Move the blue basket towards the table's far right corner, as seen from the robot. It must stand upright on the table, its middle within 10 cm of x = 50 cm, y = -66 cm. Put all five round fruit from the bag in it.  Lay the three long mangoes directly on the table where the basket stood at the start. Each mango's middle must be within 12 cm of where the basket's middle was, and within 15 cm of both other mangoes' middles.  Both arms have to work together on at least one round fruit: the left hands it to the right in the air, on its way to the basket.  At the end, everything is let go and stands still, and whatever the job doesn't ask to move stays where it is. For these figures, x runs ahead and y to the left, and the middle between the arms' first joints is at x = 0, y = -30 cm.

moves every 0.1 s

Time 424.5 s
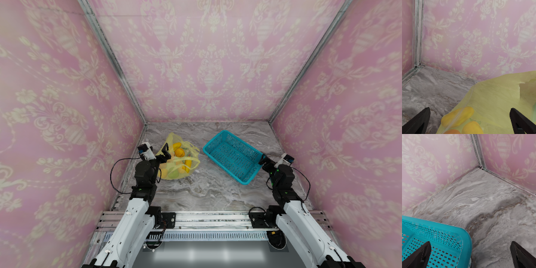C551 R606660338527534590584537460094 L445634342498501600595470502094

R497493500497497498500 L502501500497501501500
R493486499495495496500 L504502499494501501500
R484472499489489492500 L509504499486502503500
R477457500486484488500 L513501498480504505500
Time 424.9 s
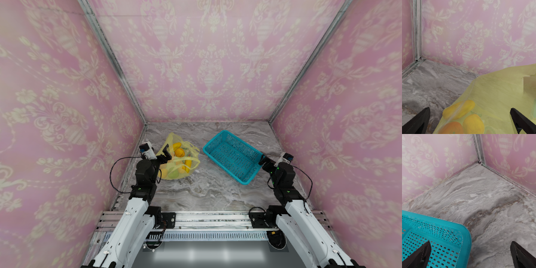C551 R605656338525540588587530461094 L446636342500510600596471503094

R462457497480478484461 L518503496472505507500
R452470491473475481461 L519514494463505510500
R442493485468474479479 L520524491457506512500
R442511482465476476500 L519532488453506513500
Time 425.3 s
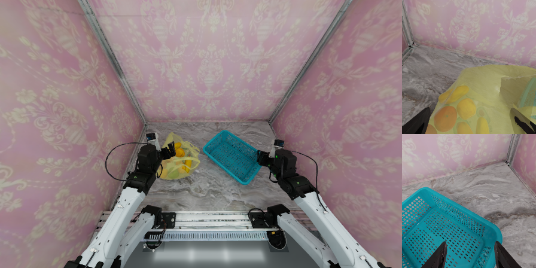C551 R585642338507554584598510486056 L455633344506539592597477503094

R442519479466477474500 L517534483452506514500
R443517478468479474500 L516532479452506514500
R444513480471479475500 L514526478455505513500
R445509480473480476500 L512525476456505513500
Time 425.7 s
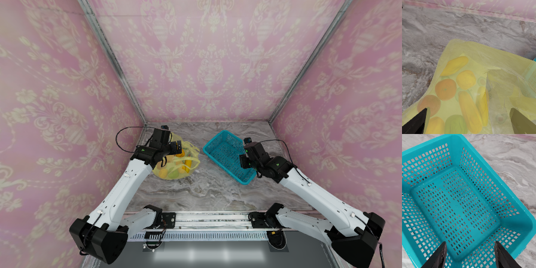C551 R560649335501578562597485517056 L463639345506575566599490502094

R446508481473480476500 L508522475462504511500
R445509480473479476500 L505518475468503509500
R449511480472479476500 L501513475477502506500
R454513478471477476500 L500508479483501504500
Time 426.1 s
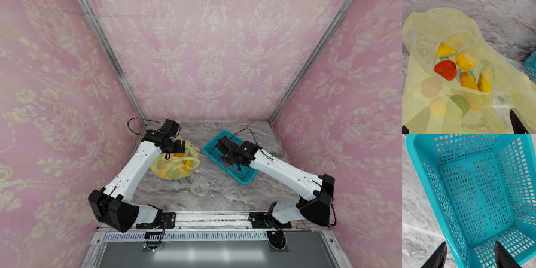C551 R537652333508590542585472544056 L466643343502590543600498500094

R469519480472479478500 L499505483489501503500
R482524481474480480500 L499502488493500502500
R500523482479485483500 L500502490495500501500
R507518485484488487500 L500501492496500501500
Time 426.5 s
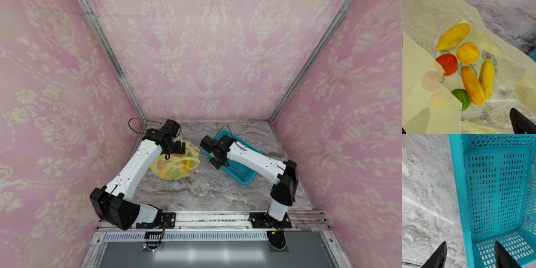C551 R528659331516595527572470562056 L465644341501592539600499500094

R509509487489492492500 L500501493496500501500
R508503489492495494500 L500501494497500501500
R507501491494497496500 L500501496
R506501491494499496500 L500501498
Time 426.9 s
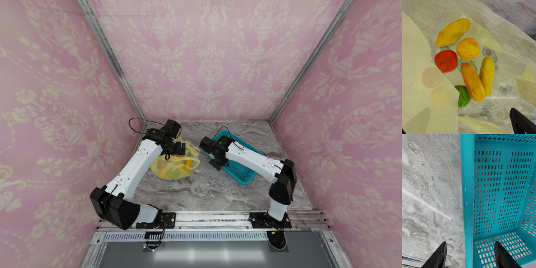C551 R529661330518596523567471568056 L465644339500593536600500500094

R506501492495499496500
R506501492495499496500
R505500494496500497500
R504500496497500498500
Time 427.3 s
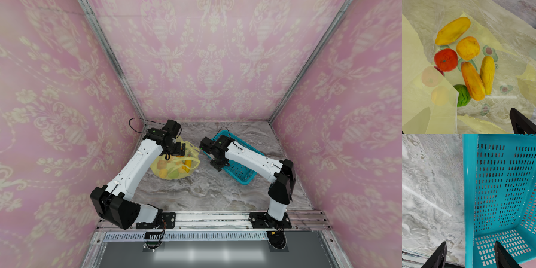C551 R530662328520596520566472570056 L465644339500594535600500500094

R502500498
hold
hold
hold
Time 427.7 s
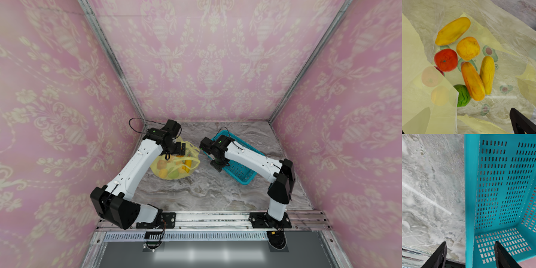C551 R530662328521596518565472570056 L465644339500594535600500500094

hold
R501507501 L492504501498500500492
R502515501 L484508501495500500492
R504527503 L467518500489501500500
R506535505 L452527499484501500500
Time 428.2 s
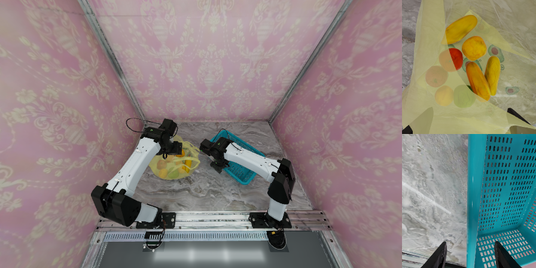C551 R531667327523596517565472571056 L459647340499595531600500503086

R505533508 L441537497478503500500
R503529510503501503500 L438544494474505499500
R501521509503501503500 L452548492478507498500
R500516507503500503500 L468547492485508498500
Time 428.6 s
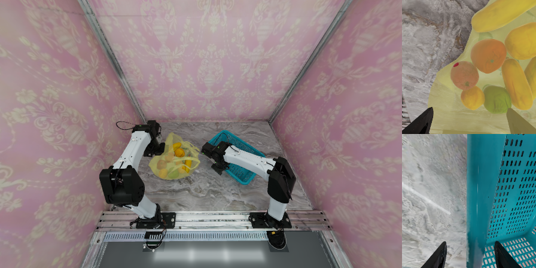C551 R533675329523596517565472571056 L438661342497600508600502507086

R500509506502500502460 L487537492493508498500
R501507504502500501460 L497530494496507498500
R502504502501501501470 L500519497498504498500
R502504501501500500490 L501512498499503498500
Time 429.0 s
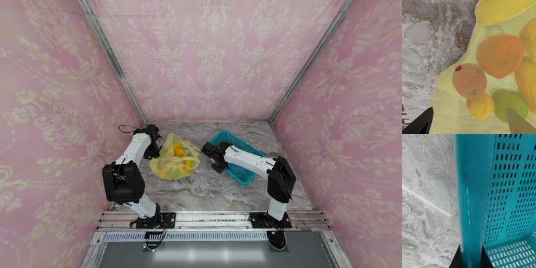C551 R532676330521596518565472570015 L436668341498600505600501501086

R502502499500500500494 L501509496498502498500
R502500498500500500494 L501508493497501498500
R502491498500500500494 L501508492497501498500
R502482499 L500508492497501498500
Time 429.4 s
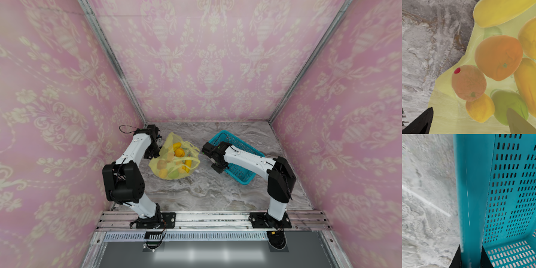C551 R532676330521596518565472570014 L437669341499600505600501500086

R511468505501498500490 L500506493497501499500
R522456511501495500490 L499503496
R541461521502490500490 L500501498
R555468527503485500490 L500501498
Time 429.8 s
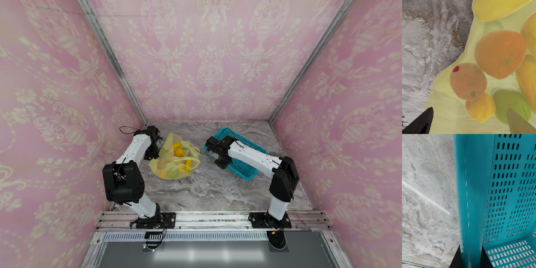C551 R538669334519597516563475574014 L437670340500600504600500499086

R562477529504481500490
R561486529504479499490
R556492531504477500490
R551492534505475501490
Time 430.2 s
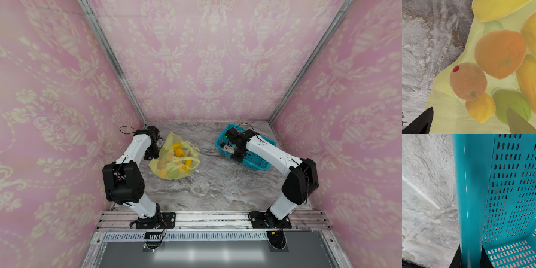C551 R560667341517597515552478583014 L437670340500600504600500499086

R550491536506475501490
R550489537507475501490
R550488537508474501490
R551489537508474501490
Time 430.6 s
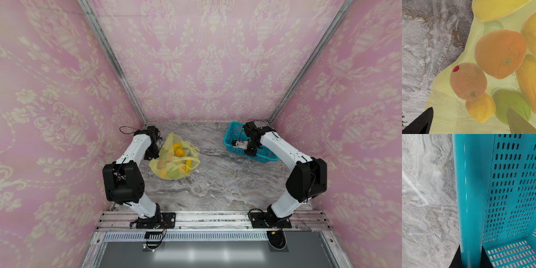C551 R578668350513598517536480591014 L437670340500600504600500499086

R550489538508474501490
R549489541508474501490
R548489545508474501490
R548490547509475501490
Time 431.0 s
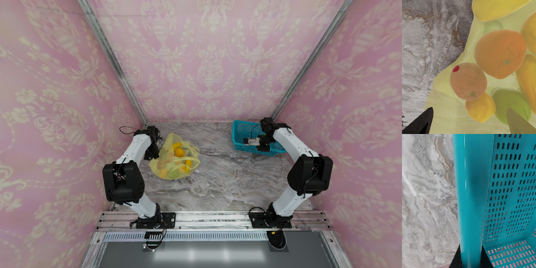C551 R597668358507598518518481596014 L437670340500600504600500499086

R542495541509477501490
R536501536508479501490
R519510526508484501490
R506516521508489501490
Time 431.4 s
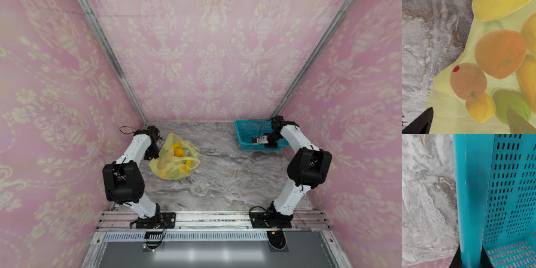C551 R609672365503598520504480598014 L437670340500600504600500499086

R497514515508493501490
R496515511506495502490
R496510506504497502490
R496507503502498502490
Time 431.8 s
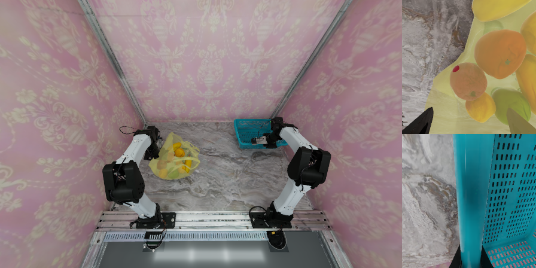C551 R610675368503597526500474597014 L437670340500600504600500499086

R495505500
R495504499
R496504499
R496504499
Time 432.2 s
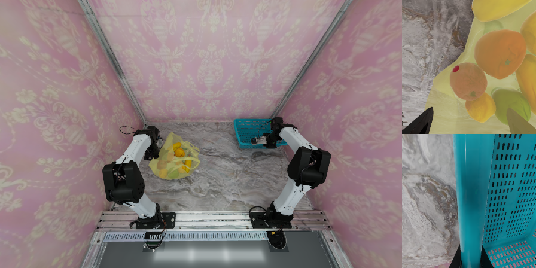C551 R610675369503596527500473596014 L437670340500600504600500499086

R496503498
R496502497
R496502497
R496501497
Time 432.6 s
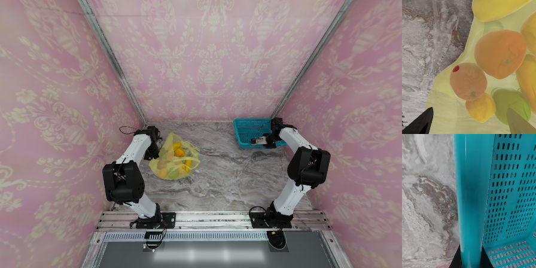C551 R610676369503596528500472596014 L437670340500600504600500499086

R497500497
R497500497
R497500497
R497500497
R497500497
R497500497
R497500497
R497500497
R498500497
R498500497
R498499497499499501536 L499509501
R498499497499499501536 L497518502
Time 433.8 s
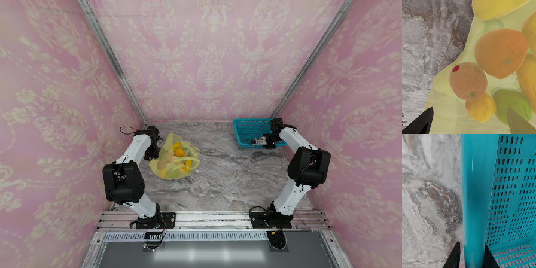C551 R608677367498597524500476597036 L437671339500600502600500499086

R502491499500500498526 L497530502
R508481506504501495500 L498537505
R510463504505502497540 L499536508504500500500
R510445502506502500540 L499532511505500500500
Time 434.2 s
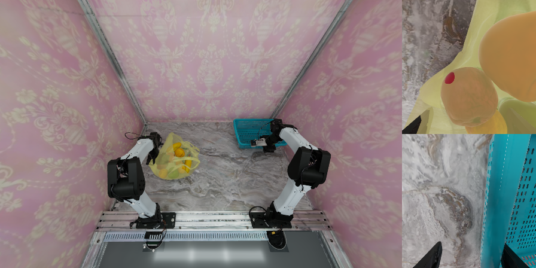C551 R606675364494598520499480598078 L436683337501600498600499500086

R495431497506502510526 L499523513506500500500
R480428489505503519505 L499518513506500501500
R455446480502503526500 L499511511505500500500
R435464476499503530500 L499507509504500500500
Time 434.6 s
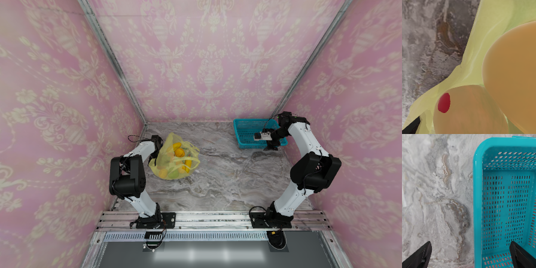C551 R597656360474594523505478597093 L436689338500600501600500500086

R423476477498504532500 L499504508503500500500
R416482479498504533500 L499502506
R416482484499505533500 L500500505502500500460
R418479490501506533500 L500499504502500500460
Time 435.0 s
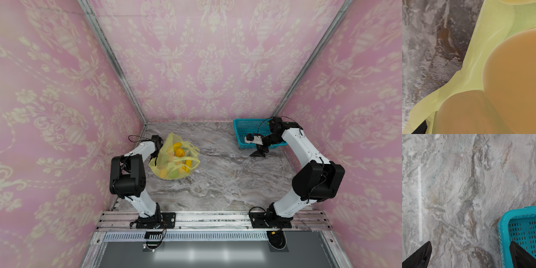C551 R570652347444581514511490599093 L436690339500600502600500500065

R418477495503507533500 L500497503502500500460
R417476497504508534500 L500495503502500500460
R417475500504508535500 L500486503502500500460
R417472504505508536500 L500478502502500500460
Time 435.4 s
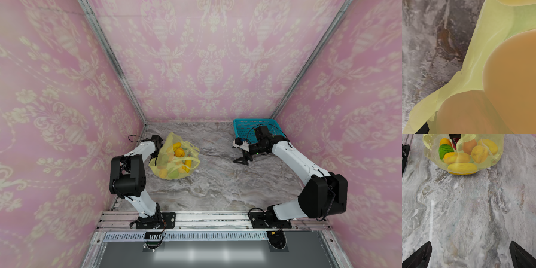C551 R544651337422561512516501599093 L436689339500600501600500500062

R425473515506508530500 L500459503503500498490
R432475523508508524500 L500441504504500496490
R450475531510508516500 L505422504506500487490
R465479532511508511500 L511413500507500479490
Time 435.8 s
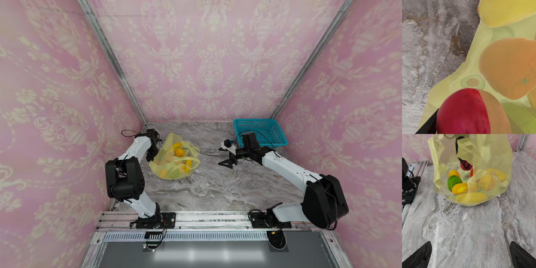C551 R525650335411545511516507598093 L435674342506600506600494502062

R482484532510509507500 L536426496506500470490
R491488529509508504500 L561442493505501464490
R495490525509508502500 L584462493504503462490
R496492523509507501500 L595471498506502462490
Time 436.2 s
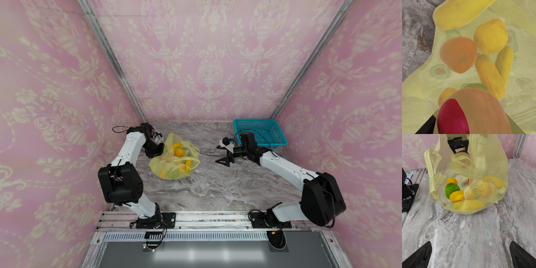C551 R522648337410541513517508598093 L445661342531595509595469502062

R497492523509507501500 L597474503508500463490
R497493522509507500500 L595476506509497463490
R497493520509506500500 L593474513510496463490
R498492516508504501500 L593472517511496463490
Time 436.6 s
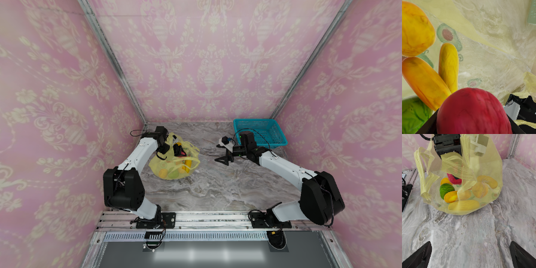C551 R522649340411542518522505598093 L476659340561578511579438501062

R498491512507503501500 L592469519512496463490
R498491508505501501500 L591466520513496463490
R499493505504500501500 L580463520514496465490
R499494502 L571459522514497467490
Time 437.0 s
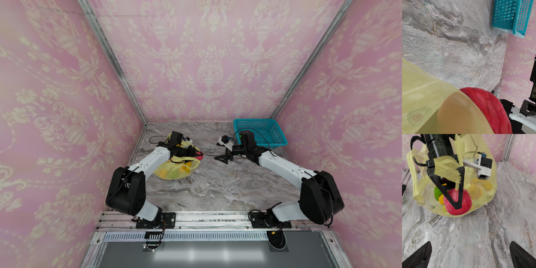C551 R522648342411541521524501597093 L500661341579559517560420503062

R499495501 L553458521514497473490
R499496500 L540460518513499478490
R500497500 L525468513511500484490
L516475509508501489490
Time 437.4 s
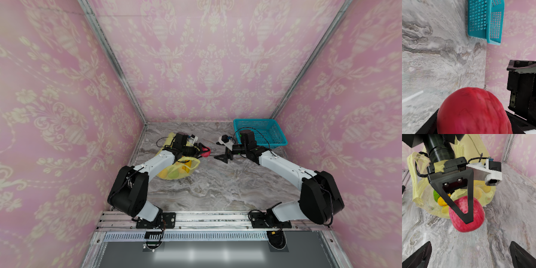C551 R521646343411540522524500597093 L510655345586545524546411500062

L511479505507502492490
L509481502507503493490
L509483501507504494490
L509484500507504495490
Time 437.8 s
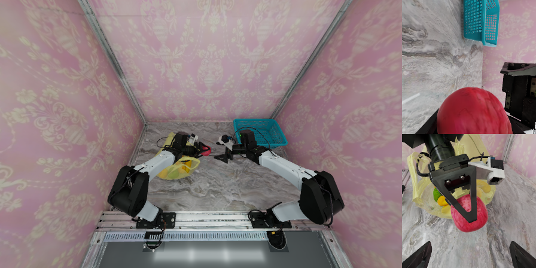C551 R521646343411540522523499597093 L510654346587542525544410499062

L507486500506503496490
L505489500505502497490
L502491501503501498490
L501494501
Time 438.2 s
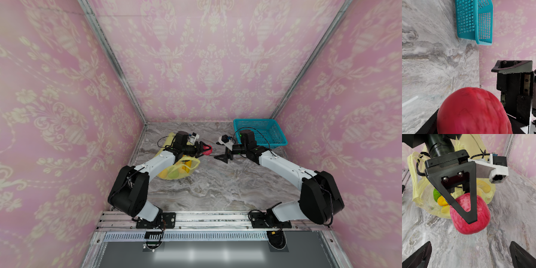C551 R521646343411540522523499597093 L512652346589538524541409494062

L500496501
L500496501
L500497501
L500497501
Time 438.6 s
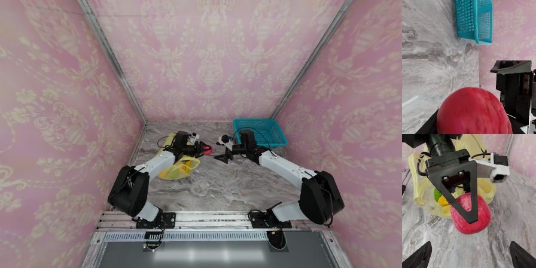C551 R521646342411540521523500597093 L512651346589538524541409494062

L500497501
L500497501
L500497501
L500497501
L500497501
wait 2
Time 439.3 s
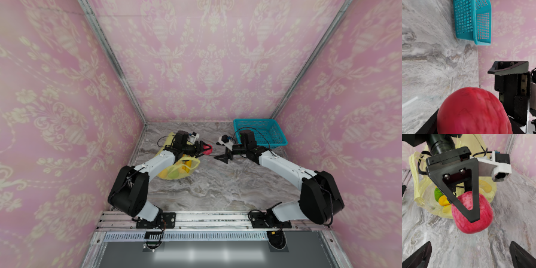C551 R521646342411540521523500597093 L512651346589538524540409494062

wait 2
R485499505
R471498509
R463503511
R465508513
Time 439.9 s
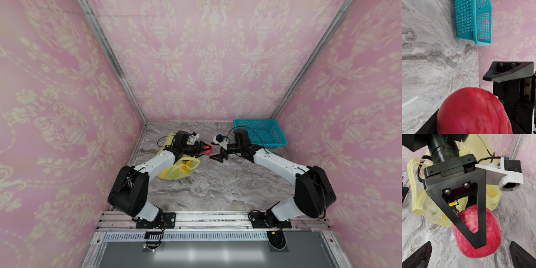C551 R514646342410540517519501598093 L512651346589538524540409494062

R475509514501505500500
R480506515502506500500
R485501514503506501500
R487499513503505501500
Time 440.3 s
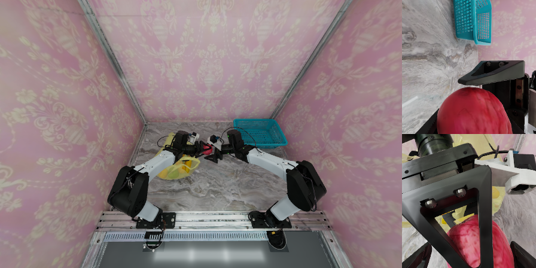C551 R507650344410541517519502598093 L512651346589538524540409494062

R491499511503504501500
R493499510503504500500
R494498508503504500460
R494498508503504500460
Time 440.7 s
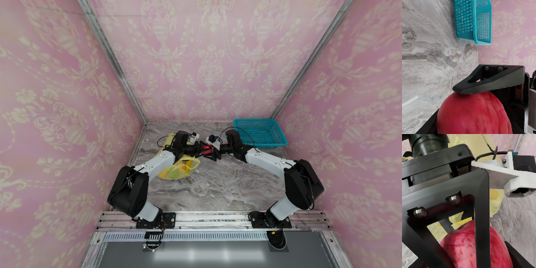C551 R506651345411541519521501598067 L512651346589538524540409494062

R496498508503503500460
R497497504502502501460
R498497504502502501460 L498500502501500500533
R498497503502502501460 L497499501501500500533
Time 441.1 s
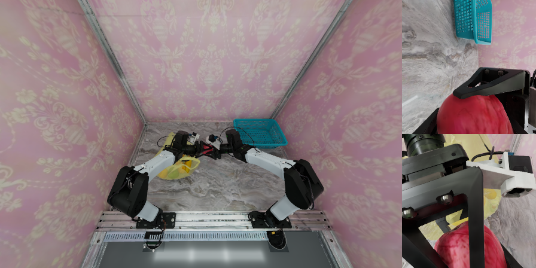C551 R506651346411541519522501598058 L512651346589538524541409494079

R504494502 L491497500501500500528
R510492501 L486495497
R527489505500505499490 L471492495501501502491
R542486507498508498490 L458491492500503504491
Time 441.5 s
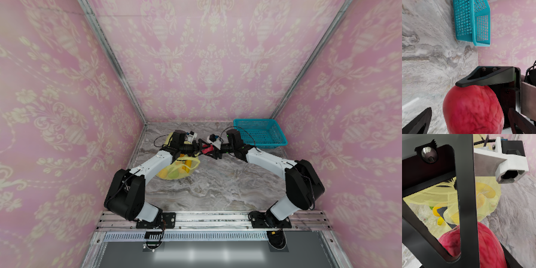C551 R509650347412542521524502597058 L507648347588538527542409493088

R560489522494516494490 L446501494499508516494
R568496533489522490490 L441511495498513528500
R570503541485526487490 L438523492495518537500
R573505546484529484490 L434542487490519543500
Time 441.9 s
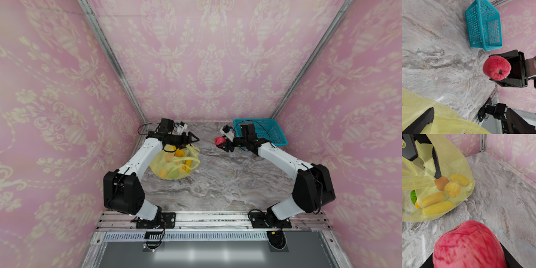C551 R529645359421550536545507589058 L490640353578556527561423481084

R574511547482530483490 L429554480486518546500
R576520546479531482490 L426552478486518547500
R578525545477532481490 L425544479487518547500
R579523543477533482490 L424538484488518547500
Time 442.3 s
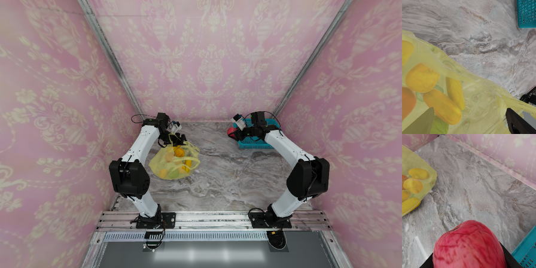C551 R551646378442566548570511570058 L471649355549585517586456474084

R580521542477534482490 L426538486488517547500
R582520540477534482490 L427539487488516547500
R580522537477535482490 L438545487488513538500
R579525534476536481490 L449550489489509528500
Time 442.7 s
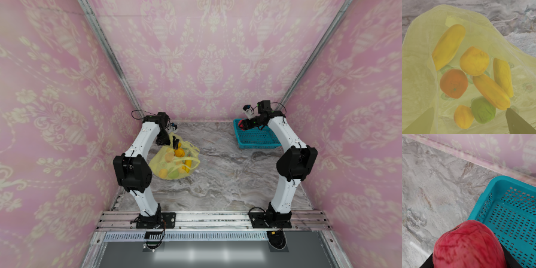C551 R574648397469581550590508543058 L454657355513598512592492462084

R564535523481534484490 L465549489490505517500
R552544514486531486490 L477546490490503510500
R534545499488524489490 L487533492492502505500
R522537500492519491490 L492525493493501503500
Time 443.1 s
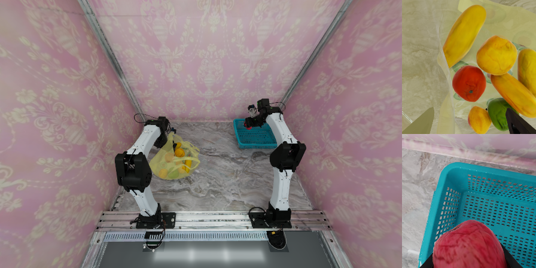C551 R587657403490589545598502518058 L449665355504599510591500459084

R515526502495513493490 L494520490492500502500
R512518503497509494490 L494519488491500502500
R510513503499506495490 L495519487490500502500
R508509503499504496490 L495519486490500502500
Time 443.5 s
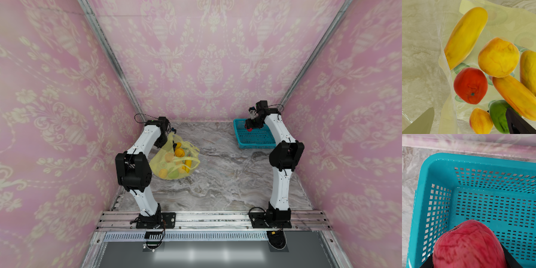C551 R589661403495590543599500511058 L449666355503599510591501459084

R506507502500504496490 L495517487491500501500
R506507502500503497490 L496512489493499501500
R505507502500503497490 L498504493496500500500
R503506501 L500500496
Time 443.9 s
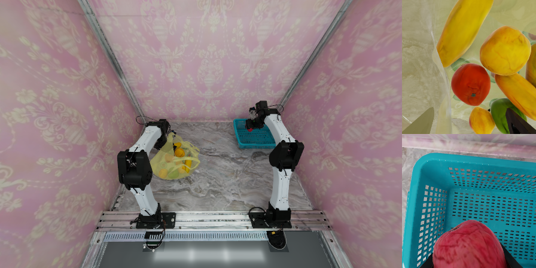C551 R591662404499590543600497509058 L447670353502600504591499459084

R501504500 L501500498
R499503500
R498502499
hold
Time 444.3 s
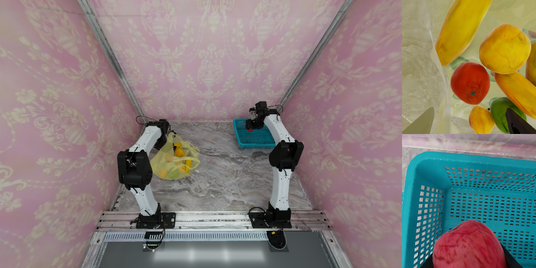C551 R591663404500590543600496508058 L447670352502600503591499459084

hold
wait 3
R500511501498500501490 L499509501
R500523502496500501490 L499518501
R500541505494500500490 L499531500
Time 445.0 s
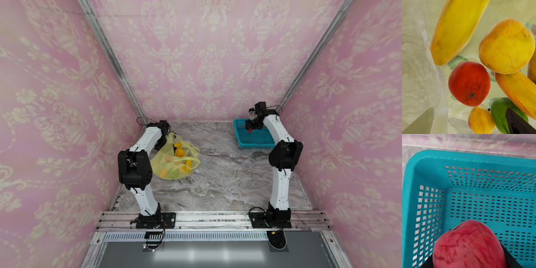C551 R591665404500591542600496508058 L447673351502600501591498459084

R499556507492499500490 L499538504
R499560509493500501490 L499537507503499500500
R499556510495500501490 L500534510505499500500
R499539509 L500525511506499500500
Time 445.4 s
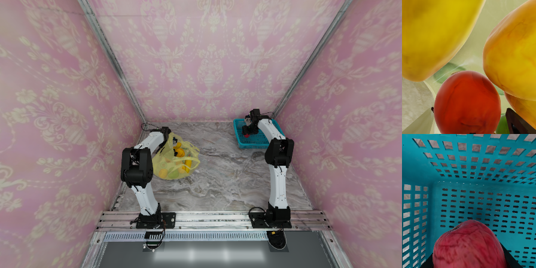C551 R591685406500594533600497508058 L447685349502600498591497459084

R499525509 L500519511505499500500
R499513507 L500512511505499500500
R499509506 L500508509504499500500
R499507503501499501520 L500505506503499500500
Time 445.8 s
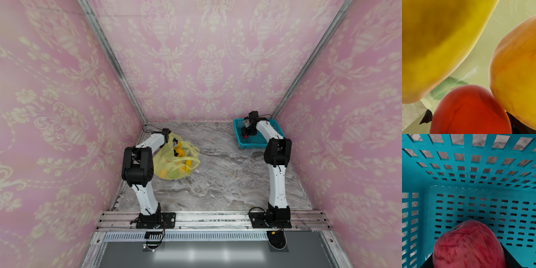C551 R591689408500594535600497508058 L447689351502600501591498459084

R499505501500499501520 L500504505
R499498498499499501517 L500502503502499500460
R499490496 L500501502501499500460
R499472493500499501500 L500498502501499500460
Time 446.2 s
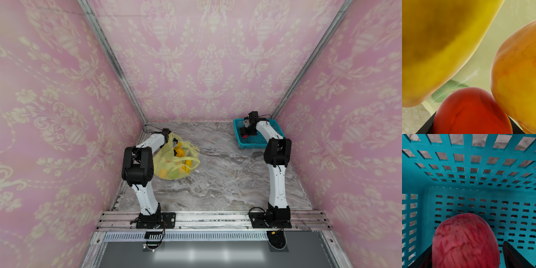C551 R591689408500594535600497508076 L447689352502600502591499459062

R500453490501499501500 L500496502501499500460
R500425486506492504518 L500487502501499500460
R499399485512484508518 L500478502501499500460
R487392474516475512510 L500458503502498497490
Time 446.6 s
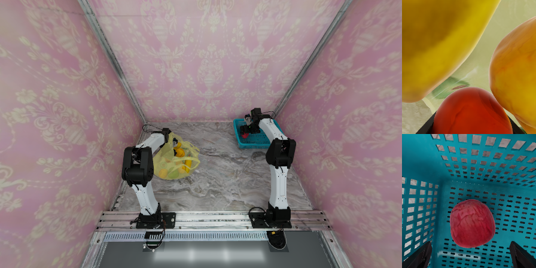C551 R589680405496594535599499513093 L447689351502600501591498459062

R477400464518469515500 L500441503503497494490
R459430448517465517500 L506423501503493483490
R443457442518462518500 L515411496502490473490
R433472441519462518500 L539422490501489464490
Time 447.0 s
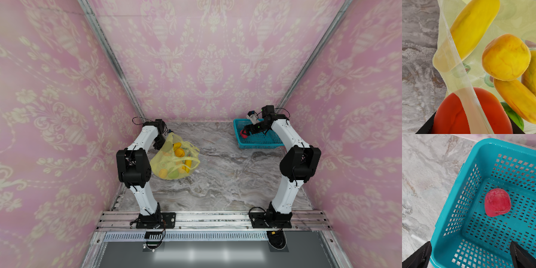C551 R580657386469585543590511543093 L446668355516599505593487466062

R428471447523462518500 L562440484499488459490
R424465450526463519500 L583461479497488457490
R424462449528463520500 L596470482498487456490
R427462447527464520500 L602473487500487457490
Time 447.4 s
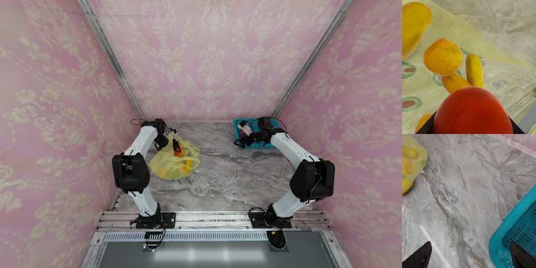C551 R558654367442571540568515572093 L467660348549587503585453479062

R429463445526465521500 L601470496503485456490
R429465444525465521500 L599466503505484456490
R430467443525465521500 L596464506506483456490
R435473457521471518500 L587462510507485459490
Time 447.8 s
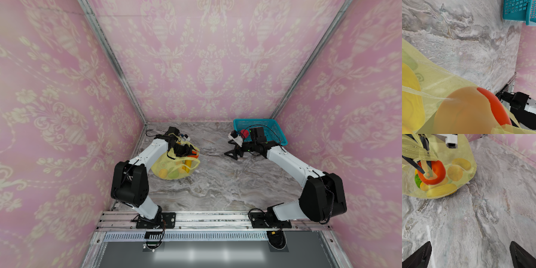C551 R537650347420553528538509592093 L494661343574567510568427493062

R440479470517478515500 L577458514508487461490
R456483487513487511500 L558455518509490468490
R469488497508493508500 L542454517510492473490
R484491503504497506500 L526455514511496480490
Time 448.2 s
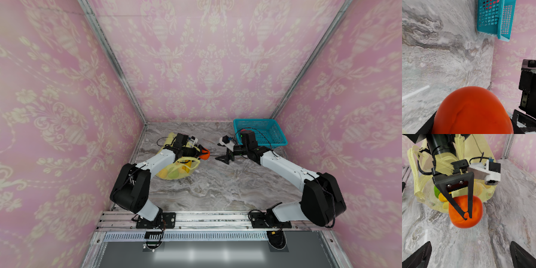C551 R523648342412543522524500597093 L509660344584550520550414501062

R492495504502499504500 L516461509510499485490
R496495502501499503500 L511464506510501489490
R498495500 L509469502509502491490
R498497499 L508471500509503492490
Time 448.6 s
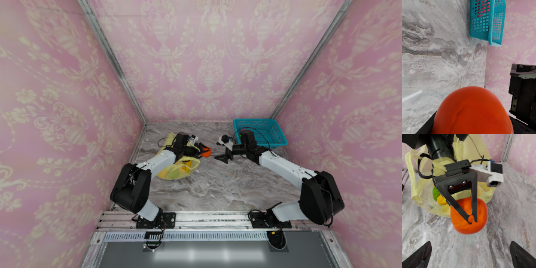C551 R522647343411541522524499597093 L510658347586545523546411502062

R498497499 L508472499509503493490
R499498499 L507475499508503494490
R499498498 L505483499507502495490
R499498498 L503491501504501497490
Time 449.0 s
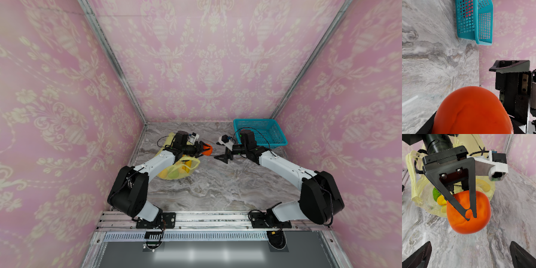C551 R522647343411540522524500597093 L512651346589538524541409494062

R499498499 L501498501
hold
hold
L499502500
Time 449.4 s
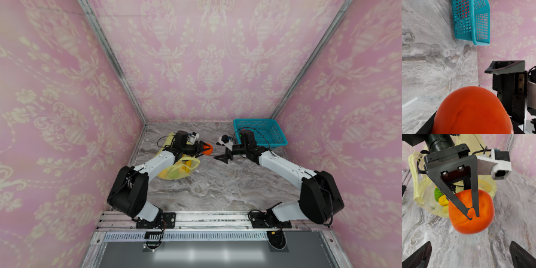C551 R521647342411540521523500597093 L512650346590537525540408493062

L499503500
L499503500
L500502500
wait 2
R486497504
R471495508
R464499510
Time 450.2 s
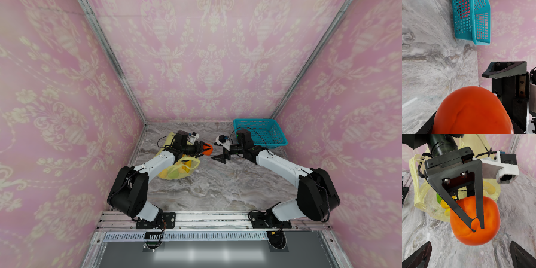C551 R516647342410540517520502598093 L512650346590537524540408493062

R466503513502503500500
R476506514503505499500
R482504515503506499500
R487499514504505500500
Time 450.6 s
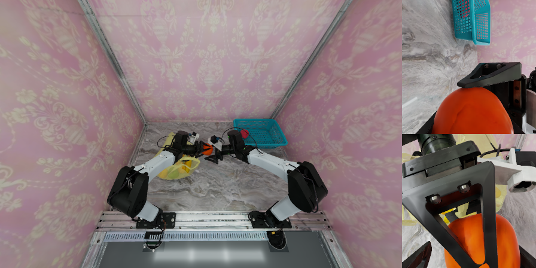C551 R507651343410541516519503598093 L512650346590537524540408493062

R490496513504505500500
R493496512504504500500
R495496510504504500500
R496496509504504500460
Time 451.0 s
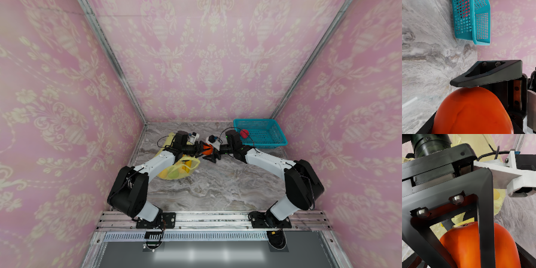C551 R505651344410540518521502598084 L512650346590537524540408493062

R496497508503504500460
R498496507503503500460
R498495503503501500460 L499500503
R499495503503501500460 L498499502501499500534
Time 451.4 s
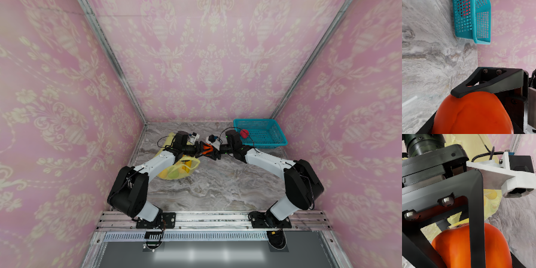C551 R505651345411541520522502597062 L512651346590537524540409494064

R499494503503501500460 L496499502501499500534
R505492502 L491497501501500500528
R510490501 L486494498
R527487502501504499490 L473490496500501502500
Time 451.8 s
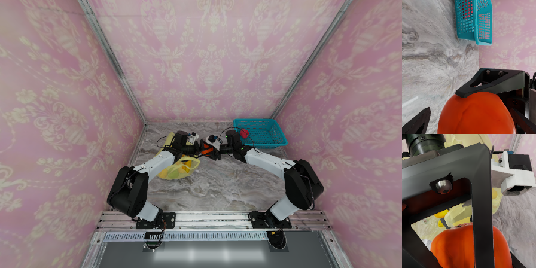C551 R506651345411541520523502597062 L510651346589539525541409495093

R541483501500505498490 L461485493500501503500
R562485511496513495490 L455489497497502514500
R576489520493519491490 L452501502493501526500
R581499523489523488490 L453513505489502535500
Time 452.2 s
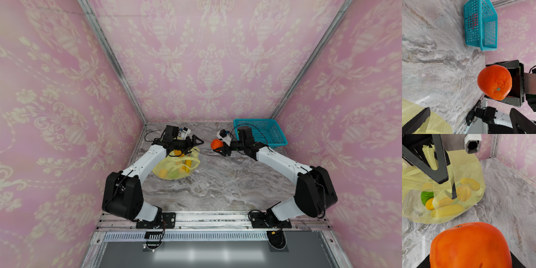C551 R524647352416545530537506593062 L498644351582549529553415493094

R581506523485524486490 L450529503484502541500
R582505525485525485490 L445541499480500544500
R583502525486526484490 L440542498479499546500
R584505525485526483490 L439536497480499546500
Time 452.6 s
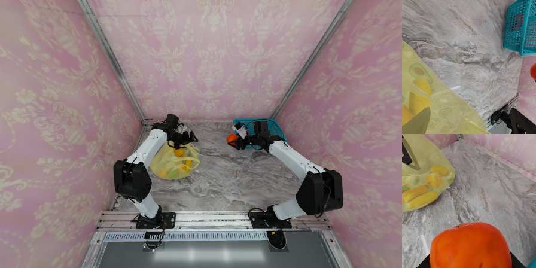C551 R549646363432559544561512578062 L486650358555580523582443502094

R584511524483526482490 L438531498481499546500
R585517523481526482490 L440531497481498546500
R586518521480527482490 L443531495481498546500
R586516519480527483490 L451537492483498536500
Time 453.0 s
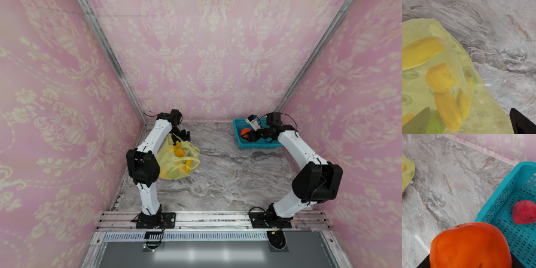C551 R574647375454573550582512557062 L472658364517597514598481510094

R586514519480527483490 L459541490486499526500
R585516517479528483490 L471537487489500516500
R583518515478530483490 L481532488492500510500
R567528509478528485490 L489523492494500506500
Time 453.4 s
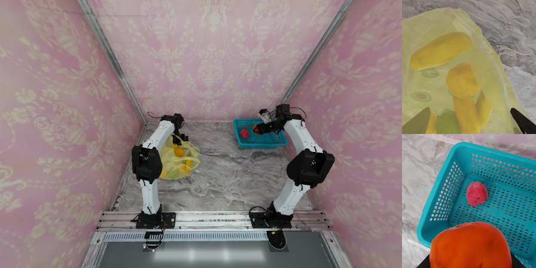C551 R599650387479585548595506531062 L466667362503600507599497510094

R553537503480526486490 L492515494495500504500
R533537495483520489490 L493510494496500503500
R521530492487515491490 L494510492495500502500
R514514493492510493490 L494510491495499502500
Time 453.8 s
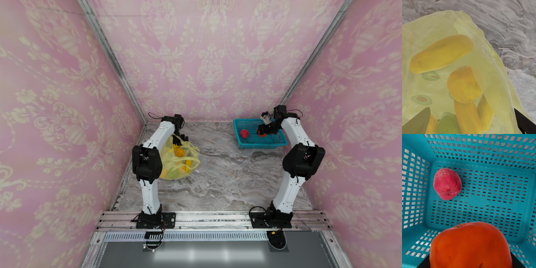C551 R608661389493592538599502513062 L466668363502600508600498510094

R512505493496506494490 L494509491494499502500
R508502494497504495490 L495507492495499502500
R507502494497502496490 L496505493496499502500
R506502494497502496490 L497503494497500501500
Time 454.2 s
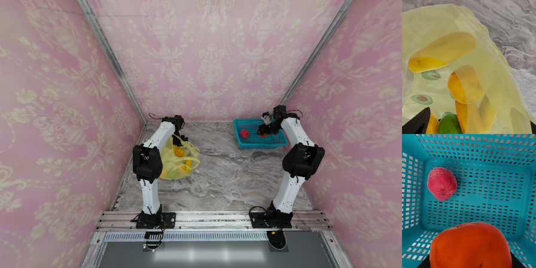C551 R609661389496593537600500510062 L465670362500600506600499510094

R505502494497502496490 L497502495
R504502494497501497490 L498501497
R502501495498501498490
R501501496
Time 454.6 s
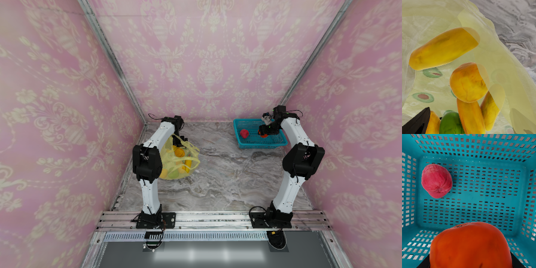C551 R610662388499594535600498508062 L464670361500600504599500510094

R500500497
R499500498
R499500498
R499500498
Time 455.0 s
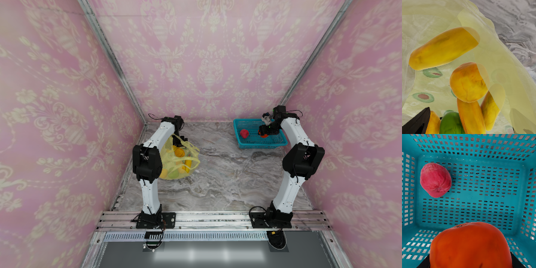C551 R611662388500594535600497508062 L464670361500600504600500510094

hold
R499498499
R499496501
R500496501
R500496501
R499508503 L500509501
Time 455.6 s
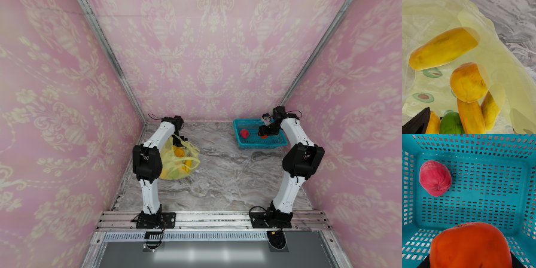C551 R610663387500594534600497508062 L464670361500600504600500510094

R499520506 L500518501
R499538510 L500530501
R500547515 L501537506
R501552520503500500490 L502536509503500499500
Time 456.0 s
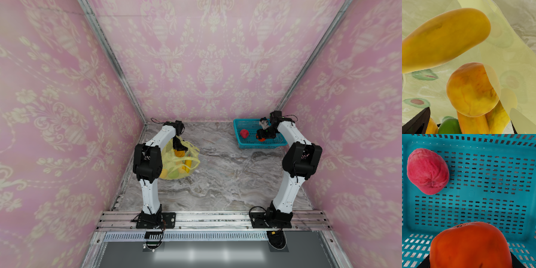C551 R610673387499595532600498508062 L463680358499600499600501510094

R501555522503500500490 L503533512504499499500
R501549520 L503524513505499499500
R500540516 L503518511505499499500
R500527513 L502511510505499499500
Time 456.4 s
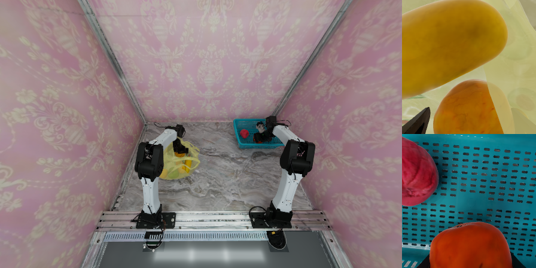C551 R610685390499594533600498508062 L464688359499600500600501510094

R501520512 L502508509504500499500
R501516508501500500520 L502505507503500499500
R500515505500500500520 L502503506
R500509502499500500517 L501501504502499500460
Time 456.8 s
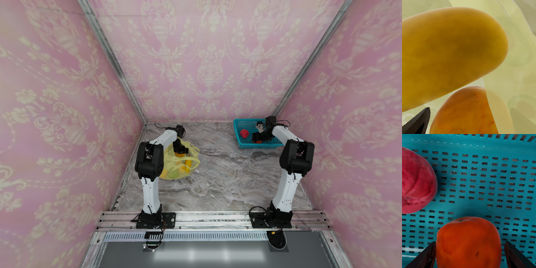C551 R610685392500594535600497508080 L464690360499600502600500510084

R500504500 L501499504502499500460
R500487496 L501498504502499500460
R501470493 L501495504502499500460
R501444490503494503513 L501486503502499500460
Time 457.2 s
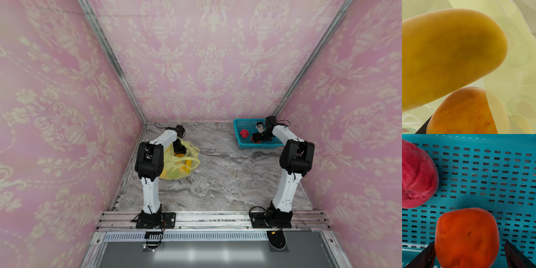C551 R609683390499595532600498509083 L464690360499600502600500510063

R502420490508488505513 L501477503502499500460
R489412483513479510507 L501456504503500496490
R479417476516473513500 L502437505505500492490
R456444465515468515500 L509419502508500479490
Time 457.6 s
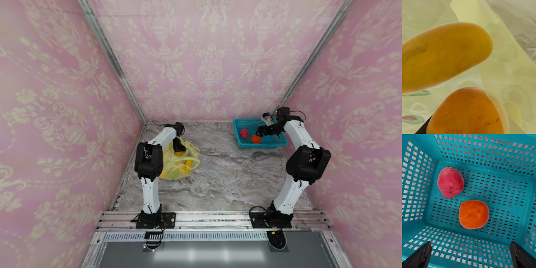C551 R607657386486588545597502525093 L464682361502600502599497510063

R437467461515465516500 L515407497511500468490
R424487458514465517500 L534418490512501460490
R418490465516465517500 L553434485513503456490
R416486470520466517500 L574455480512505453490
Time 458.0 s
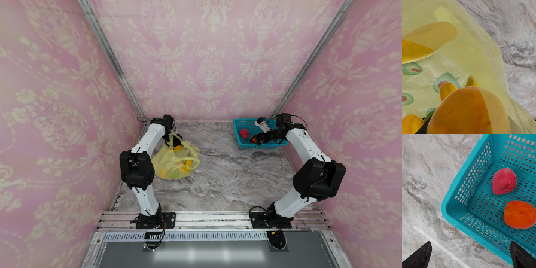C551 R585653369459580543583513554093 L469662357534593511593464511063

R419481472522468517500 L589467479513505451490
R421480471522469517500 L597468484515504450490
R421479471522469517500 L599461490519502449490
R421480470522469518500 L590455498520501452490
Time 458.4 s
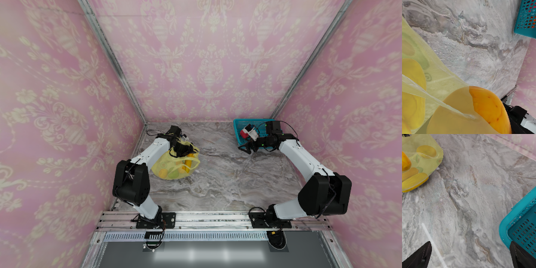C551 R561649356436566539561513578093 L493663345568572514572431508063

R421481469521470518500 L580451503520500455490
R423481469521470518500 L560449510519500463490
R423480470521471519500 L545449511517500470490
R432485481517478516500 L529450513515501478490
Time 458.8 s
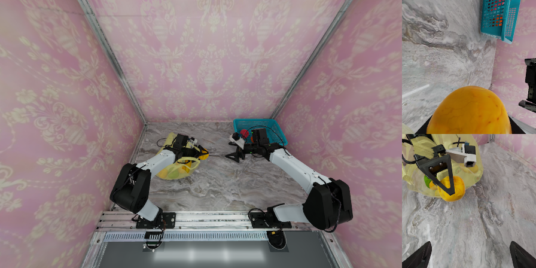C551 R536648343418550526533506594093 L508661344583551521551414504063

R439490490512485513500 L519454510514502484490
R456493502509492509500 L513461506512503488490
R469499509505496506500 L510466502510503490490
R485505511502500504500 L509469500510503491490
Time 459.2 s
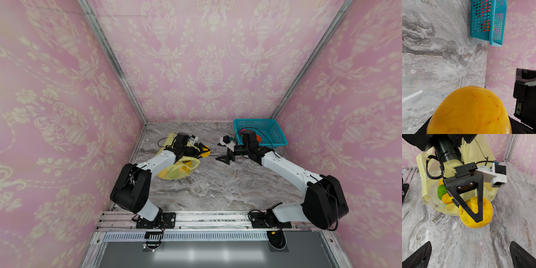C551 R523645340411541520522500597093 L510658347586545524546411502063

R493504510 L508470499509504492490
R496503509 L507474500509503493490
R497504507 L505481501507502495490
R498505506 L503489502504501497490
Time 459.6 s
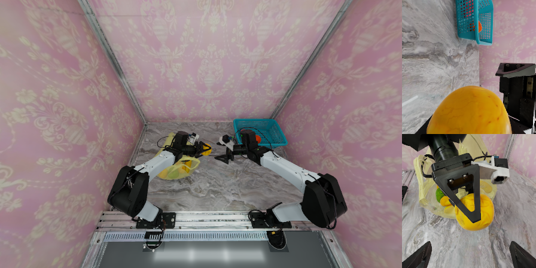C551 R522645341411540521523500597093 L512651346589538524541409494063

R498506506 L501496501
R498506504
R499505503
R500502501
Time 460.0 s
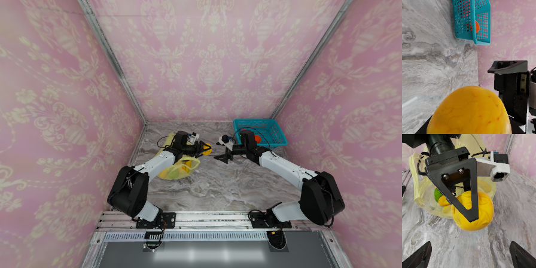C551 R522646342411540522524500597093 L512651346590537524540408493063

hold
hold
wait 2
R484499505
R467497511
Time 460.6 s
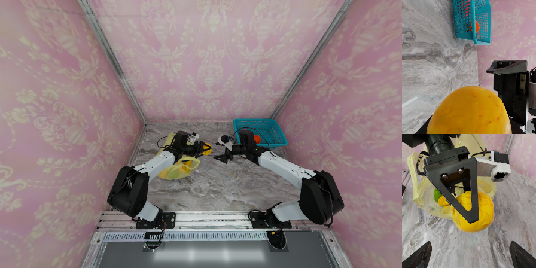C551 R519648342411540521523501597093 L512651346590537524540408493063

R460499513
R462496516503501501500
R473494515504502502500
R479493515504503502500
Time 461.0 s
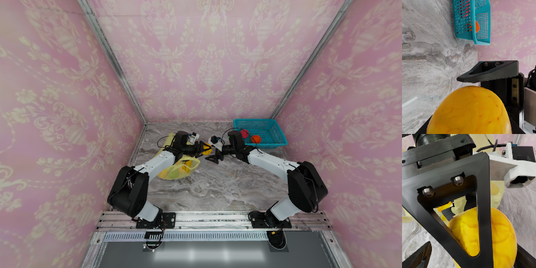C551 R509652343411542518521503598093 L512651346590537524540408493063

R484490513504502502500
R487488512504502503500
R490486510504501503500
R492487509504501503500
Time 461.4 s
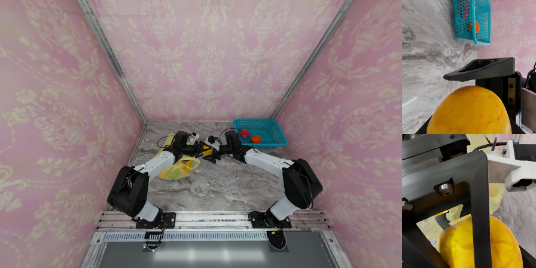C551 R505653345412542519523503597093 L512651346590537524540408493063

R493487508504501502460
R493486507504501502460
R494486506504500502460
R495484505504500503460
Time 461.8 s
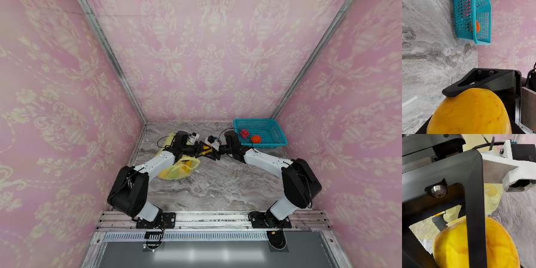C551 R505654346412543520524502597059 L512651346590537524540408494063

R496484505504500503460 L499499501501500501533
R497484504504500503460 L497498501501500501533
R502482503504500503490 L492496499501500501527
R507480502504500502490 L486493498
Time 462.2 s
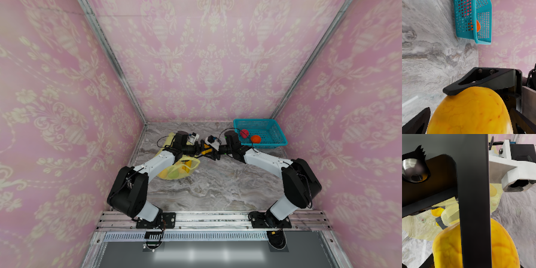C551 R505654346412543520524502597059 L511650346589538524541409494093

R523477503503501501490 L473490493501502502490
R537474503502503501490 L461489489501504503490
R557475514498508498490 L456495482503512513494
R567482520495512495490 L457503475505521522500
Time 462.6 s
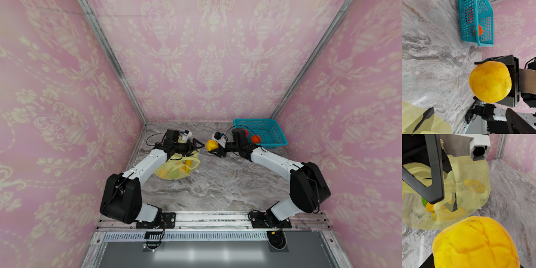C551 R517650351415544528532503595059 L499645346586543526548413487084

R572492524491515492490 L458513468505527530500
R572492526489516491490 L456528462502530534500
R572488527490516491490 L451541458499529538500
R573489529490517490490 L448542457498529540500
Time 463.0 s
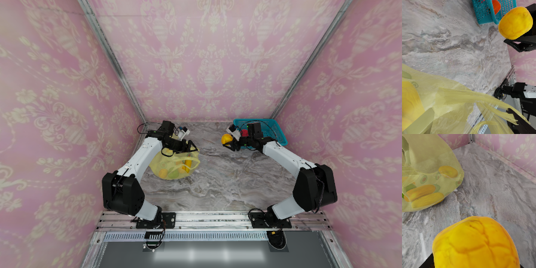C551 R541648362426554539551509585059 L488646341573567513566434464084

R574496529489518489490 L446535458500530540500
R575504528486518489490 L444530461501530540500
R576508527485519489490 L443529464501529540500
R576505527485519489490 L442527466502528541500
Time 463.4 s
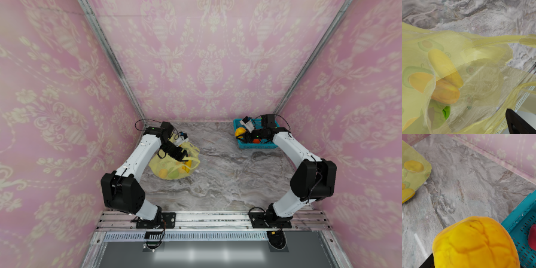C551 R565649375441566548570512570059 L475652333545589504573465441084

R575503526485519488490 L445524469503528540500
R575502526485519488490 L448523471504527540500
R576503524485519488490 L456532473501522532500
R577505522484520489490 L461540477499515525500
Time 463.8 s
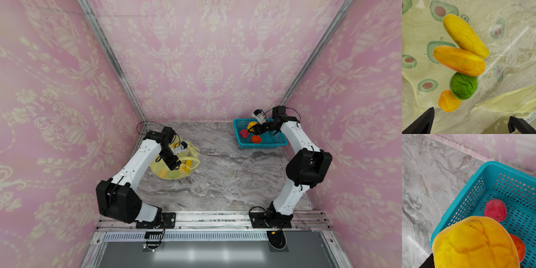C551 R589649389460576551585510552059 L463659325514599504563494423084

R577506521485520489490 L472539486497508516500
R577506520485521490490 L483533493498505509500
R575508518492523489490 L491521498499502505500
R574510517499525488490 L494514497498501503500
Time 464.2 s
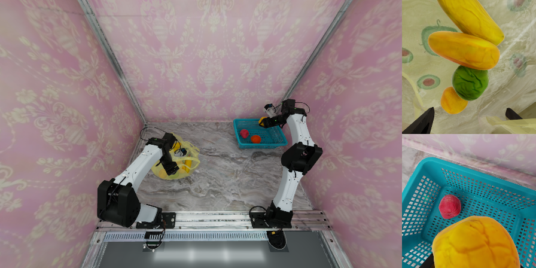C551 R613652401481583552595502532059 L458667324505600505559501419084

R558521511500524489490 L496509495497500502500
R547525518502522490490 L496508492496500502500
R530526516500516492490 L496508491495500502500
R520519513500512494490 L495508490494500502500
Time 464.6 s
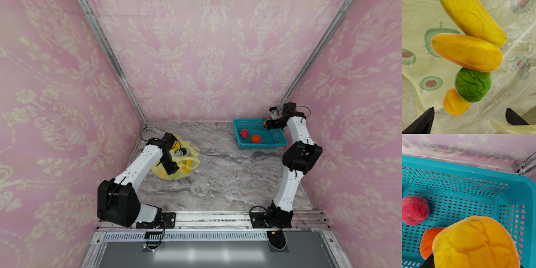C551 R625660405498585552599494513059 L458667325505600506558502419084

R512509507500508496490 L496507491495500502500
R508502503501505498490 L497506492495499502500
R505499502501503499490 L497505493496499501500
R503499501 L498503495497499501500
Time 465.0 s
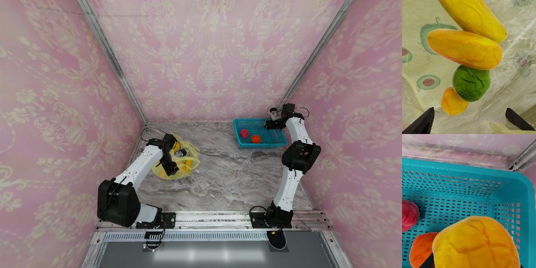C551 R628662406503585552599492508059 L458668324504600504558501419084

R502498501 L499503497
R502498501 L500502499
R502498501
R501498501
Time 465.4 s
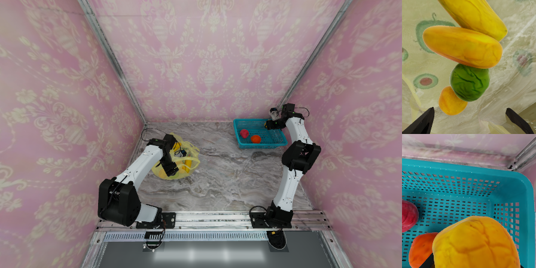C551 R628662406503585552599492507059 L457669323503600502558499419084

R501498501
R501498501
R500498501
R501498501
R500498501
R501503500 L499508501
R501508499498500500490 L497517502
R501518498496500501490 L497530501
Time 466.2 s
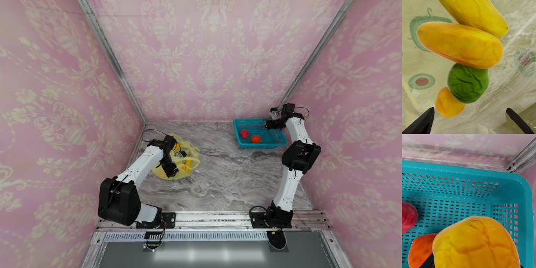C551 R628663406504585553599491507059 L457672321503600499559498419084

R500528496493500502490 L498538504
R500542498492500502490 L500537507503501499500
R499551501491500502490 L502533511505501499500
R499554503492500502490 L502524513506501499500
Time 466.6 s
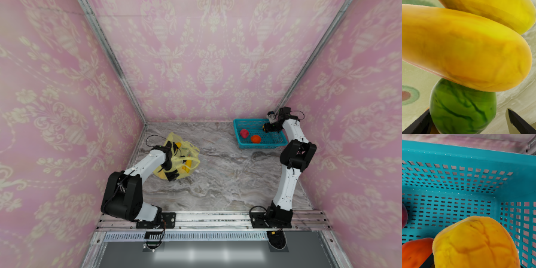C551 R629675407502589546599494508059 L456684320502600497559496420084

R498553504492500502490 L502519512505501499500
R498539504494499501490 L502512511505501499500
R497525505497499501490 L501509509504501499500
R498510505 L501505506503501499500
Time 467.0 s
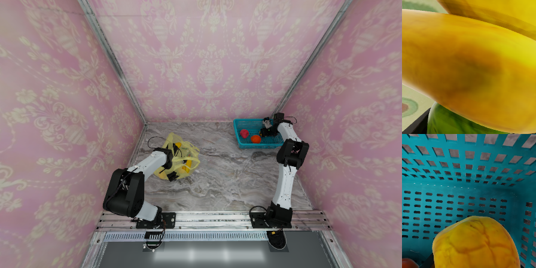C551 R629689407500592540600496508059 L456688322503600499559498419084

R498504504 L501504505
R498500502500499500523 L500502504502501499460
R497499501500499500523 L500500503502501499460
R497493498500499500520 L500498502501501499460
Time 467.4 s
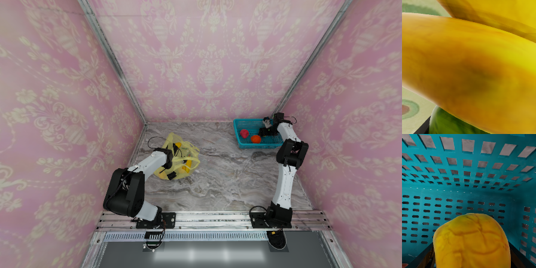C551 R629689409501591541600495508080 L456688322503600500559499419065

R497488495 L500496502501501499460
R497470492502499500500 L500488502501501499460
R497451488504499499500 L500479503502501499460
R497424483509493500514 L500461503502500497490
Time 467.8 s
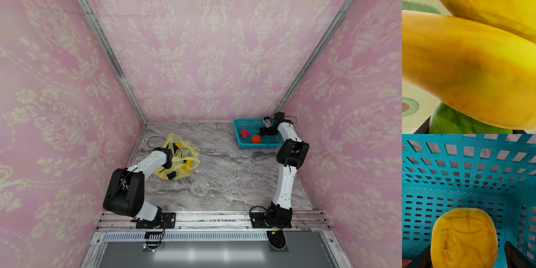C551 R629685408501591542600495508083 L456686322503600499560498420065

R497403479514487502514 L500446504502498495490
R479404470511478508507 L503432503499491486490
R464417459506472513500 L506427498495486477490
R441447449500469516500 L520436497491482470490
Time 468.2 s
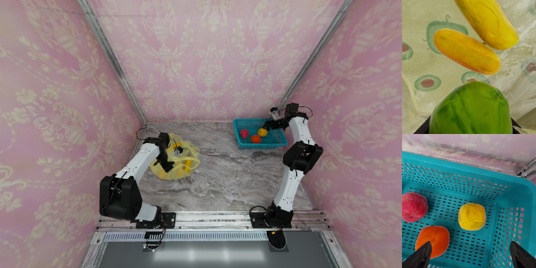C551 R625658403490584553597497524093 L455667327514599502568492427065

R422467442498467517500 L537447496489480466490
R412479437502468517500 L555464500487480463490
R406480440508468516500 L565475507487478462490
R406478447514469516500 L573481515488477461490
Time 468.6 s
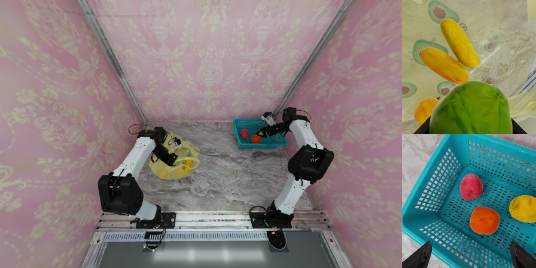C551 R601655384464582544586512549093 L466658328543590498575462446065

R411474455518471515500 L579480523490476461490
R415475457520472515500 L583480529492475460490
R416477456519472516500 L582482531492474460490
R416478454519472516500 L580481533492474460490
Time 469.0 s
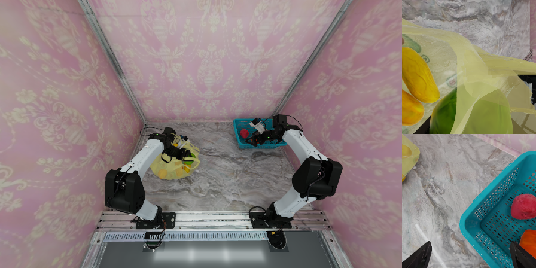C551 R575651369443570542569513571093 L487658334569573503570435471065

R417478453518473516500 L579476537494474460490
R418478451518473517500 L571469537498477463490
R419478451517473517500 L562463536502481465490
R421480452516474517500 L547459532505486471490
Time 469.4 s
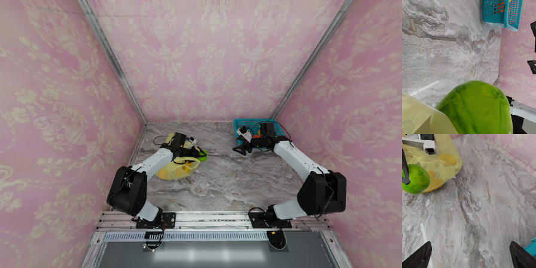C551 R550648354425556534545507589093 L505660341583554516555417496065

R422481452515474517500 L535460526507490476490
R429487462512480515500 L523465518508495483490
R437491474509485512500 L515473511507499488490
R455494488506492509500 L510478507508501492490
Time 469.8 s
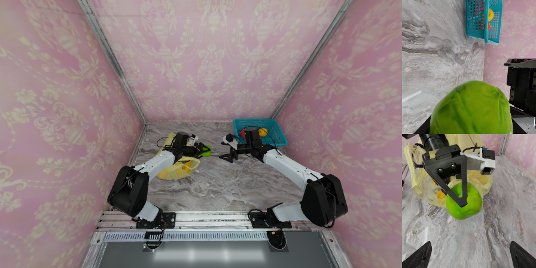C551 R527646343413544522524500597093 L510655345587544523545411500065

R470498497503497506500 L507482505508502494490
R487504501500500503500 L507484504508503494490
R496507500 L507485503508503495490
R500506497 L506486502507503495490
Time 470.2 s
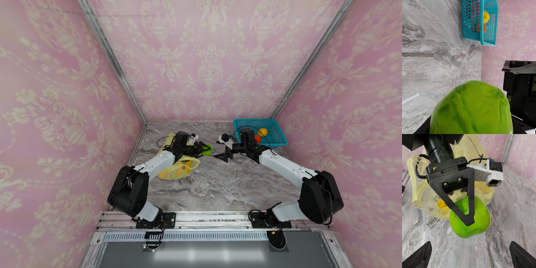C551 R521645344411540522523498597093 L511653346588541525543410498065

R500506495 L505489501505503496490
R501507494 L503492500504502498490
R501508494 L502496500
R501506494 L501498500
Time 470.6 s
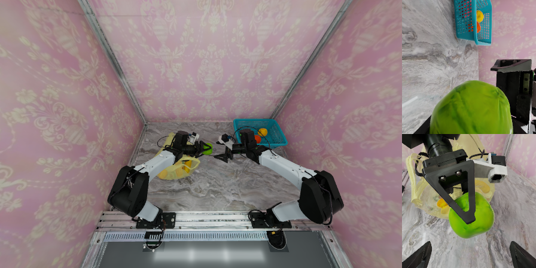C551 R522646343411540522524500597093 L512651346589538524540409494065

R500502496
R500499498
R500498498
R500498499
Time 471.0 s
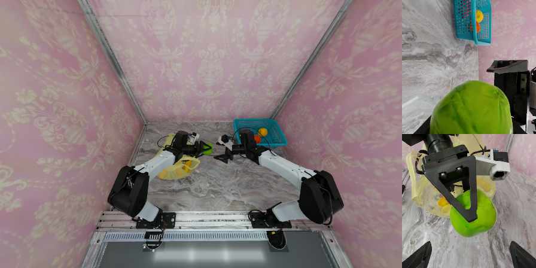C551 R521647343411541521524500597093 L512651346589538524540409494065

R500498499
R500497499
R500497499
R500498499
R500498499
R500498499
R500498499
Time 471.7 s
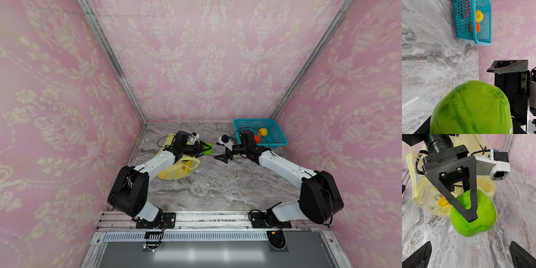C551 R522647343411540522524500597093 L512651346589538524540409493065

hold
hold
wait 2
R487498505
R475496511
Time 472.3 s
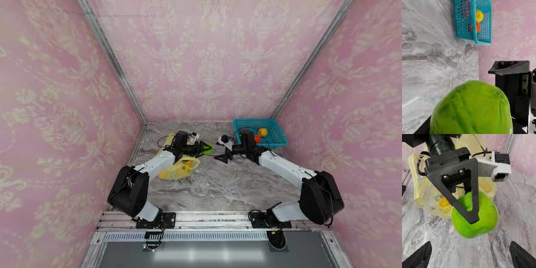C551 R520646342411540520522500598093 L512651346589538524541409493065

R468500514
R467505520
R474509519501504500500
R479508518501504500500
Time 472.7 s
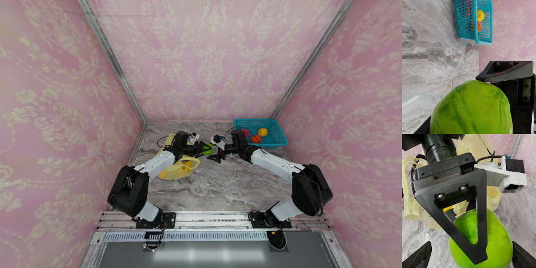C551 R511648343410540518520501598093 L512651346589538524541409494065

R483504516502504500500 L500498501
R486501514502503500500 L500497501
R489500513502503500500 L500497501
R492499513 L500497501
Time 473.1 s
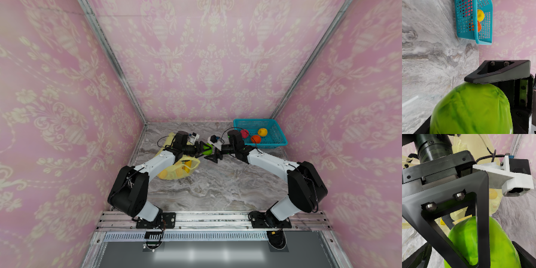C551 R507650344410540519521501598093 L512651346589539524541409494065

R493499513501502500460 L500497501
R493500512501502500460 L500498501
R493499507500500500460 L500498502
R494498504500499501460 L500498502
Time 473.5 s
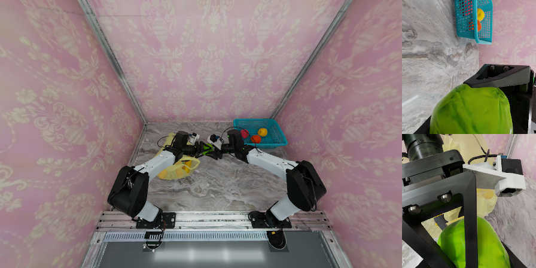C551 R508650346411541522524500597064 L512651346589539523541409494065

R495498504500499501460 L498497502501500499531
R496497503500499501460 L497497502501500499531
R501495502 L491495500501500499526
R506494502 L487494496
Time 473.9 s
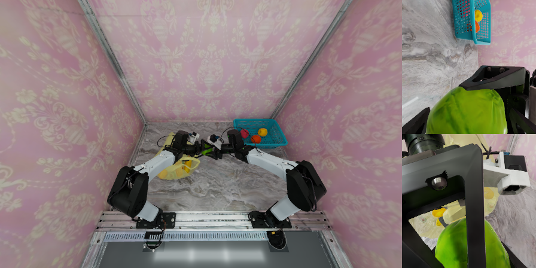C551 R507650346411540521523500597064 L512650346589537525540409492093

R521490503499502499490 L471492492499501502489
R534487503498504498490 L458493486497502504489
R554489515493513494490 L444503477495506516494
R565497524489521490490 L437514468493510528500
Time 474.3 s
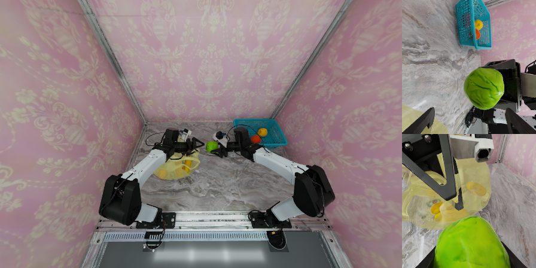C551 R518646349414542527531502595064 L498644348586542530547413487083

R571507530483526486490 L433525460490514537500
R574509536481530483490 L428537451486515542500
R577506539481532483490 L424545445483515546500
R579507538481533482490 L421548443481514547500
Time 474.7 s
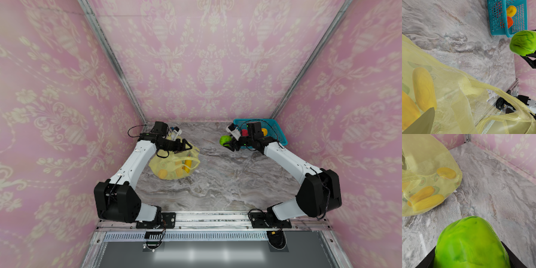C551 R540645361430557543557509581064 L478645342565571525576438480083

R581514536478534482490 L420546444481514547500
R581521535476534481490 L419540447482513547500
R582522534475535481490 L421536450484513547500
R583521532475535481490 L424532453485512546500
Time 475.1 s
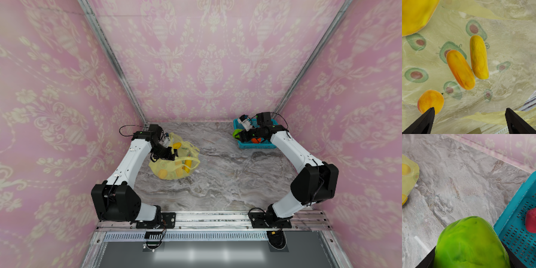C551 R562647375456575550582510556064 L457655334529595516594476475083

R578521527476535482490 L437536458487510536500
R573524522476535482490 L449544461486506527500
R558534514477532484490 L467543470487503516500
R547541510479528485490 L481536479490502509500
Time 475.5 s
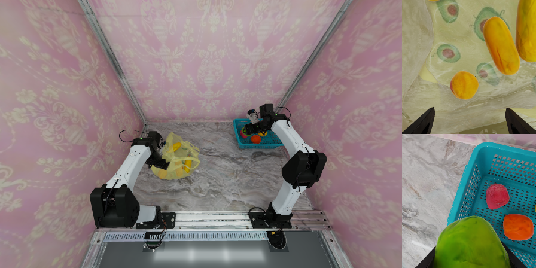C551 R580652385483588545596505527064 L445665327504599510595499469083

R533540503483522488490 L490523485492501504500
R524533500487517490490 L494516485492500502500
R516518499492511493490 L496512483492499501500
R513508500496507494490 L497512481490499501500
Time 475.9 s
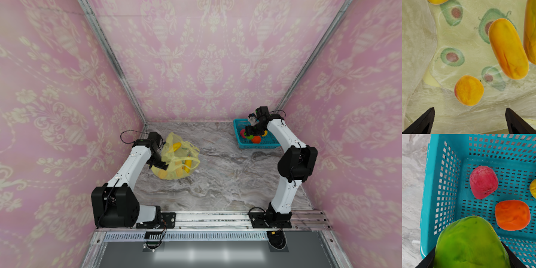C551 R586661386495593537599500512064 L444667328503599512595501468083

R511504501497505496490 L497512479490498501500
R509504501497504496490 L497512479489498501500
R508504501497503497490 L498511480490499500500
R508505500497502497490 L498507485492499500500
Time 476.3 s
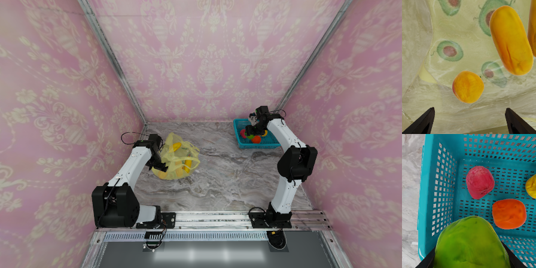C551 R586660386497593537599499510064 L443668326502600508595501468083

R507505499497502497490 L499505490494499500500
R505505498498501498490 L500503494496499500500
R503502499 L500503497
hold
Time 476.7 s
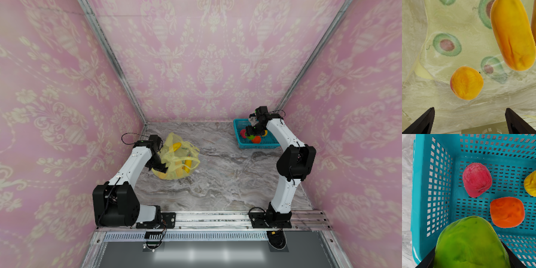C551 R588662386500594535600497509064 L443669323502600504595499468083

hold
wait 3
R500506501496500500490 L499504500501505500500
R501512502491500499490 L498507500501511500500
R501523504487500499490 L496511501501517500500
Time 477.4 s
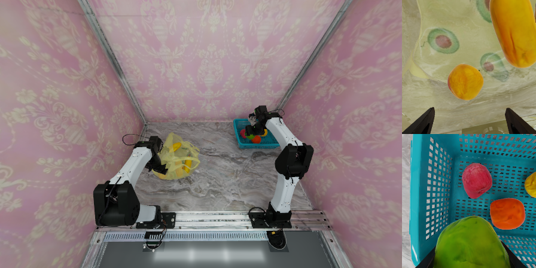C551 R588663388500595532600497509064 L443672322502600501594498465083

R502533502484500499490 L495512504502521500500
R501543497487500499490 L496522506503517500500
R501548496491500499490 L498532507503512500500
R501547496495500499490 L499535508503507500500
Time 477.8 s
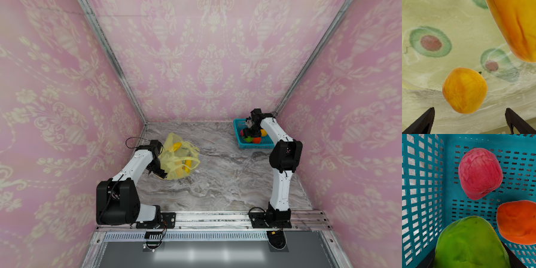C551 R588674389501598521600497509064 L442678320503600499588497454083

R500546502 L499532511505505500500
R500539506 L499523514506503500500
R500531507 L500518514507503500500
R500522506 L500511513506502500500
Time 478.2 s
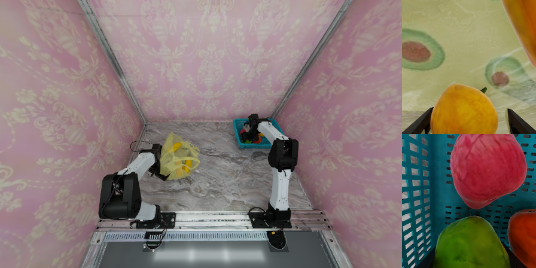C551 R588686389501598519600497509064 L442688320503600499587497452083

R500517504 L500507511505502500500
R500512501500500500517 L500503510504502500500
R501510499499500500517 L500502508503502500500
R501504496499500500515 L500500506503502500460
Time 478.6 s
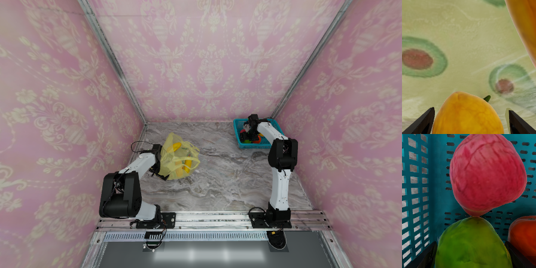C551 R588687390501598521600497509079 L441689321502600501587498451074

R500498494 L500499505502502500460
R500481492 L500496504502502500460
R500464490 L500494504502502499460
R500438489503493504514 L500486504502502499460
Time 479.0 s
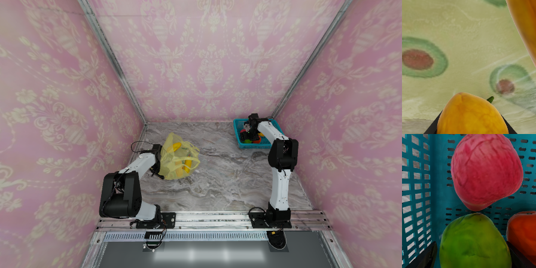C551 R588683390501598520599497510083 L441689321502600501587498451050

R500419489509486508514 L500478505503502500460
R490413479514477514508 L500459505503501498490
R481413473519471517500 L500443506504500496490
R462434464521466520500 L505426505503496486490
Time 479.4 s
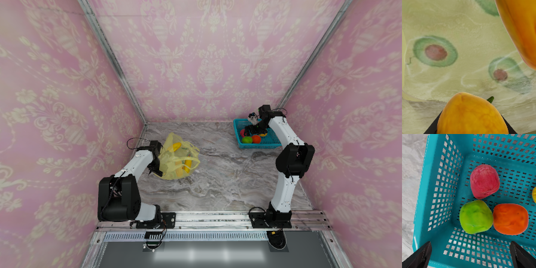C551 R587659385486594533596505527093 L440679323504600502588498453050

R447458458520463521500 L512419501500493477490
R434477457521462522500 L535431502498491468490
R427481459524462522500 L557447503496490463490
R419477459527462523500 L579468506494490460490
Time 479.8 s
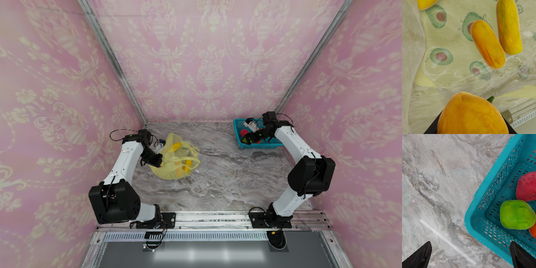C551 R574655370462585535584515553093 L443660327523597507590481461050

R416471459530462524500 L590479513494488460490
R419468459531463525500 L594480521497487460490
R421469457530463525500 L593479527499485461490
R423471457529464525500 L591481532499484461490
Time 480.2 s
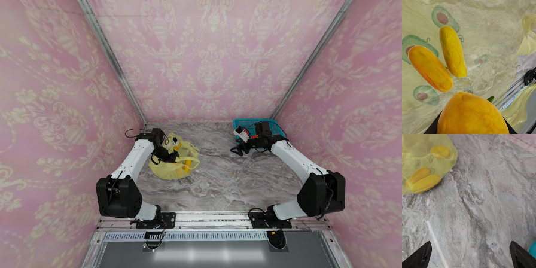C551 R547651353431564533553514584093 L471657331557582505581446475050

R425472457529464525500 L591481534499483461490
R433478468524472521500 L590479537500484461490
R440482479519479517500 L589475538502484460490
R456485492514488512500 L580471538504486463490
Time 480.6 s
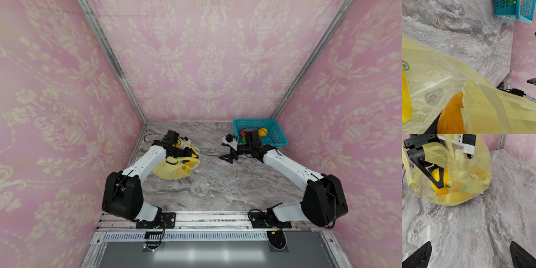C551 R528648342415547523527503596093 L495659337576563513564424492050

R468491498508493509500 L571468536505488466490
R483498500503497506500 L554465532507492472490
R491501499501498504500 L540465526508495477490
R495500497501498503500 L525467518509498483490
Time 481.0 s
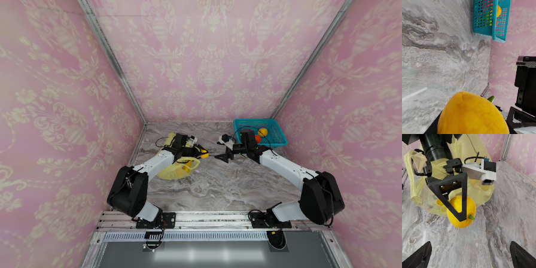C551 R522646343412542523525499597093 L509657344585548522549413501050

R496501497500498503500 L517472511509500488490
R496502496500498503500 L512476505508502491490
R497502495500498502500 L511480503508504493490
R497502495499498502500 L509482501508504494490
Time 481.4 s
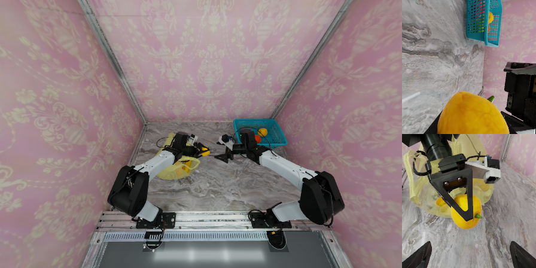C551 R522647343412541523525499597093 L510655346586544525545411501050

R497499496 L509482501508504494490
R498499497 L508484501507504495490
R499500498 L506487501506503496490
L503491501504502498490
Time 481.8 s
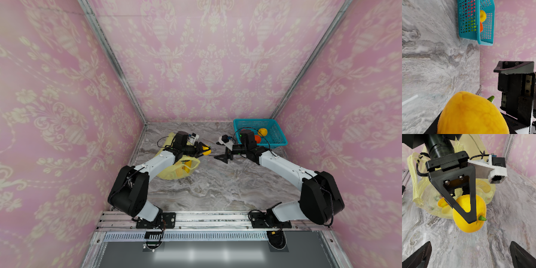C551 R522646342411540522524500597093 L512652346589539524541409496050

L502493501503501499490
L501496501
L500496501
L500496501
L500497501
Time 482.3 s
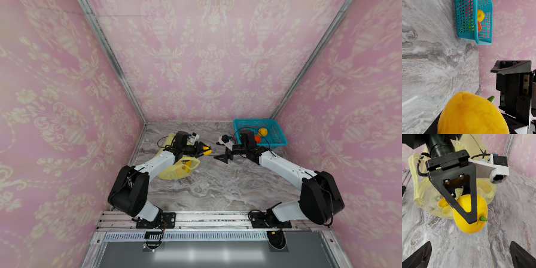C551 R521646342411539521523500597093 L512652346589538524541409495050

L500497501
L500497501
L500497501
L500497501
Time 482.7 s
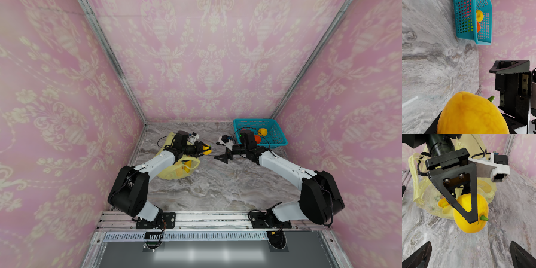C551 R521646342411539521523500597093 L512651346589538524540409494050

hold
hold
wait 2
R485501504
R469501508
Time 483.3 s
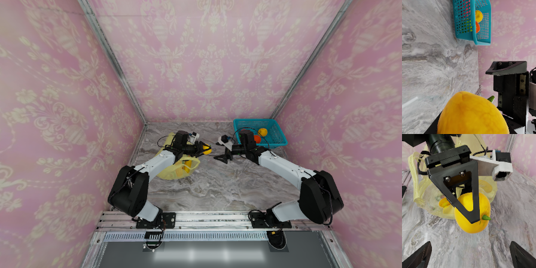C551 R519648342411540519522502598093 L512651347589538524540409493050

R462503511
R463498517504503501500
R473492520507504502500
R479490520507505502500
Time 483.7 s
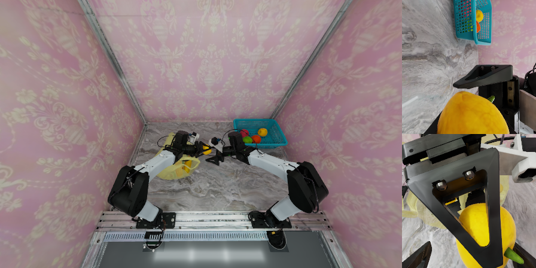C551 R509654342411542515519505598093 L512651346589538524541409494050

R484488518507505502500
R487487516507504502500
R490486515506504502500
R492486514506504502500
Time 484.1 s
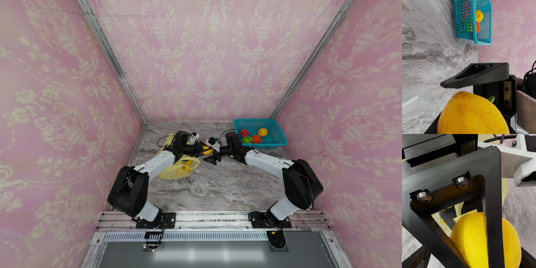C551 R506655343411542517521504598093 L512651346589538524540409494050

R493486513506503502460
R493486512506503502460
R495486512506503502460
R495484505505500502460 L499500503
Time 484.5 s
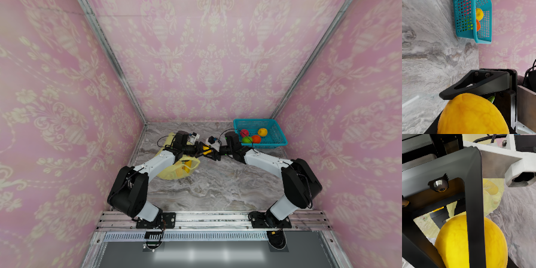C551 R506655345412543520523504597050 L512651346589538523541409492050

R496483505505500502460 L498499503500499499540
R496483505506500502460 L497499502499498499540
R502481503506500502460 L492496501499499499538
R508478503506500502460 L487495498500499499508
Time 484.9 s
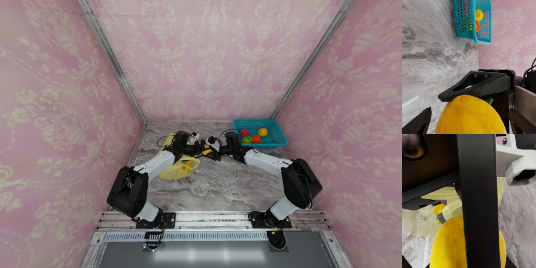C551 R506655345412543519523504597049 L512650346589538524541409493092

R526475504504502501490 L473492496501501501478
R541472503502504499490 L461492493501502503475
R563475513498511496490 L455501496505509513486
R575483517494516492490 L456509499509515523500
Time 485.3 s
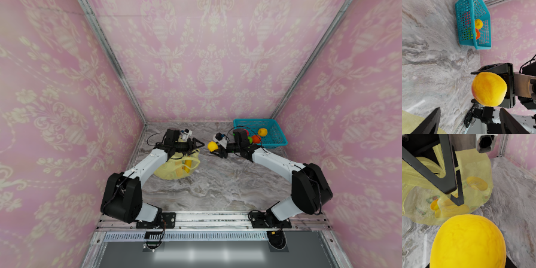C551 R516650348413544524529504596049 L502645348587539529544411489069

R582493520489519488490 L459518500511520531500
R583497520486519487490 L458533497510521536500
R583493522487520486490 L453545494508521540500
R584493522487520485490 L450545495508521541500
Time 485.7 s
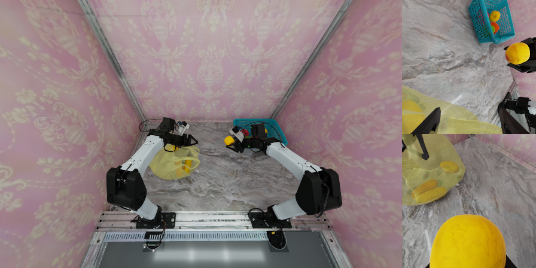C551 R545649358427557537553513584049 L489644354574562526567436462069

R585499521485520483490 L448540498509521541500
R585506520483521483490 L448537500510521541500
R586510518481521483490 L447536501510520541500
R587509516481521483490 L446535504511520541500
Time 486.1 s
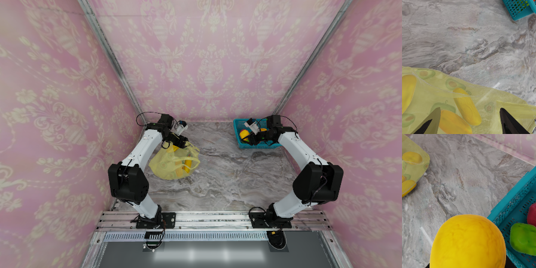C551 R568649368443570543571516569049 L478649357554579528576468444069

R587506516481521483490 L446533507511519541500
R587505515481521483490 L446531510512519541500
R587505513480521483490 L450531511512519540500
R588506511480521483490 L452533512513518540500
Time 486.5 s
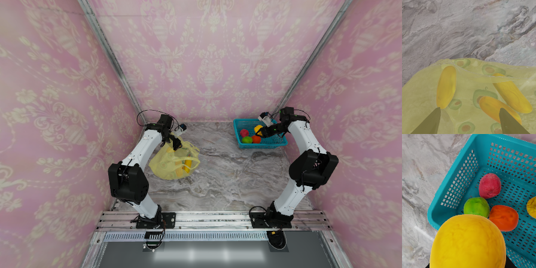C551 R599650380466584541588513546049 L464657360523590536568512427069

R587508509481523482490 L458538513509514531500
R586510507481525482490 L463538517507510522500
R570520502484524483490 L474531517505506513500
R555529499487523485490 L482531513502504508500
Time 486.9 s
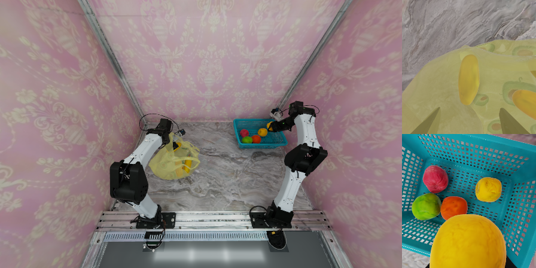C551 R622653389487592538597503526049 L455664364509590543557531424069

R532531490488518489490 L491528506498503505500
R521525493491514491490 L495526500496502503500
R515515497495509493490 L495522496495501502500
R512507499497506494490 L495521494494500502500
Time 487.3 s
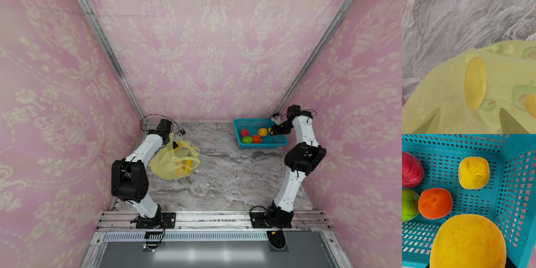C551 R629662387498596529599498511049 L454666367507588546554536424069

R510502499498504495490 L495522493493500501500
R508502498498503496490 L495522492493500501500
R507501498499502497490 L496519492494500501500
R506500498499501497490 L498513494496500501500
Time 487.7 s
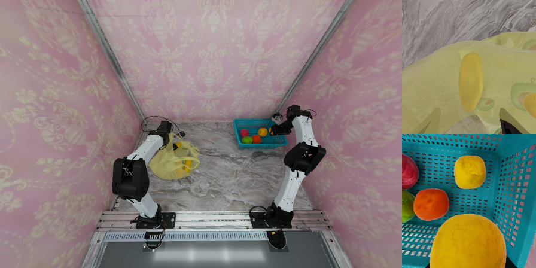C551 R630663387500596528599497510049 L453670366507590542554532422069

R505500499499501497490 L500504498
R504500498
R502499499
hold
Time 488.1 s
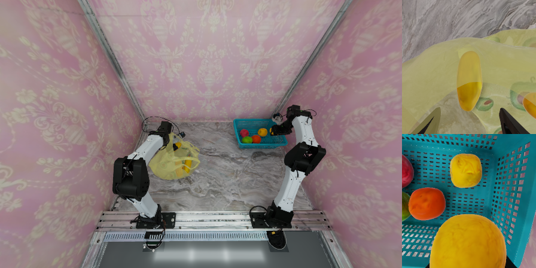C551 R631663387503596528599495509049 L453671366506591542554532422069

hold
hold
hold
R498511503504500503490 L499509506500498500500
R496523507508500505490 L497518513500495500500
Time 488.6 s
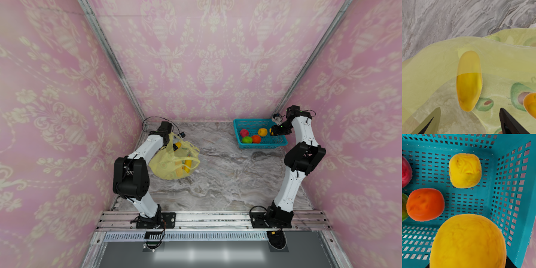C551 R631667386502596526600495509049 L453672366506591541554532422069

R495539510508499505490 L496529518500495500500
R495536519511499503490 L495534520501496499500
R498527527514499500490 L495530519503497499500
R499527527513499500490 L495527517504498499500
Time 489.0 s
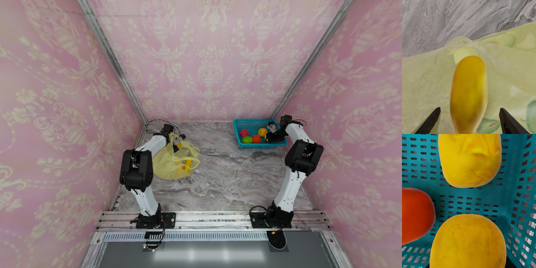C551 R630682387499597526600498508049 L452683370504592538555530422069

R499523522510499500490 L497519514504498499500
R498520517507499501490 L498514512504499499500
R496517512505499502490 L498507510503499499500
R494513508504499502490 L498505507
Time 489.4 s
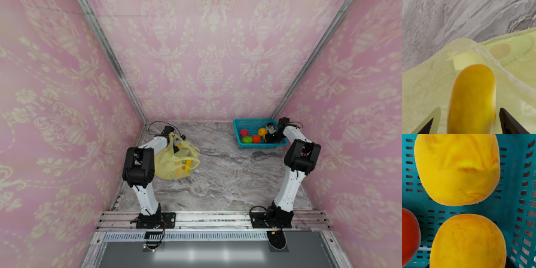C551 R631689391501595532600496507049 L451689373504592540556531423069

R494507505503499502524 L499503505
R493503504502498502524 L499502504
R493496502502498502521 L499500503502499499460
R493491500501498502500 L499498502502499499460
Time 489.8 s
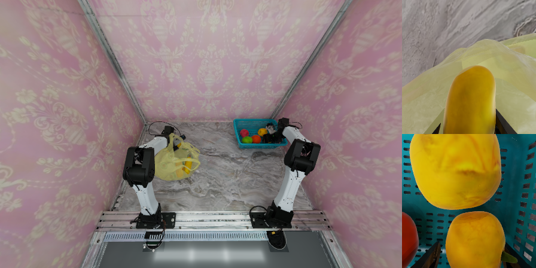C551 R631690392502594533600496507072 L451689374504591542556533424044

R494474497501498503500 L500498499500500499460
R494457493501498502500 L501497496499500499464
R495433491502498502522 L500487496499500499464
R496415486503498502522 L499478496499500499464
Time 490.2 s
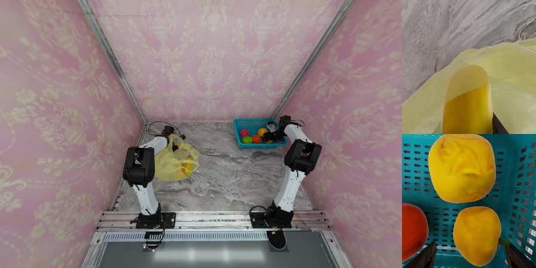C551 R631682391501595531600497507087 L451689374504591541556532424037

R496409484504498502512 L499456496498500498490
R493414481503498502500 L499434498499500497490
R494437480501498502500 L510414497498500494490
R494459479498498503500 L520406490496501491490
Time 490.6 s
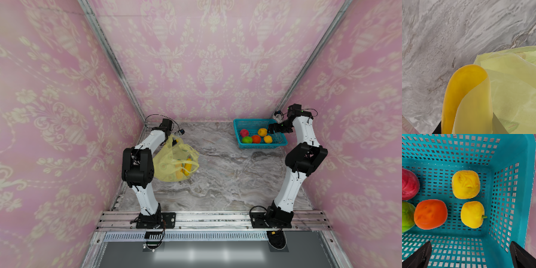C551 R630659390502593536600495507093 L451673377505591540557530424037

R495477481497498503500 L547430476492502489490
R495486486498498503500 L568458461487502488490
R497491491499498502500 L587485452484502488490
R498492494 L590493454485500488490
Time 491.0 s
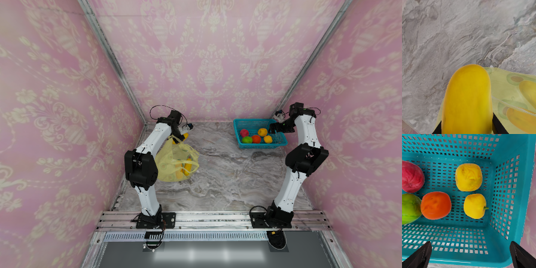C551 R630657387501594533600497507093 L472660370515594532555519419037

R498491496502498502500 L585494462488497488490
R499492497502498502500 L582496467489496489490
R499492498 L582499470489496489490
R499492498 L583499470488496489490
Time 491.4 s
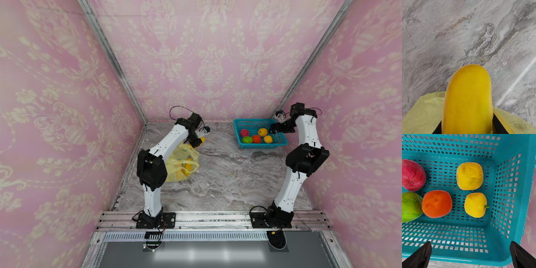C551 R630656386499595533600498508093 L499659360524594523554507416037

R498493499 L583498469488496489490
R498493500 L582497469488496489490
R499493500 L582497468488496490490
R500494500 L582498468488496490490
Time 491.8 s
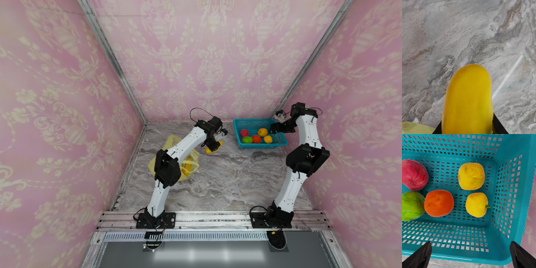C551 R629655386498594533600499509093 L527660353533593516554496416037

R500496500 L582499467491497486490
L580501466493498482490
L574514469492498482490
L574526476492499481490
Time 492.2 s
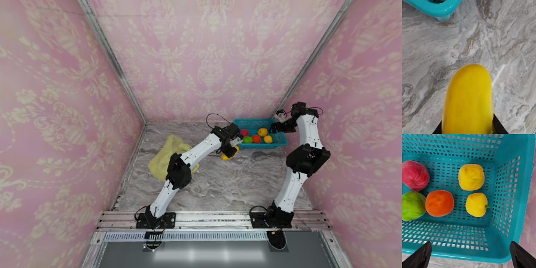C551 R629654386498594534600499509093 L551662343545589510552483416037

L555547485490498488490
L537559490488499494490
L521549496490499498490
L514536498493499499490
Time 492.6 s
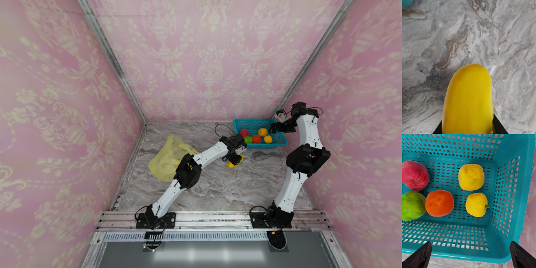C551 R629654386498594534600499509093 L561682339546589501553474419037

L510520499496499499490
L510509500498500497490
L510500501499500496490
L509495501500500496490
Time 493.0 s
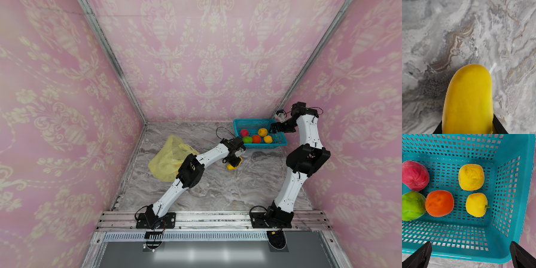C551 R629654386498594534600499509093 L561689340544590499554473420037

L509493500499500496490
L508492499499500496490
L508493499499500496490
L507494498499500496490
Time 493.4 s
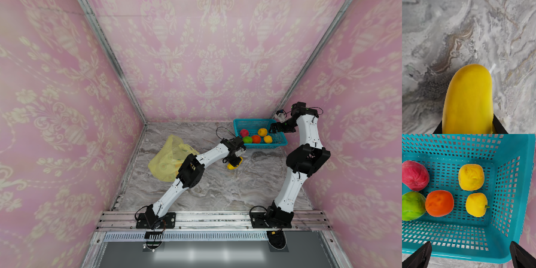C551 R629654386498594534600499509093 L562688340545589499554472420037

L506494499499501497490
L505495499
L503496499
L499500498
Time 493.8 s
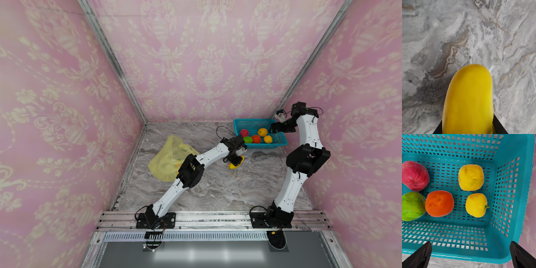C551 R629654386498594534600499509093 L564686340548588499553471420036

L498503498
L498503498
L498503498
L498503498
L498502499
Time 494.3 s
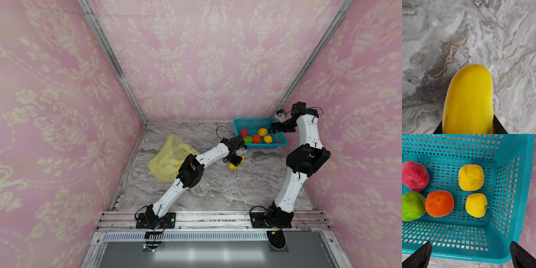C551 R629654386498594534600499509093 L563686340548588499553470420036

L498502499
L499502499
hold
hold
L500499500501500500526
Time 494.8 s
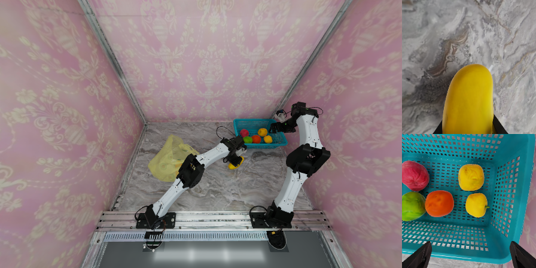C551 R629655386498594534600499509093 L563687340547588498553470420037

L499498500501500500526
L497492501501500499523
L495487502
L490469505503500497500
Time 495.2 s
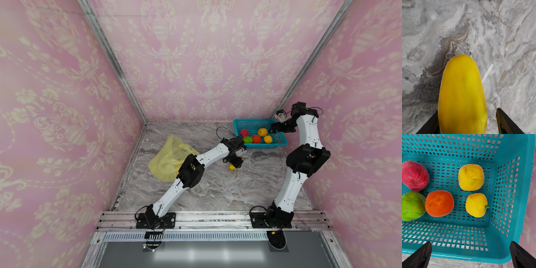C551 R629655386498594534600499509093 L563687339546589498553470420061

L486450508504500495500
L479425510505492494500
L475404512507485494500
L451416511502476504500
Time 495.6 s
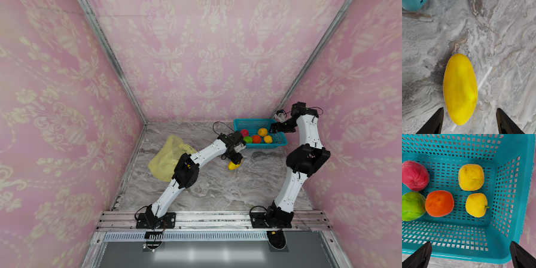C551 R629655386498594534600499509093 L558672340549587503556471422061

L430439508495469515500
L411469506492466519500
L400488504492466520500
L395493500495467518500
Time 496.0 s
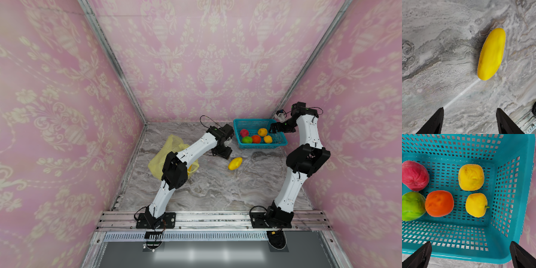C551 R629655386498594534600499509093 L534664342531595506580477445061

L402487503499468514500
L407486505502469512500
L408489505503469512500
L408494504502469513500
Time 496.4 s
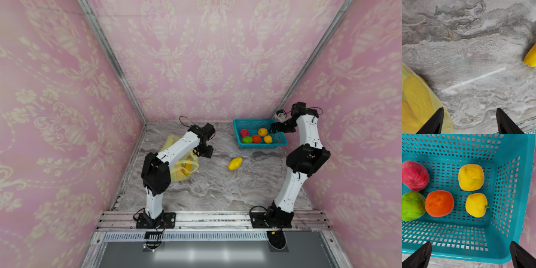C551 R629655386498594534600499509093 L506663342516598510595488472061

L409497504502469514500
L425508504502475511500
L440520501502481510500
L465522501503488506500
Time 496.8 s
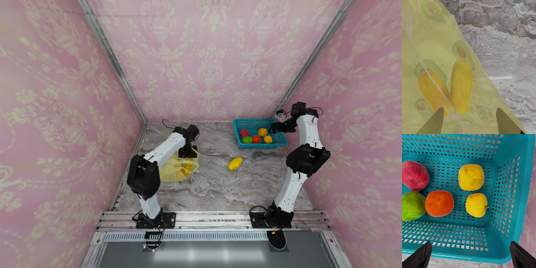C551 R629655386498594534600499509093 L485668343504599510600497494061

L482517504504493504500
L493504507506496501500
L494498507506497501500
L493496504505497502500
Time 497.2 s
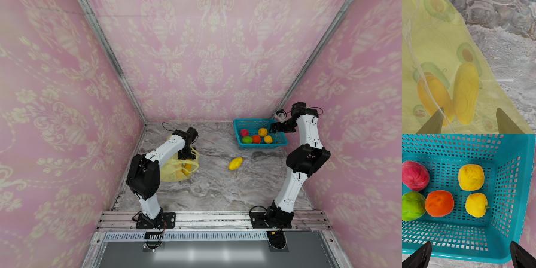C551 R629655386498594534600499509093 L483673343502599511600498497061

L492495502503497502500
L491495501503497502500
L491495500503497502500
L493495499502497502500
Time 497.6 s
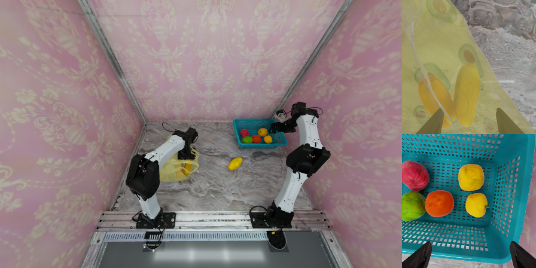C551 R629655386498594534600499509093 L482673344501599512600499498061

L495494500502498501500
L497496501
L498498500
hold
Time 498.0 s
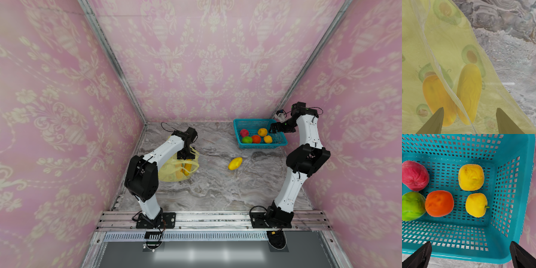C551 R629655386498594534600499509093 L481672344500599514600500499061

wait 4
L501508497500505500500
L501516494500509500500
L502529496500509500500
L504537501501507499500
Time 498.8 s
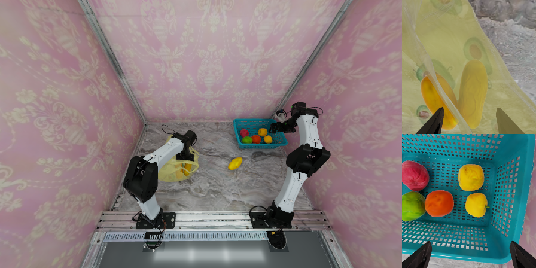C551 R629655386498594534600499509093 L479677341499599512600501495061

L506538507502505499500
L507538509502504498500
L507533509501503499500
L506530507
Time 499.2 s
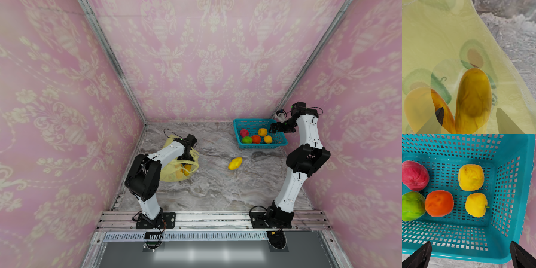C551 R629655386498594534600499509093 L480685342500599514600501493061

L506523506
L505519504
L504516502
L503516500
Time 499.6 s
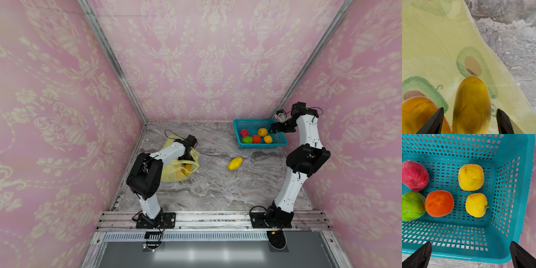C551 R629655386498594534600499509093 L481687343501599515600500493061

L502514499498502500460
L502512499498502500460
L502510498498502501460
L502508499498502501466
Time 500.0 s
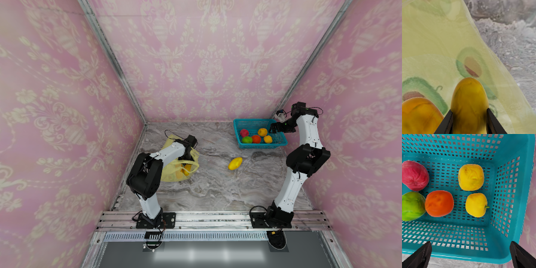C551 R629655386498594534600499509093 L481687343501599516600500493035

L502498498498502500466
L502489498498502500466
L502468498499504500490
L503448500501507499490
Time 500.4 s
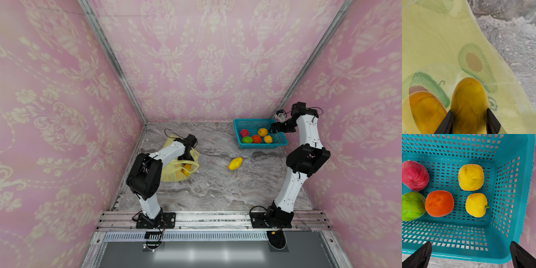C551 R629655386498594534600499509093 L480683343501599514600501492035

L512429502504513497490
L518422502505519497490
L541443506504525497490
L563466508503529498490
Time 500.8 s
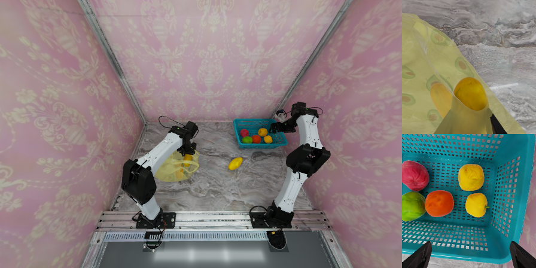C551 R629655386498594534600499509093 L487658348508596526597498477035

L580492511502530498490
L585509516501528499490
L584514520502525499490
L585509523504524498490
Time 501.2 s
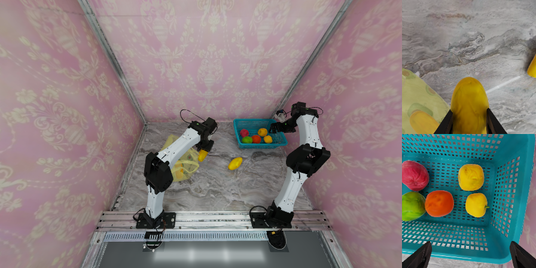C551 R629655386498594534600499509093 L514657353517595526588498452035

L587506524510524493490
L587507522514525490490
L578526520515526490490
L576540525516527489490
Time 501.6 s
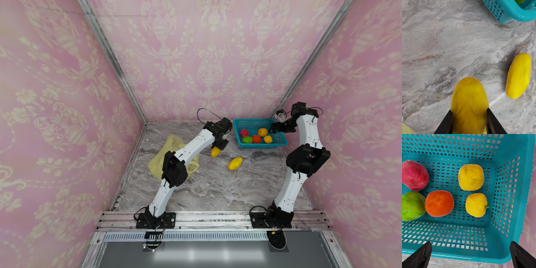C551 R629655386498594534600499509093 L536660359529590532574500433035

L557556522511524493490
L541565518505520498490
L527560512501514501490
L521549508499510501490
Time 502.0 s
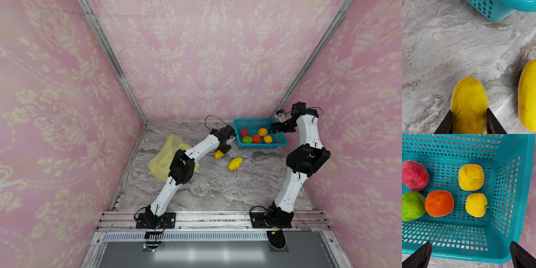C551 R629655386498594534600499509093 L544678362532591528563502422035

L518533506500507499490
L517521506501505497490
L517511505501504496490
L516509505501504496490
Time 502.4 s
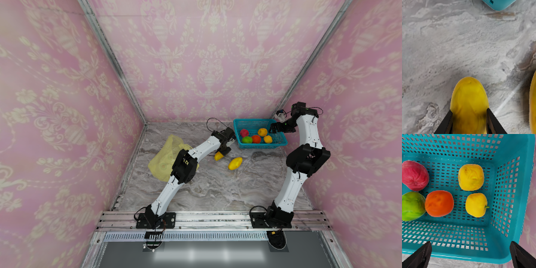C551 R629655386498594534600499509093 L544683362531591527561503421035

L515509504501504496490
L513510502501504497490
L512510502501503497490
L512510502501503497490
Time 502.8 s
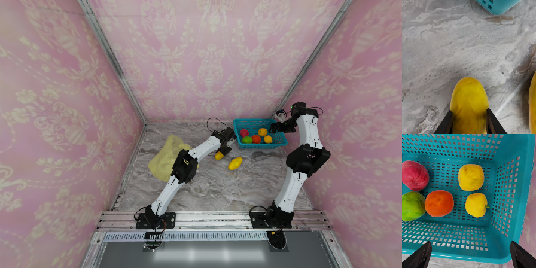C551 R629655386498594534600499509093 L545684363532591527561502421035

L511509502500503497490
L508507500
L507503500
L505503500
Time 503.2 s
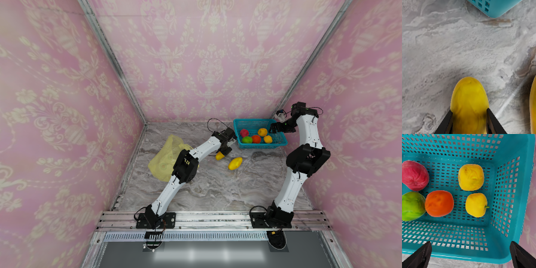C551 R629655386498594534600499509093 L547685364534590527559502419035

L504503500
L502503499
L502503499
L501503499
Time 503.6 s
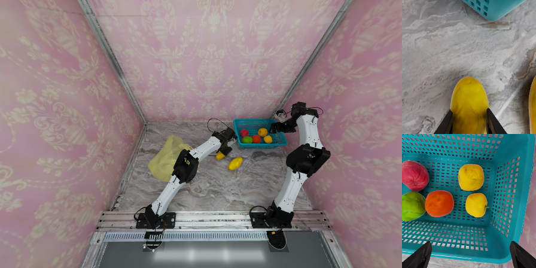C551 R629655386498594534600499509093 L548685364535590527559501419035

L500503499
L500502498
L500502498
L500502498
L500502498
L500502498
L499502498
L499501498
L499501499
L498502499
L498501499
L498500499500500501526
L498499498500500501526
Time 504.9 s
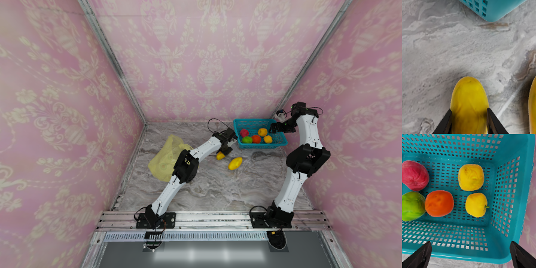C551 R629655386498594534600499509093 L548686364535590527559501419048

L497493498500500501523
L495484499
L491466499503499498500
L488449498504499497500
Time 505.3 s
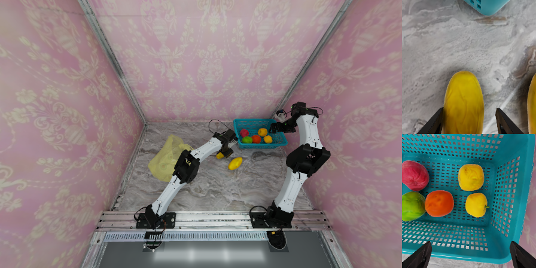C551 R629655386498594534600499509093 L548687362534591525558500418060

L485423496506491494500
L484396497509484491500
L464401490505473495510
L443420481499466502510
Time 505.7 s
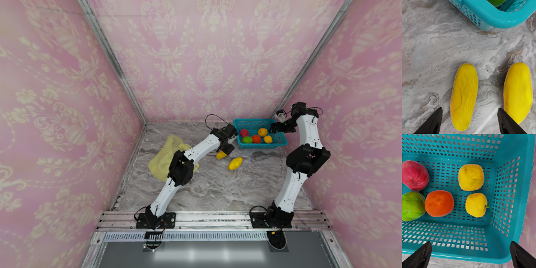C551 R629655386498594534600499509093 L545668359535589531568499427067

L422452474497462504506
L409477470497461505500
L405486470499462503500
L413478481506462499500
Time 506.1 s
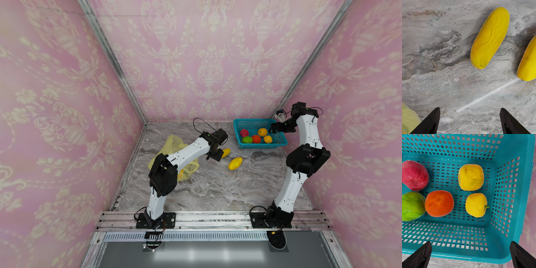C551 R629655386498594534600499509093 L520667344515594529588500453070

L418474487510461497500
L418476486510462497500
L418480483509462498500
L416484481508462499500
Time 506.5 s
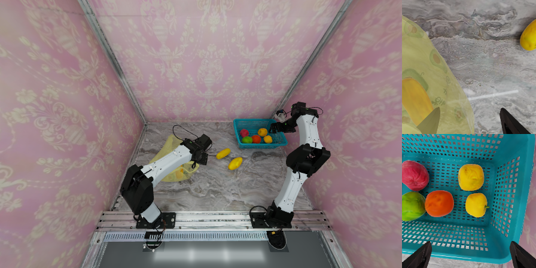C551 R629655386498594534600499509093 L496665336504594535599501486070

L416488480507462500500
L416492478507462501500
L431504485506470501500
L445516490505478502500
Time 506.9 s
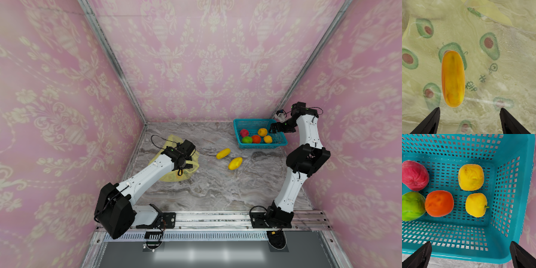C551 R629655386498594534600499509093 L474667329493593536598500518070

L466518499505487502500
L480513506506493502500
L490499510508496501500
L491493510507496501500
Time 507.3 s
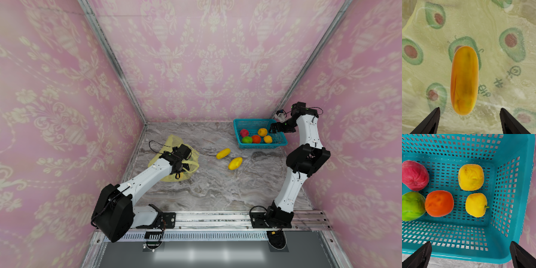C551 R629655386498594534600499509093 L470674328492593535597500524070

L490491507506496502500
L488492505505496503500
L488492504504496503500
L487492503504496503500
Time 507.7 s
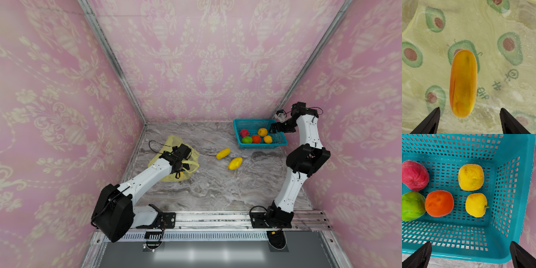C551 R629655386498594534600499509093 L469674329491593537597499525070

L489493502503497503500
L493493501503498502500
L496495499
L497498498
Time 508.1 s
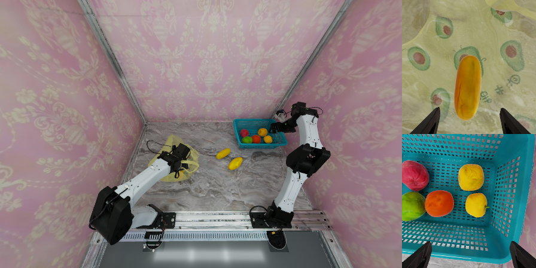C551 R629655386498594534600499509093 L467672330489591540596500527070

L498500498
L499501498
L500502498
L500501499
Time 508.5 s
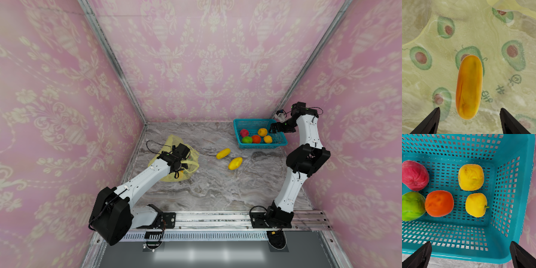C551 R629655386498594534600499509093 L467672330488591540596501527070

hold
hold
L499508502499505500500
L498515504500510500500
L499527507500510499500
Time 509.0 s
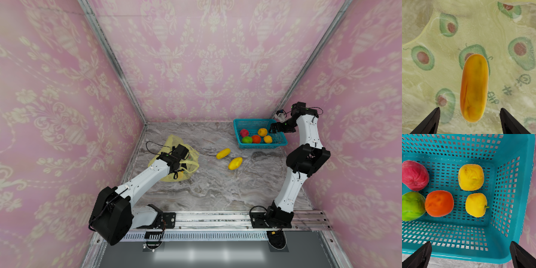C551 R629655386498594534600499509093 L464675329487592538597503525070

L504533511501508498500
L508532515503506497500
L510532516503505496500
L510523516503504496500
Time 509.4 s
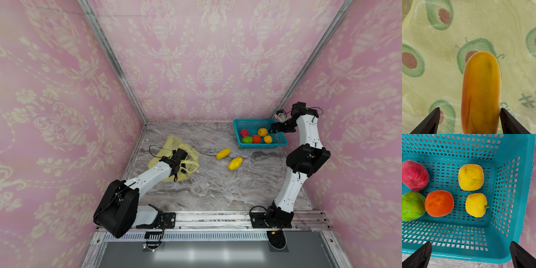C551 R629655386498594534600499509093 L463686330488592537598505521070

L510516515504503496500
L510510513504503496500
L508508510503502496500
L507506508502502497500
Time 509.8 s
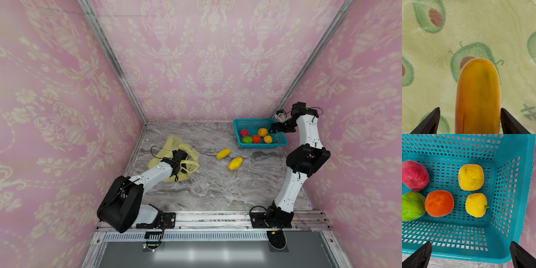C551 R629655386498594534600499509093 L464689332489591539598503521070

L507505507501502497500
L506503505500502498460
L506502503500502498460
L506499502500502498460
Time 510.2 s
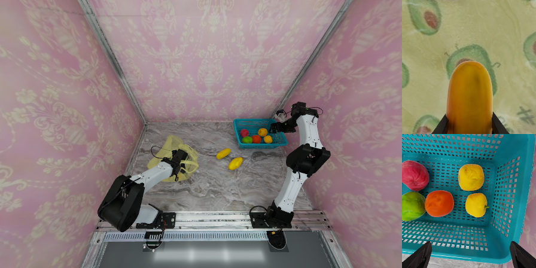C551 R629655386498594534600499509093 L464689333489591540598502521038

L506497502500502498463
L506489502500502498463
L506481502500502498463
L507461503501504498490
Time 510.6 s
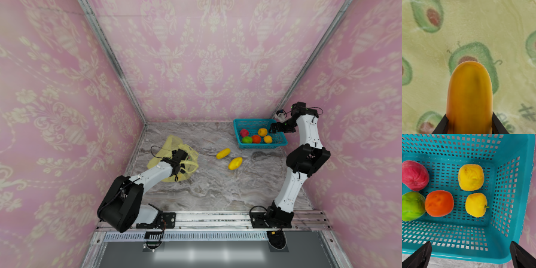C551 R629655386498594534600499509093 L464688332489592538598503521038

L508444505502506497490
L512429504501514497490
L515424500499521498490
L537442498497527500490
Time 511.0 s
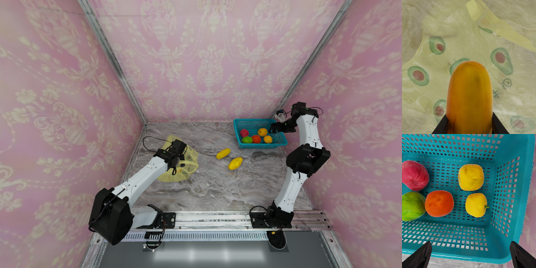C551 R629655386498594534600499509093 L467665335496590544599500511038

L558462497496532501490
L577486496495533501490
L584500499495531501490
L584503504497527500490
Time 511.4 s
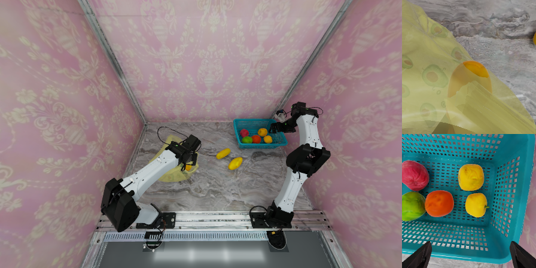C551 R629655386498594534600499509093 L489660335506592540598502479038

L586499508499525498490
L588496510500525497490
L589496509500525497490
L588501507500527497490
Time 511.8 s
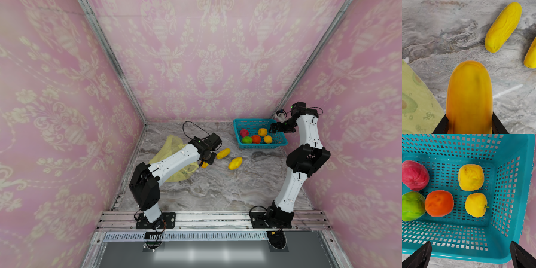C551 R629655386498594534600499509093 L512661337515592537591502459038

L586505505499529497490
L572525505499529498490
L560541505499529498490
L539552503499524498490
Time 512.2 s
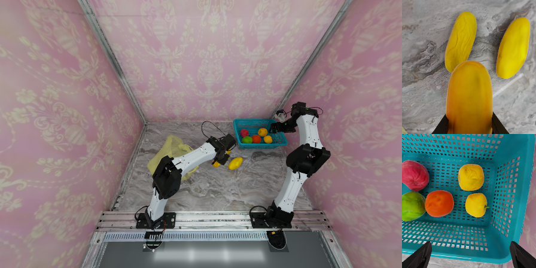C551 R629655386498594534600499509093 L534670340522593529576502435038

L531552504501520496490
L523542503502514494490
L521534504502510493490
L520524505502507493490
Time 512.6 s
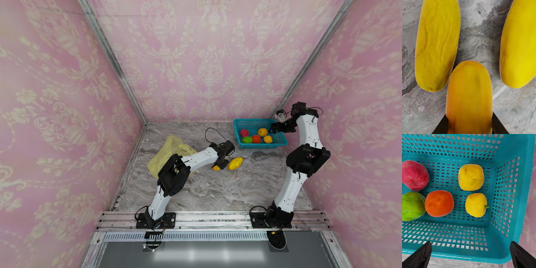C551 R629655386498594534600499509093 L536685339524594526568503427038

L519519505502505493490
L517512504502504494490
L515508502501503495490
L513504502501503495490
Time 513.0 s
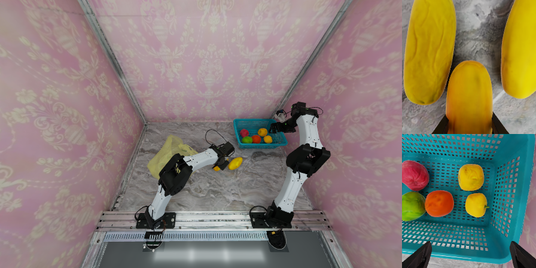C551 R629655386498594534600499509093 L538687340527593527567502426038

L512504501500503496490
L511505500500503497490
L511504500500503497490
L509503501500502497490
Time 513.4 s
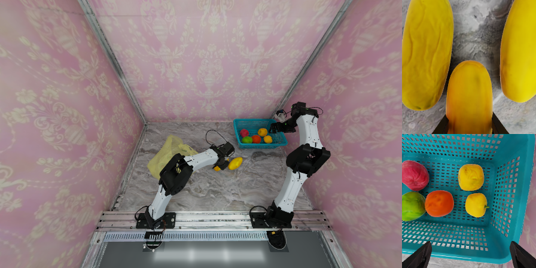C551 R629655386498594534600499509093 L539688340528592527566501425038

L508501500500502497490
L506499500
L504498500
hold
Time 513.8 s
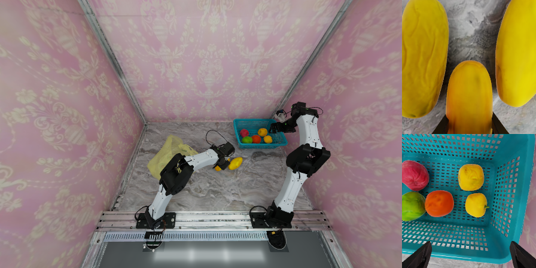C551 R629655386498594534600499509093 L540689340531592526565500424038

hold
hold
L500499500500500500526
L500498500500500500526
L499492499500500500523
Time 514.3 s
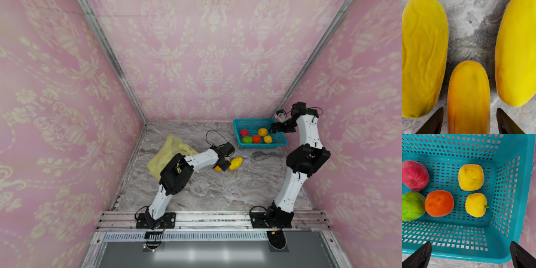C551 R629655386498594534600499509093 L540689340531592526565500424062

L498485498
L495468496
L493450494
L489427491
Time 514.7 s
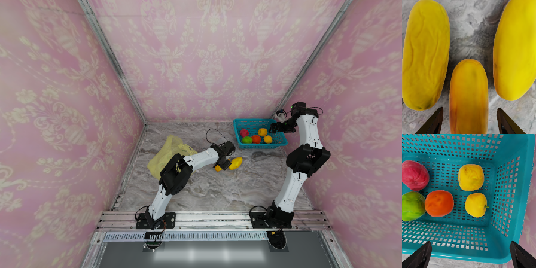C551 R629655386498594534600499509093 L540684340529592525565500424062

L486408488
L475414480501500499532
L464432471500500501532
L461462469498500503516
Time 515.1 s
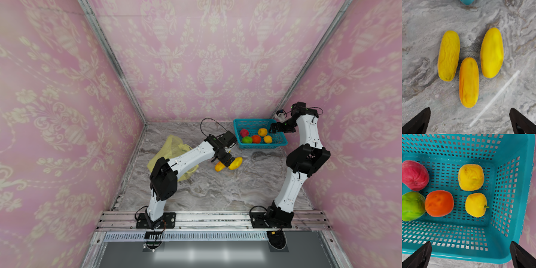C551 R629655386498594534600499509093 L536659337534590529565500424093

L466481473497500504500
L476495482497500504500
L485498488498500504500
L490496492
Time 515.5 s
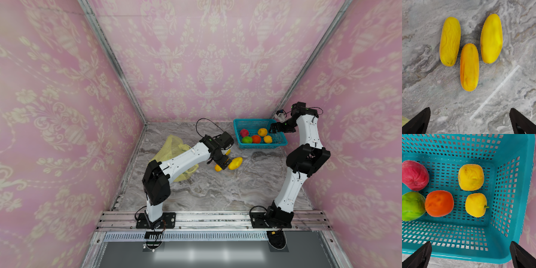C551 R629655386498594534600499509093 L531657333531591527565500424093

L491494493
L492493494
L492493494
L493493495
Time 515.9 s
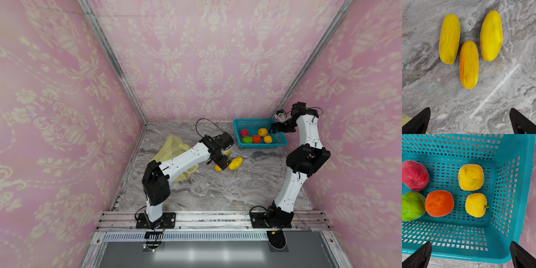C551 R629655386498594534600499509093 L530657332530592526565500424093

L495494496
L497497498
hold
L499503500
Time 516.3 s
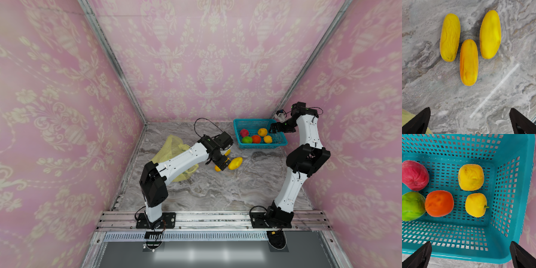C551 R629655386498594534600499509093 L529655331531592526565500424093

hold
hold
hold
hold
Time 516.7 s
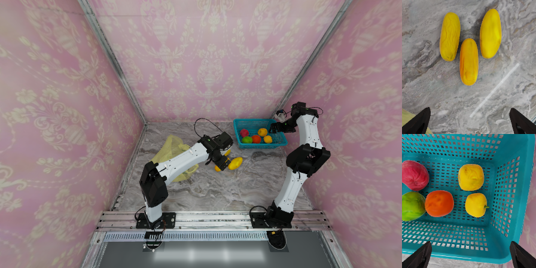C551 R629655386498594534600499509093 L529656331530592526565500424093

hold
hold
hold
hold
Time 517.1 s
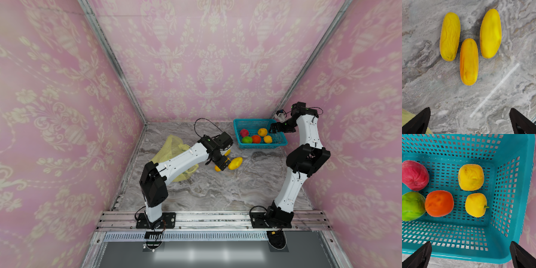C551 R629655386498594534600499509093 L529656331530592526565500424093

hold
hold
hold
hold
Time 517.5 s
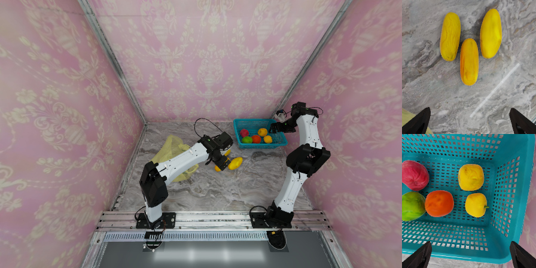C551 R629655386498594534600499509093 L529656331530592526565500424093

done
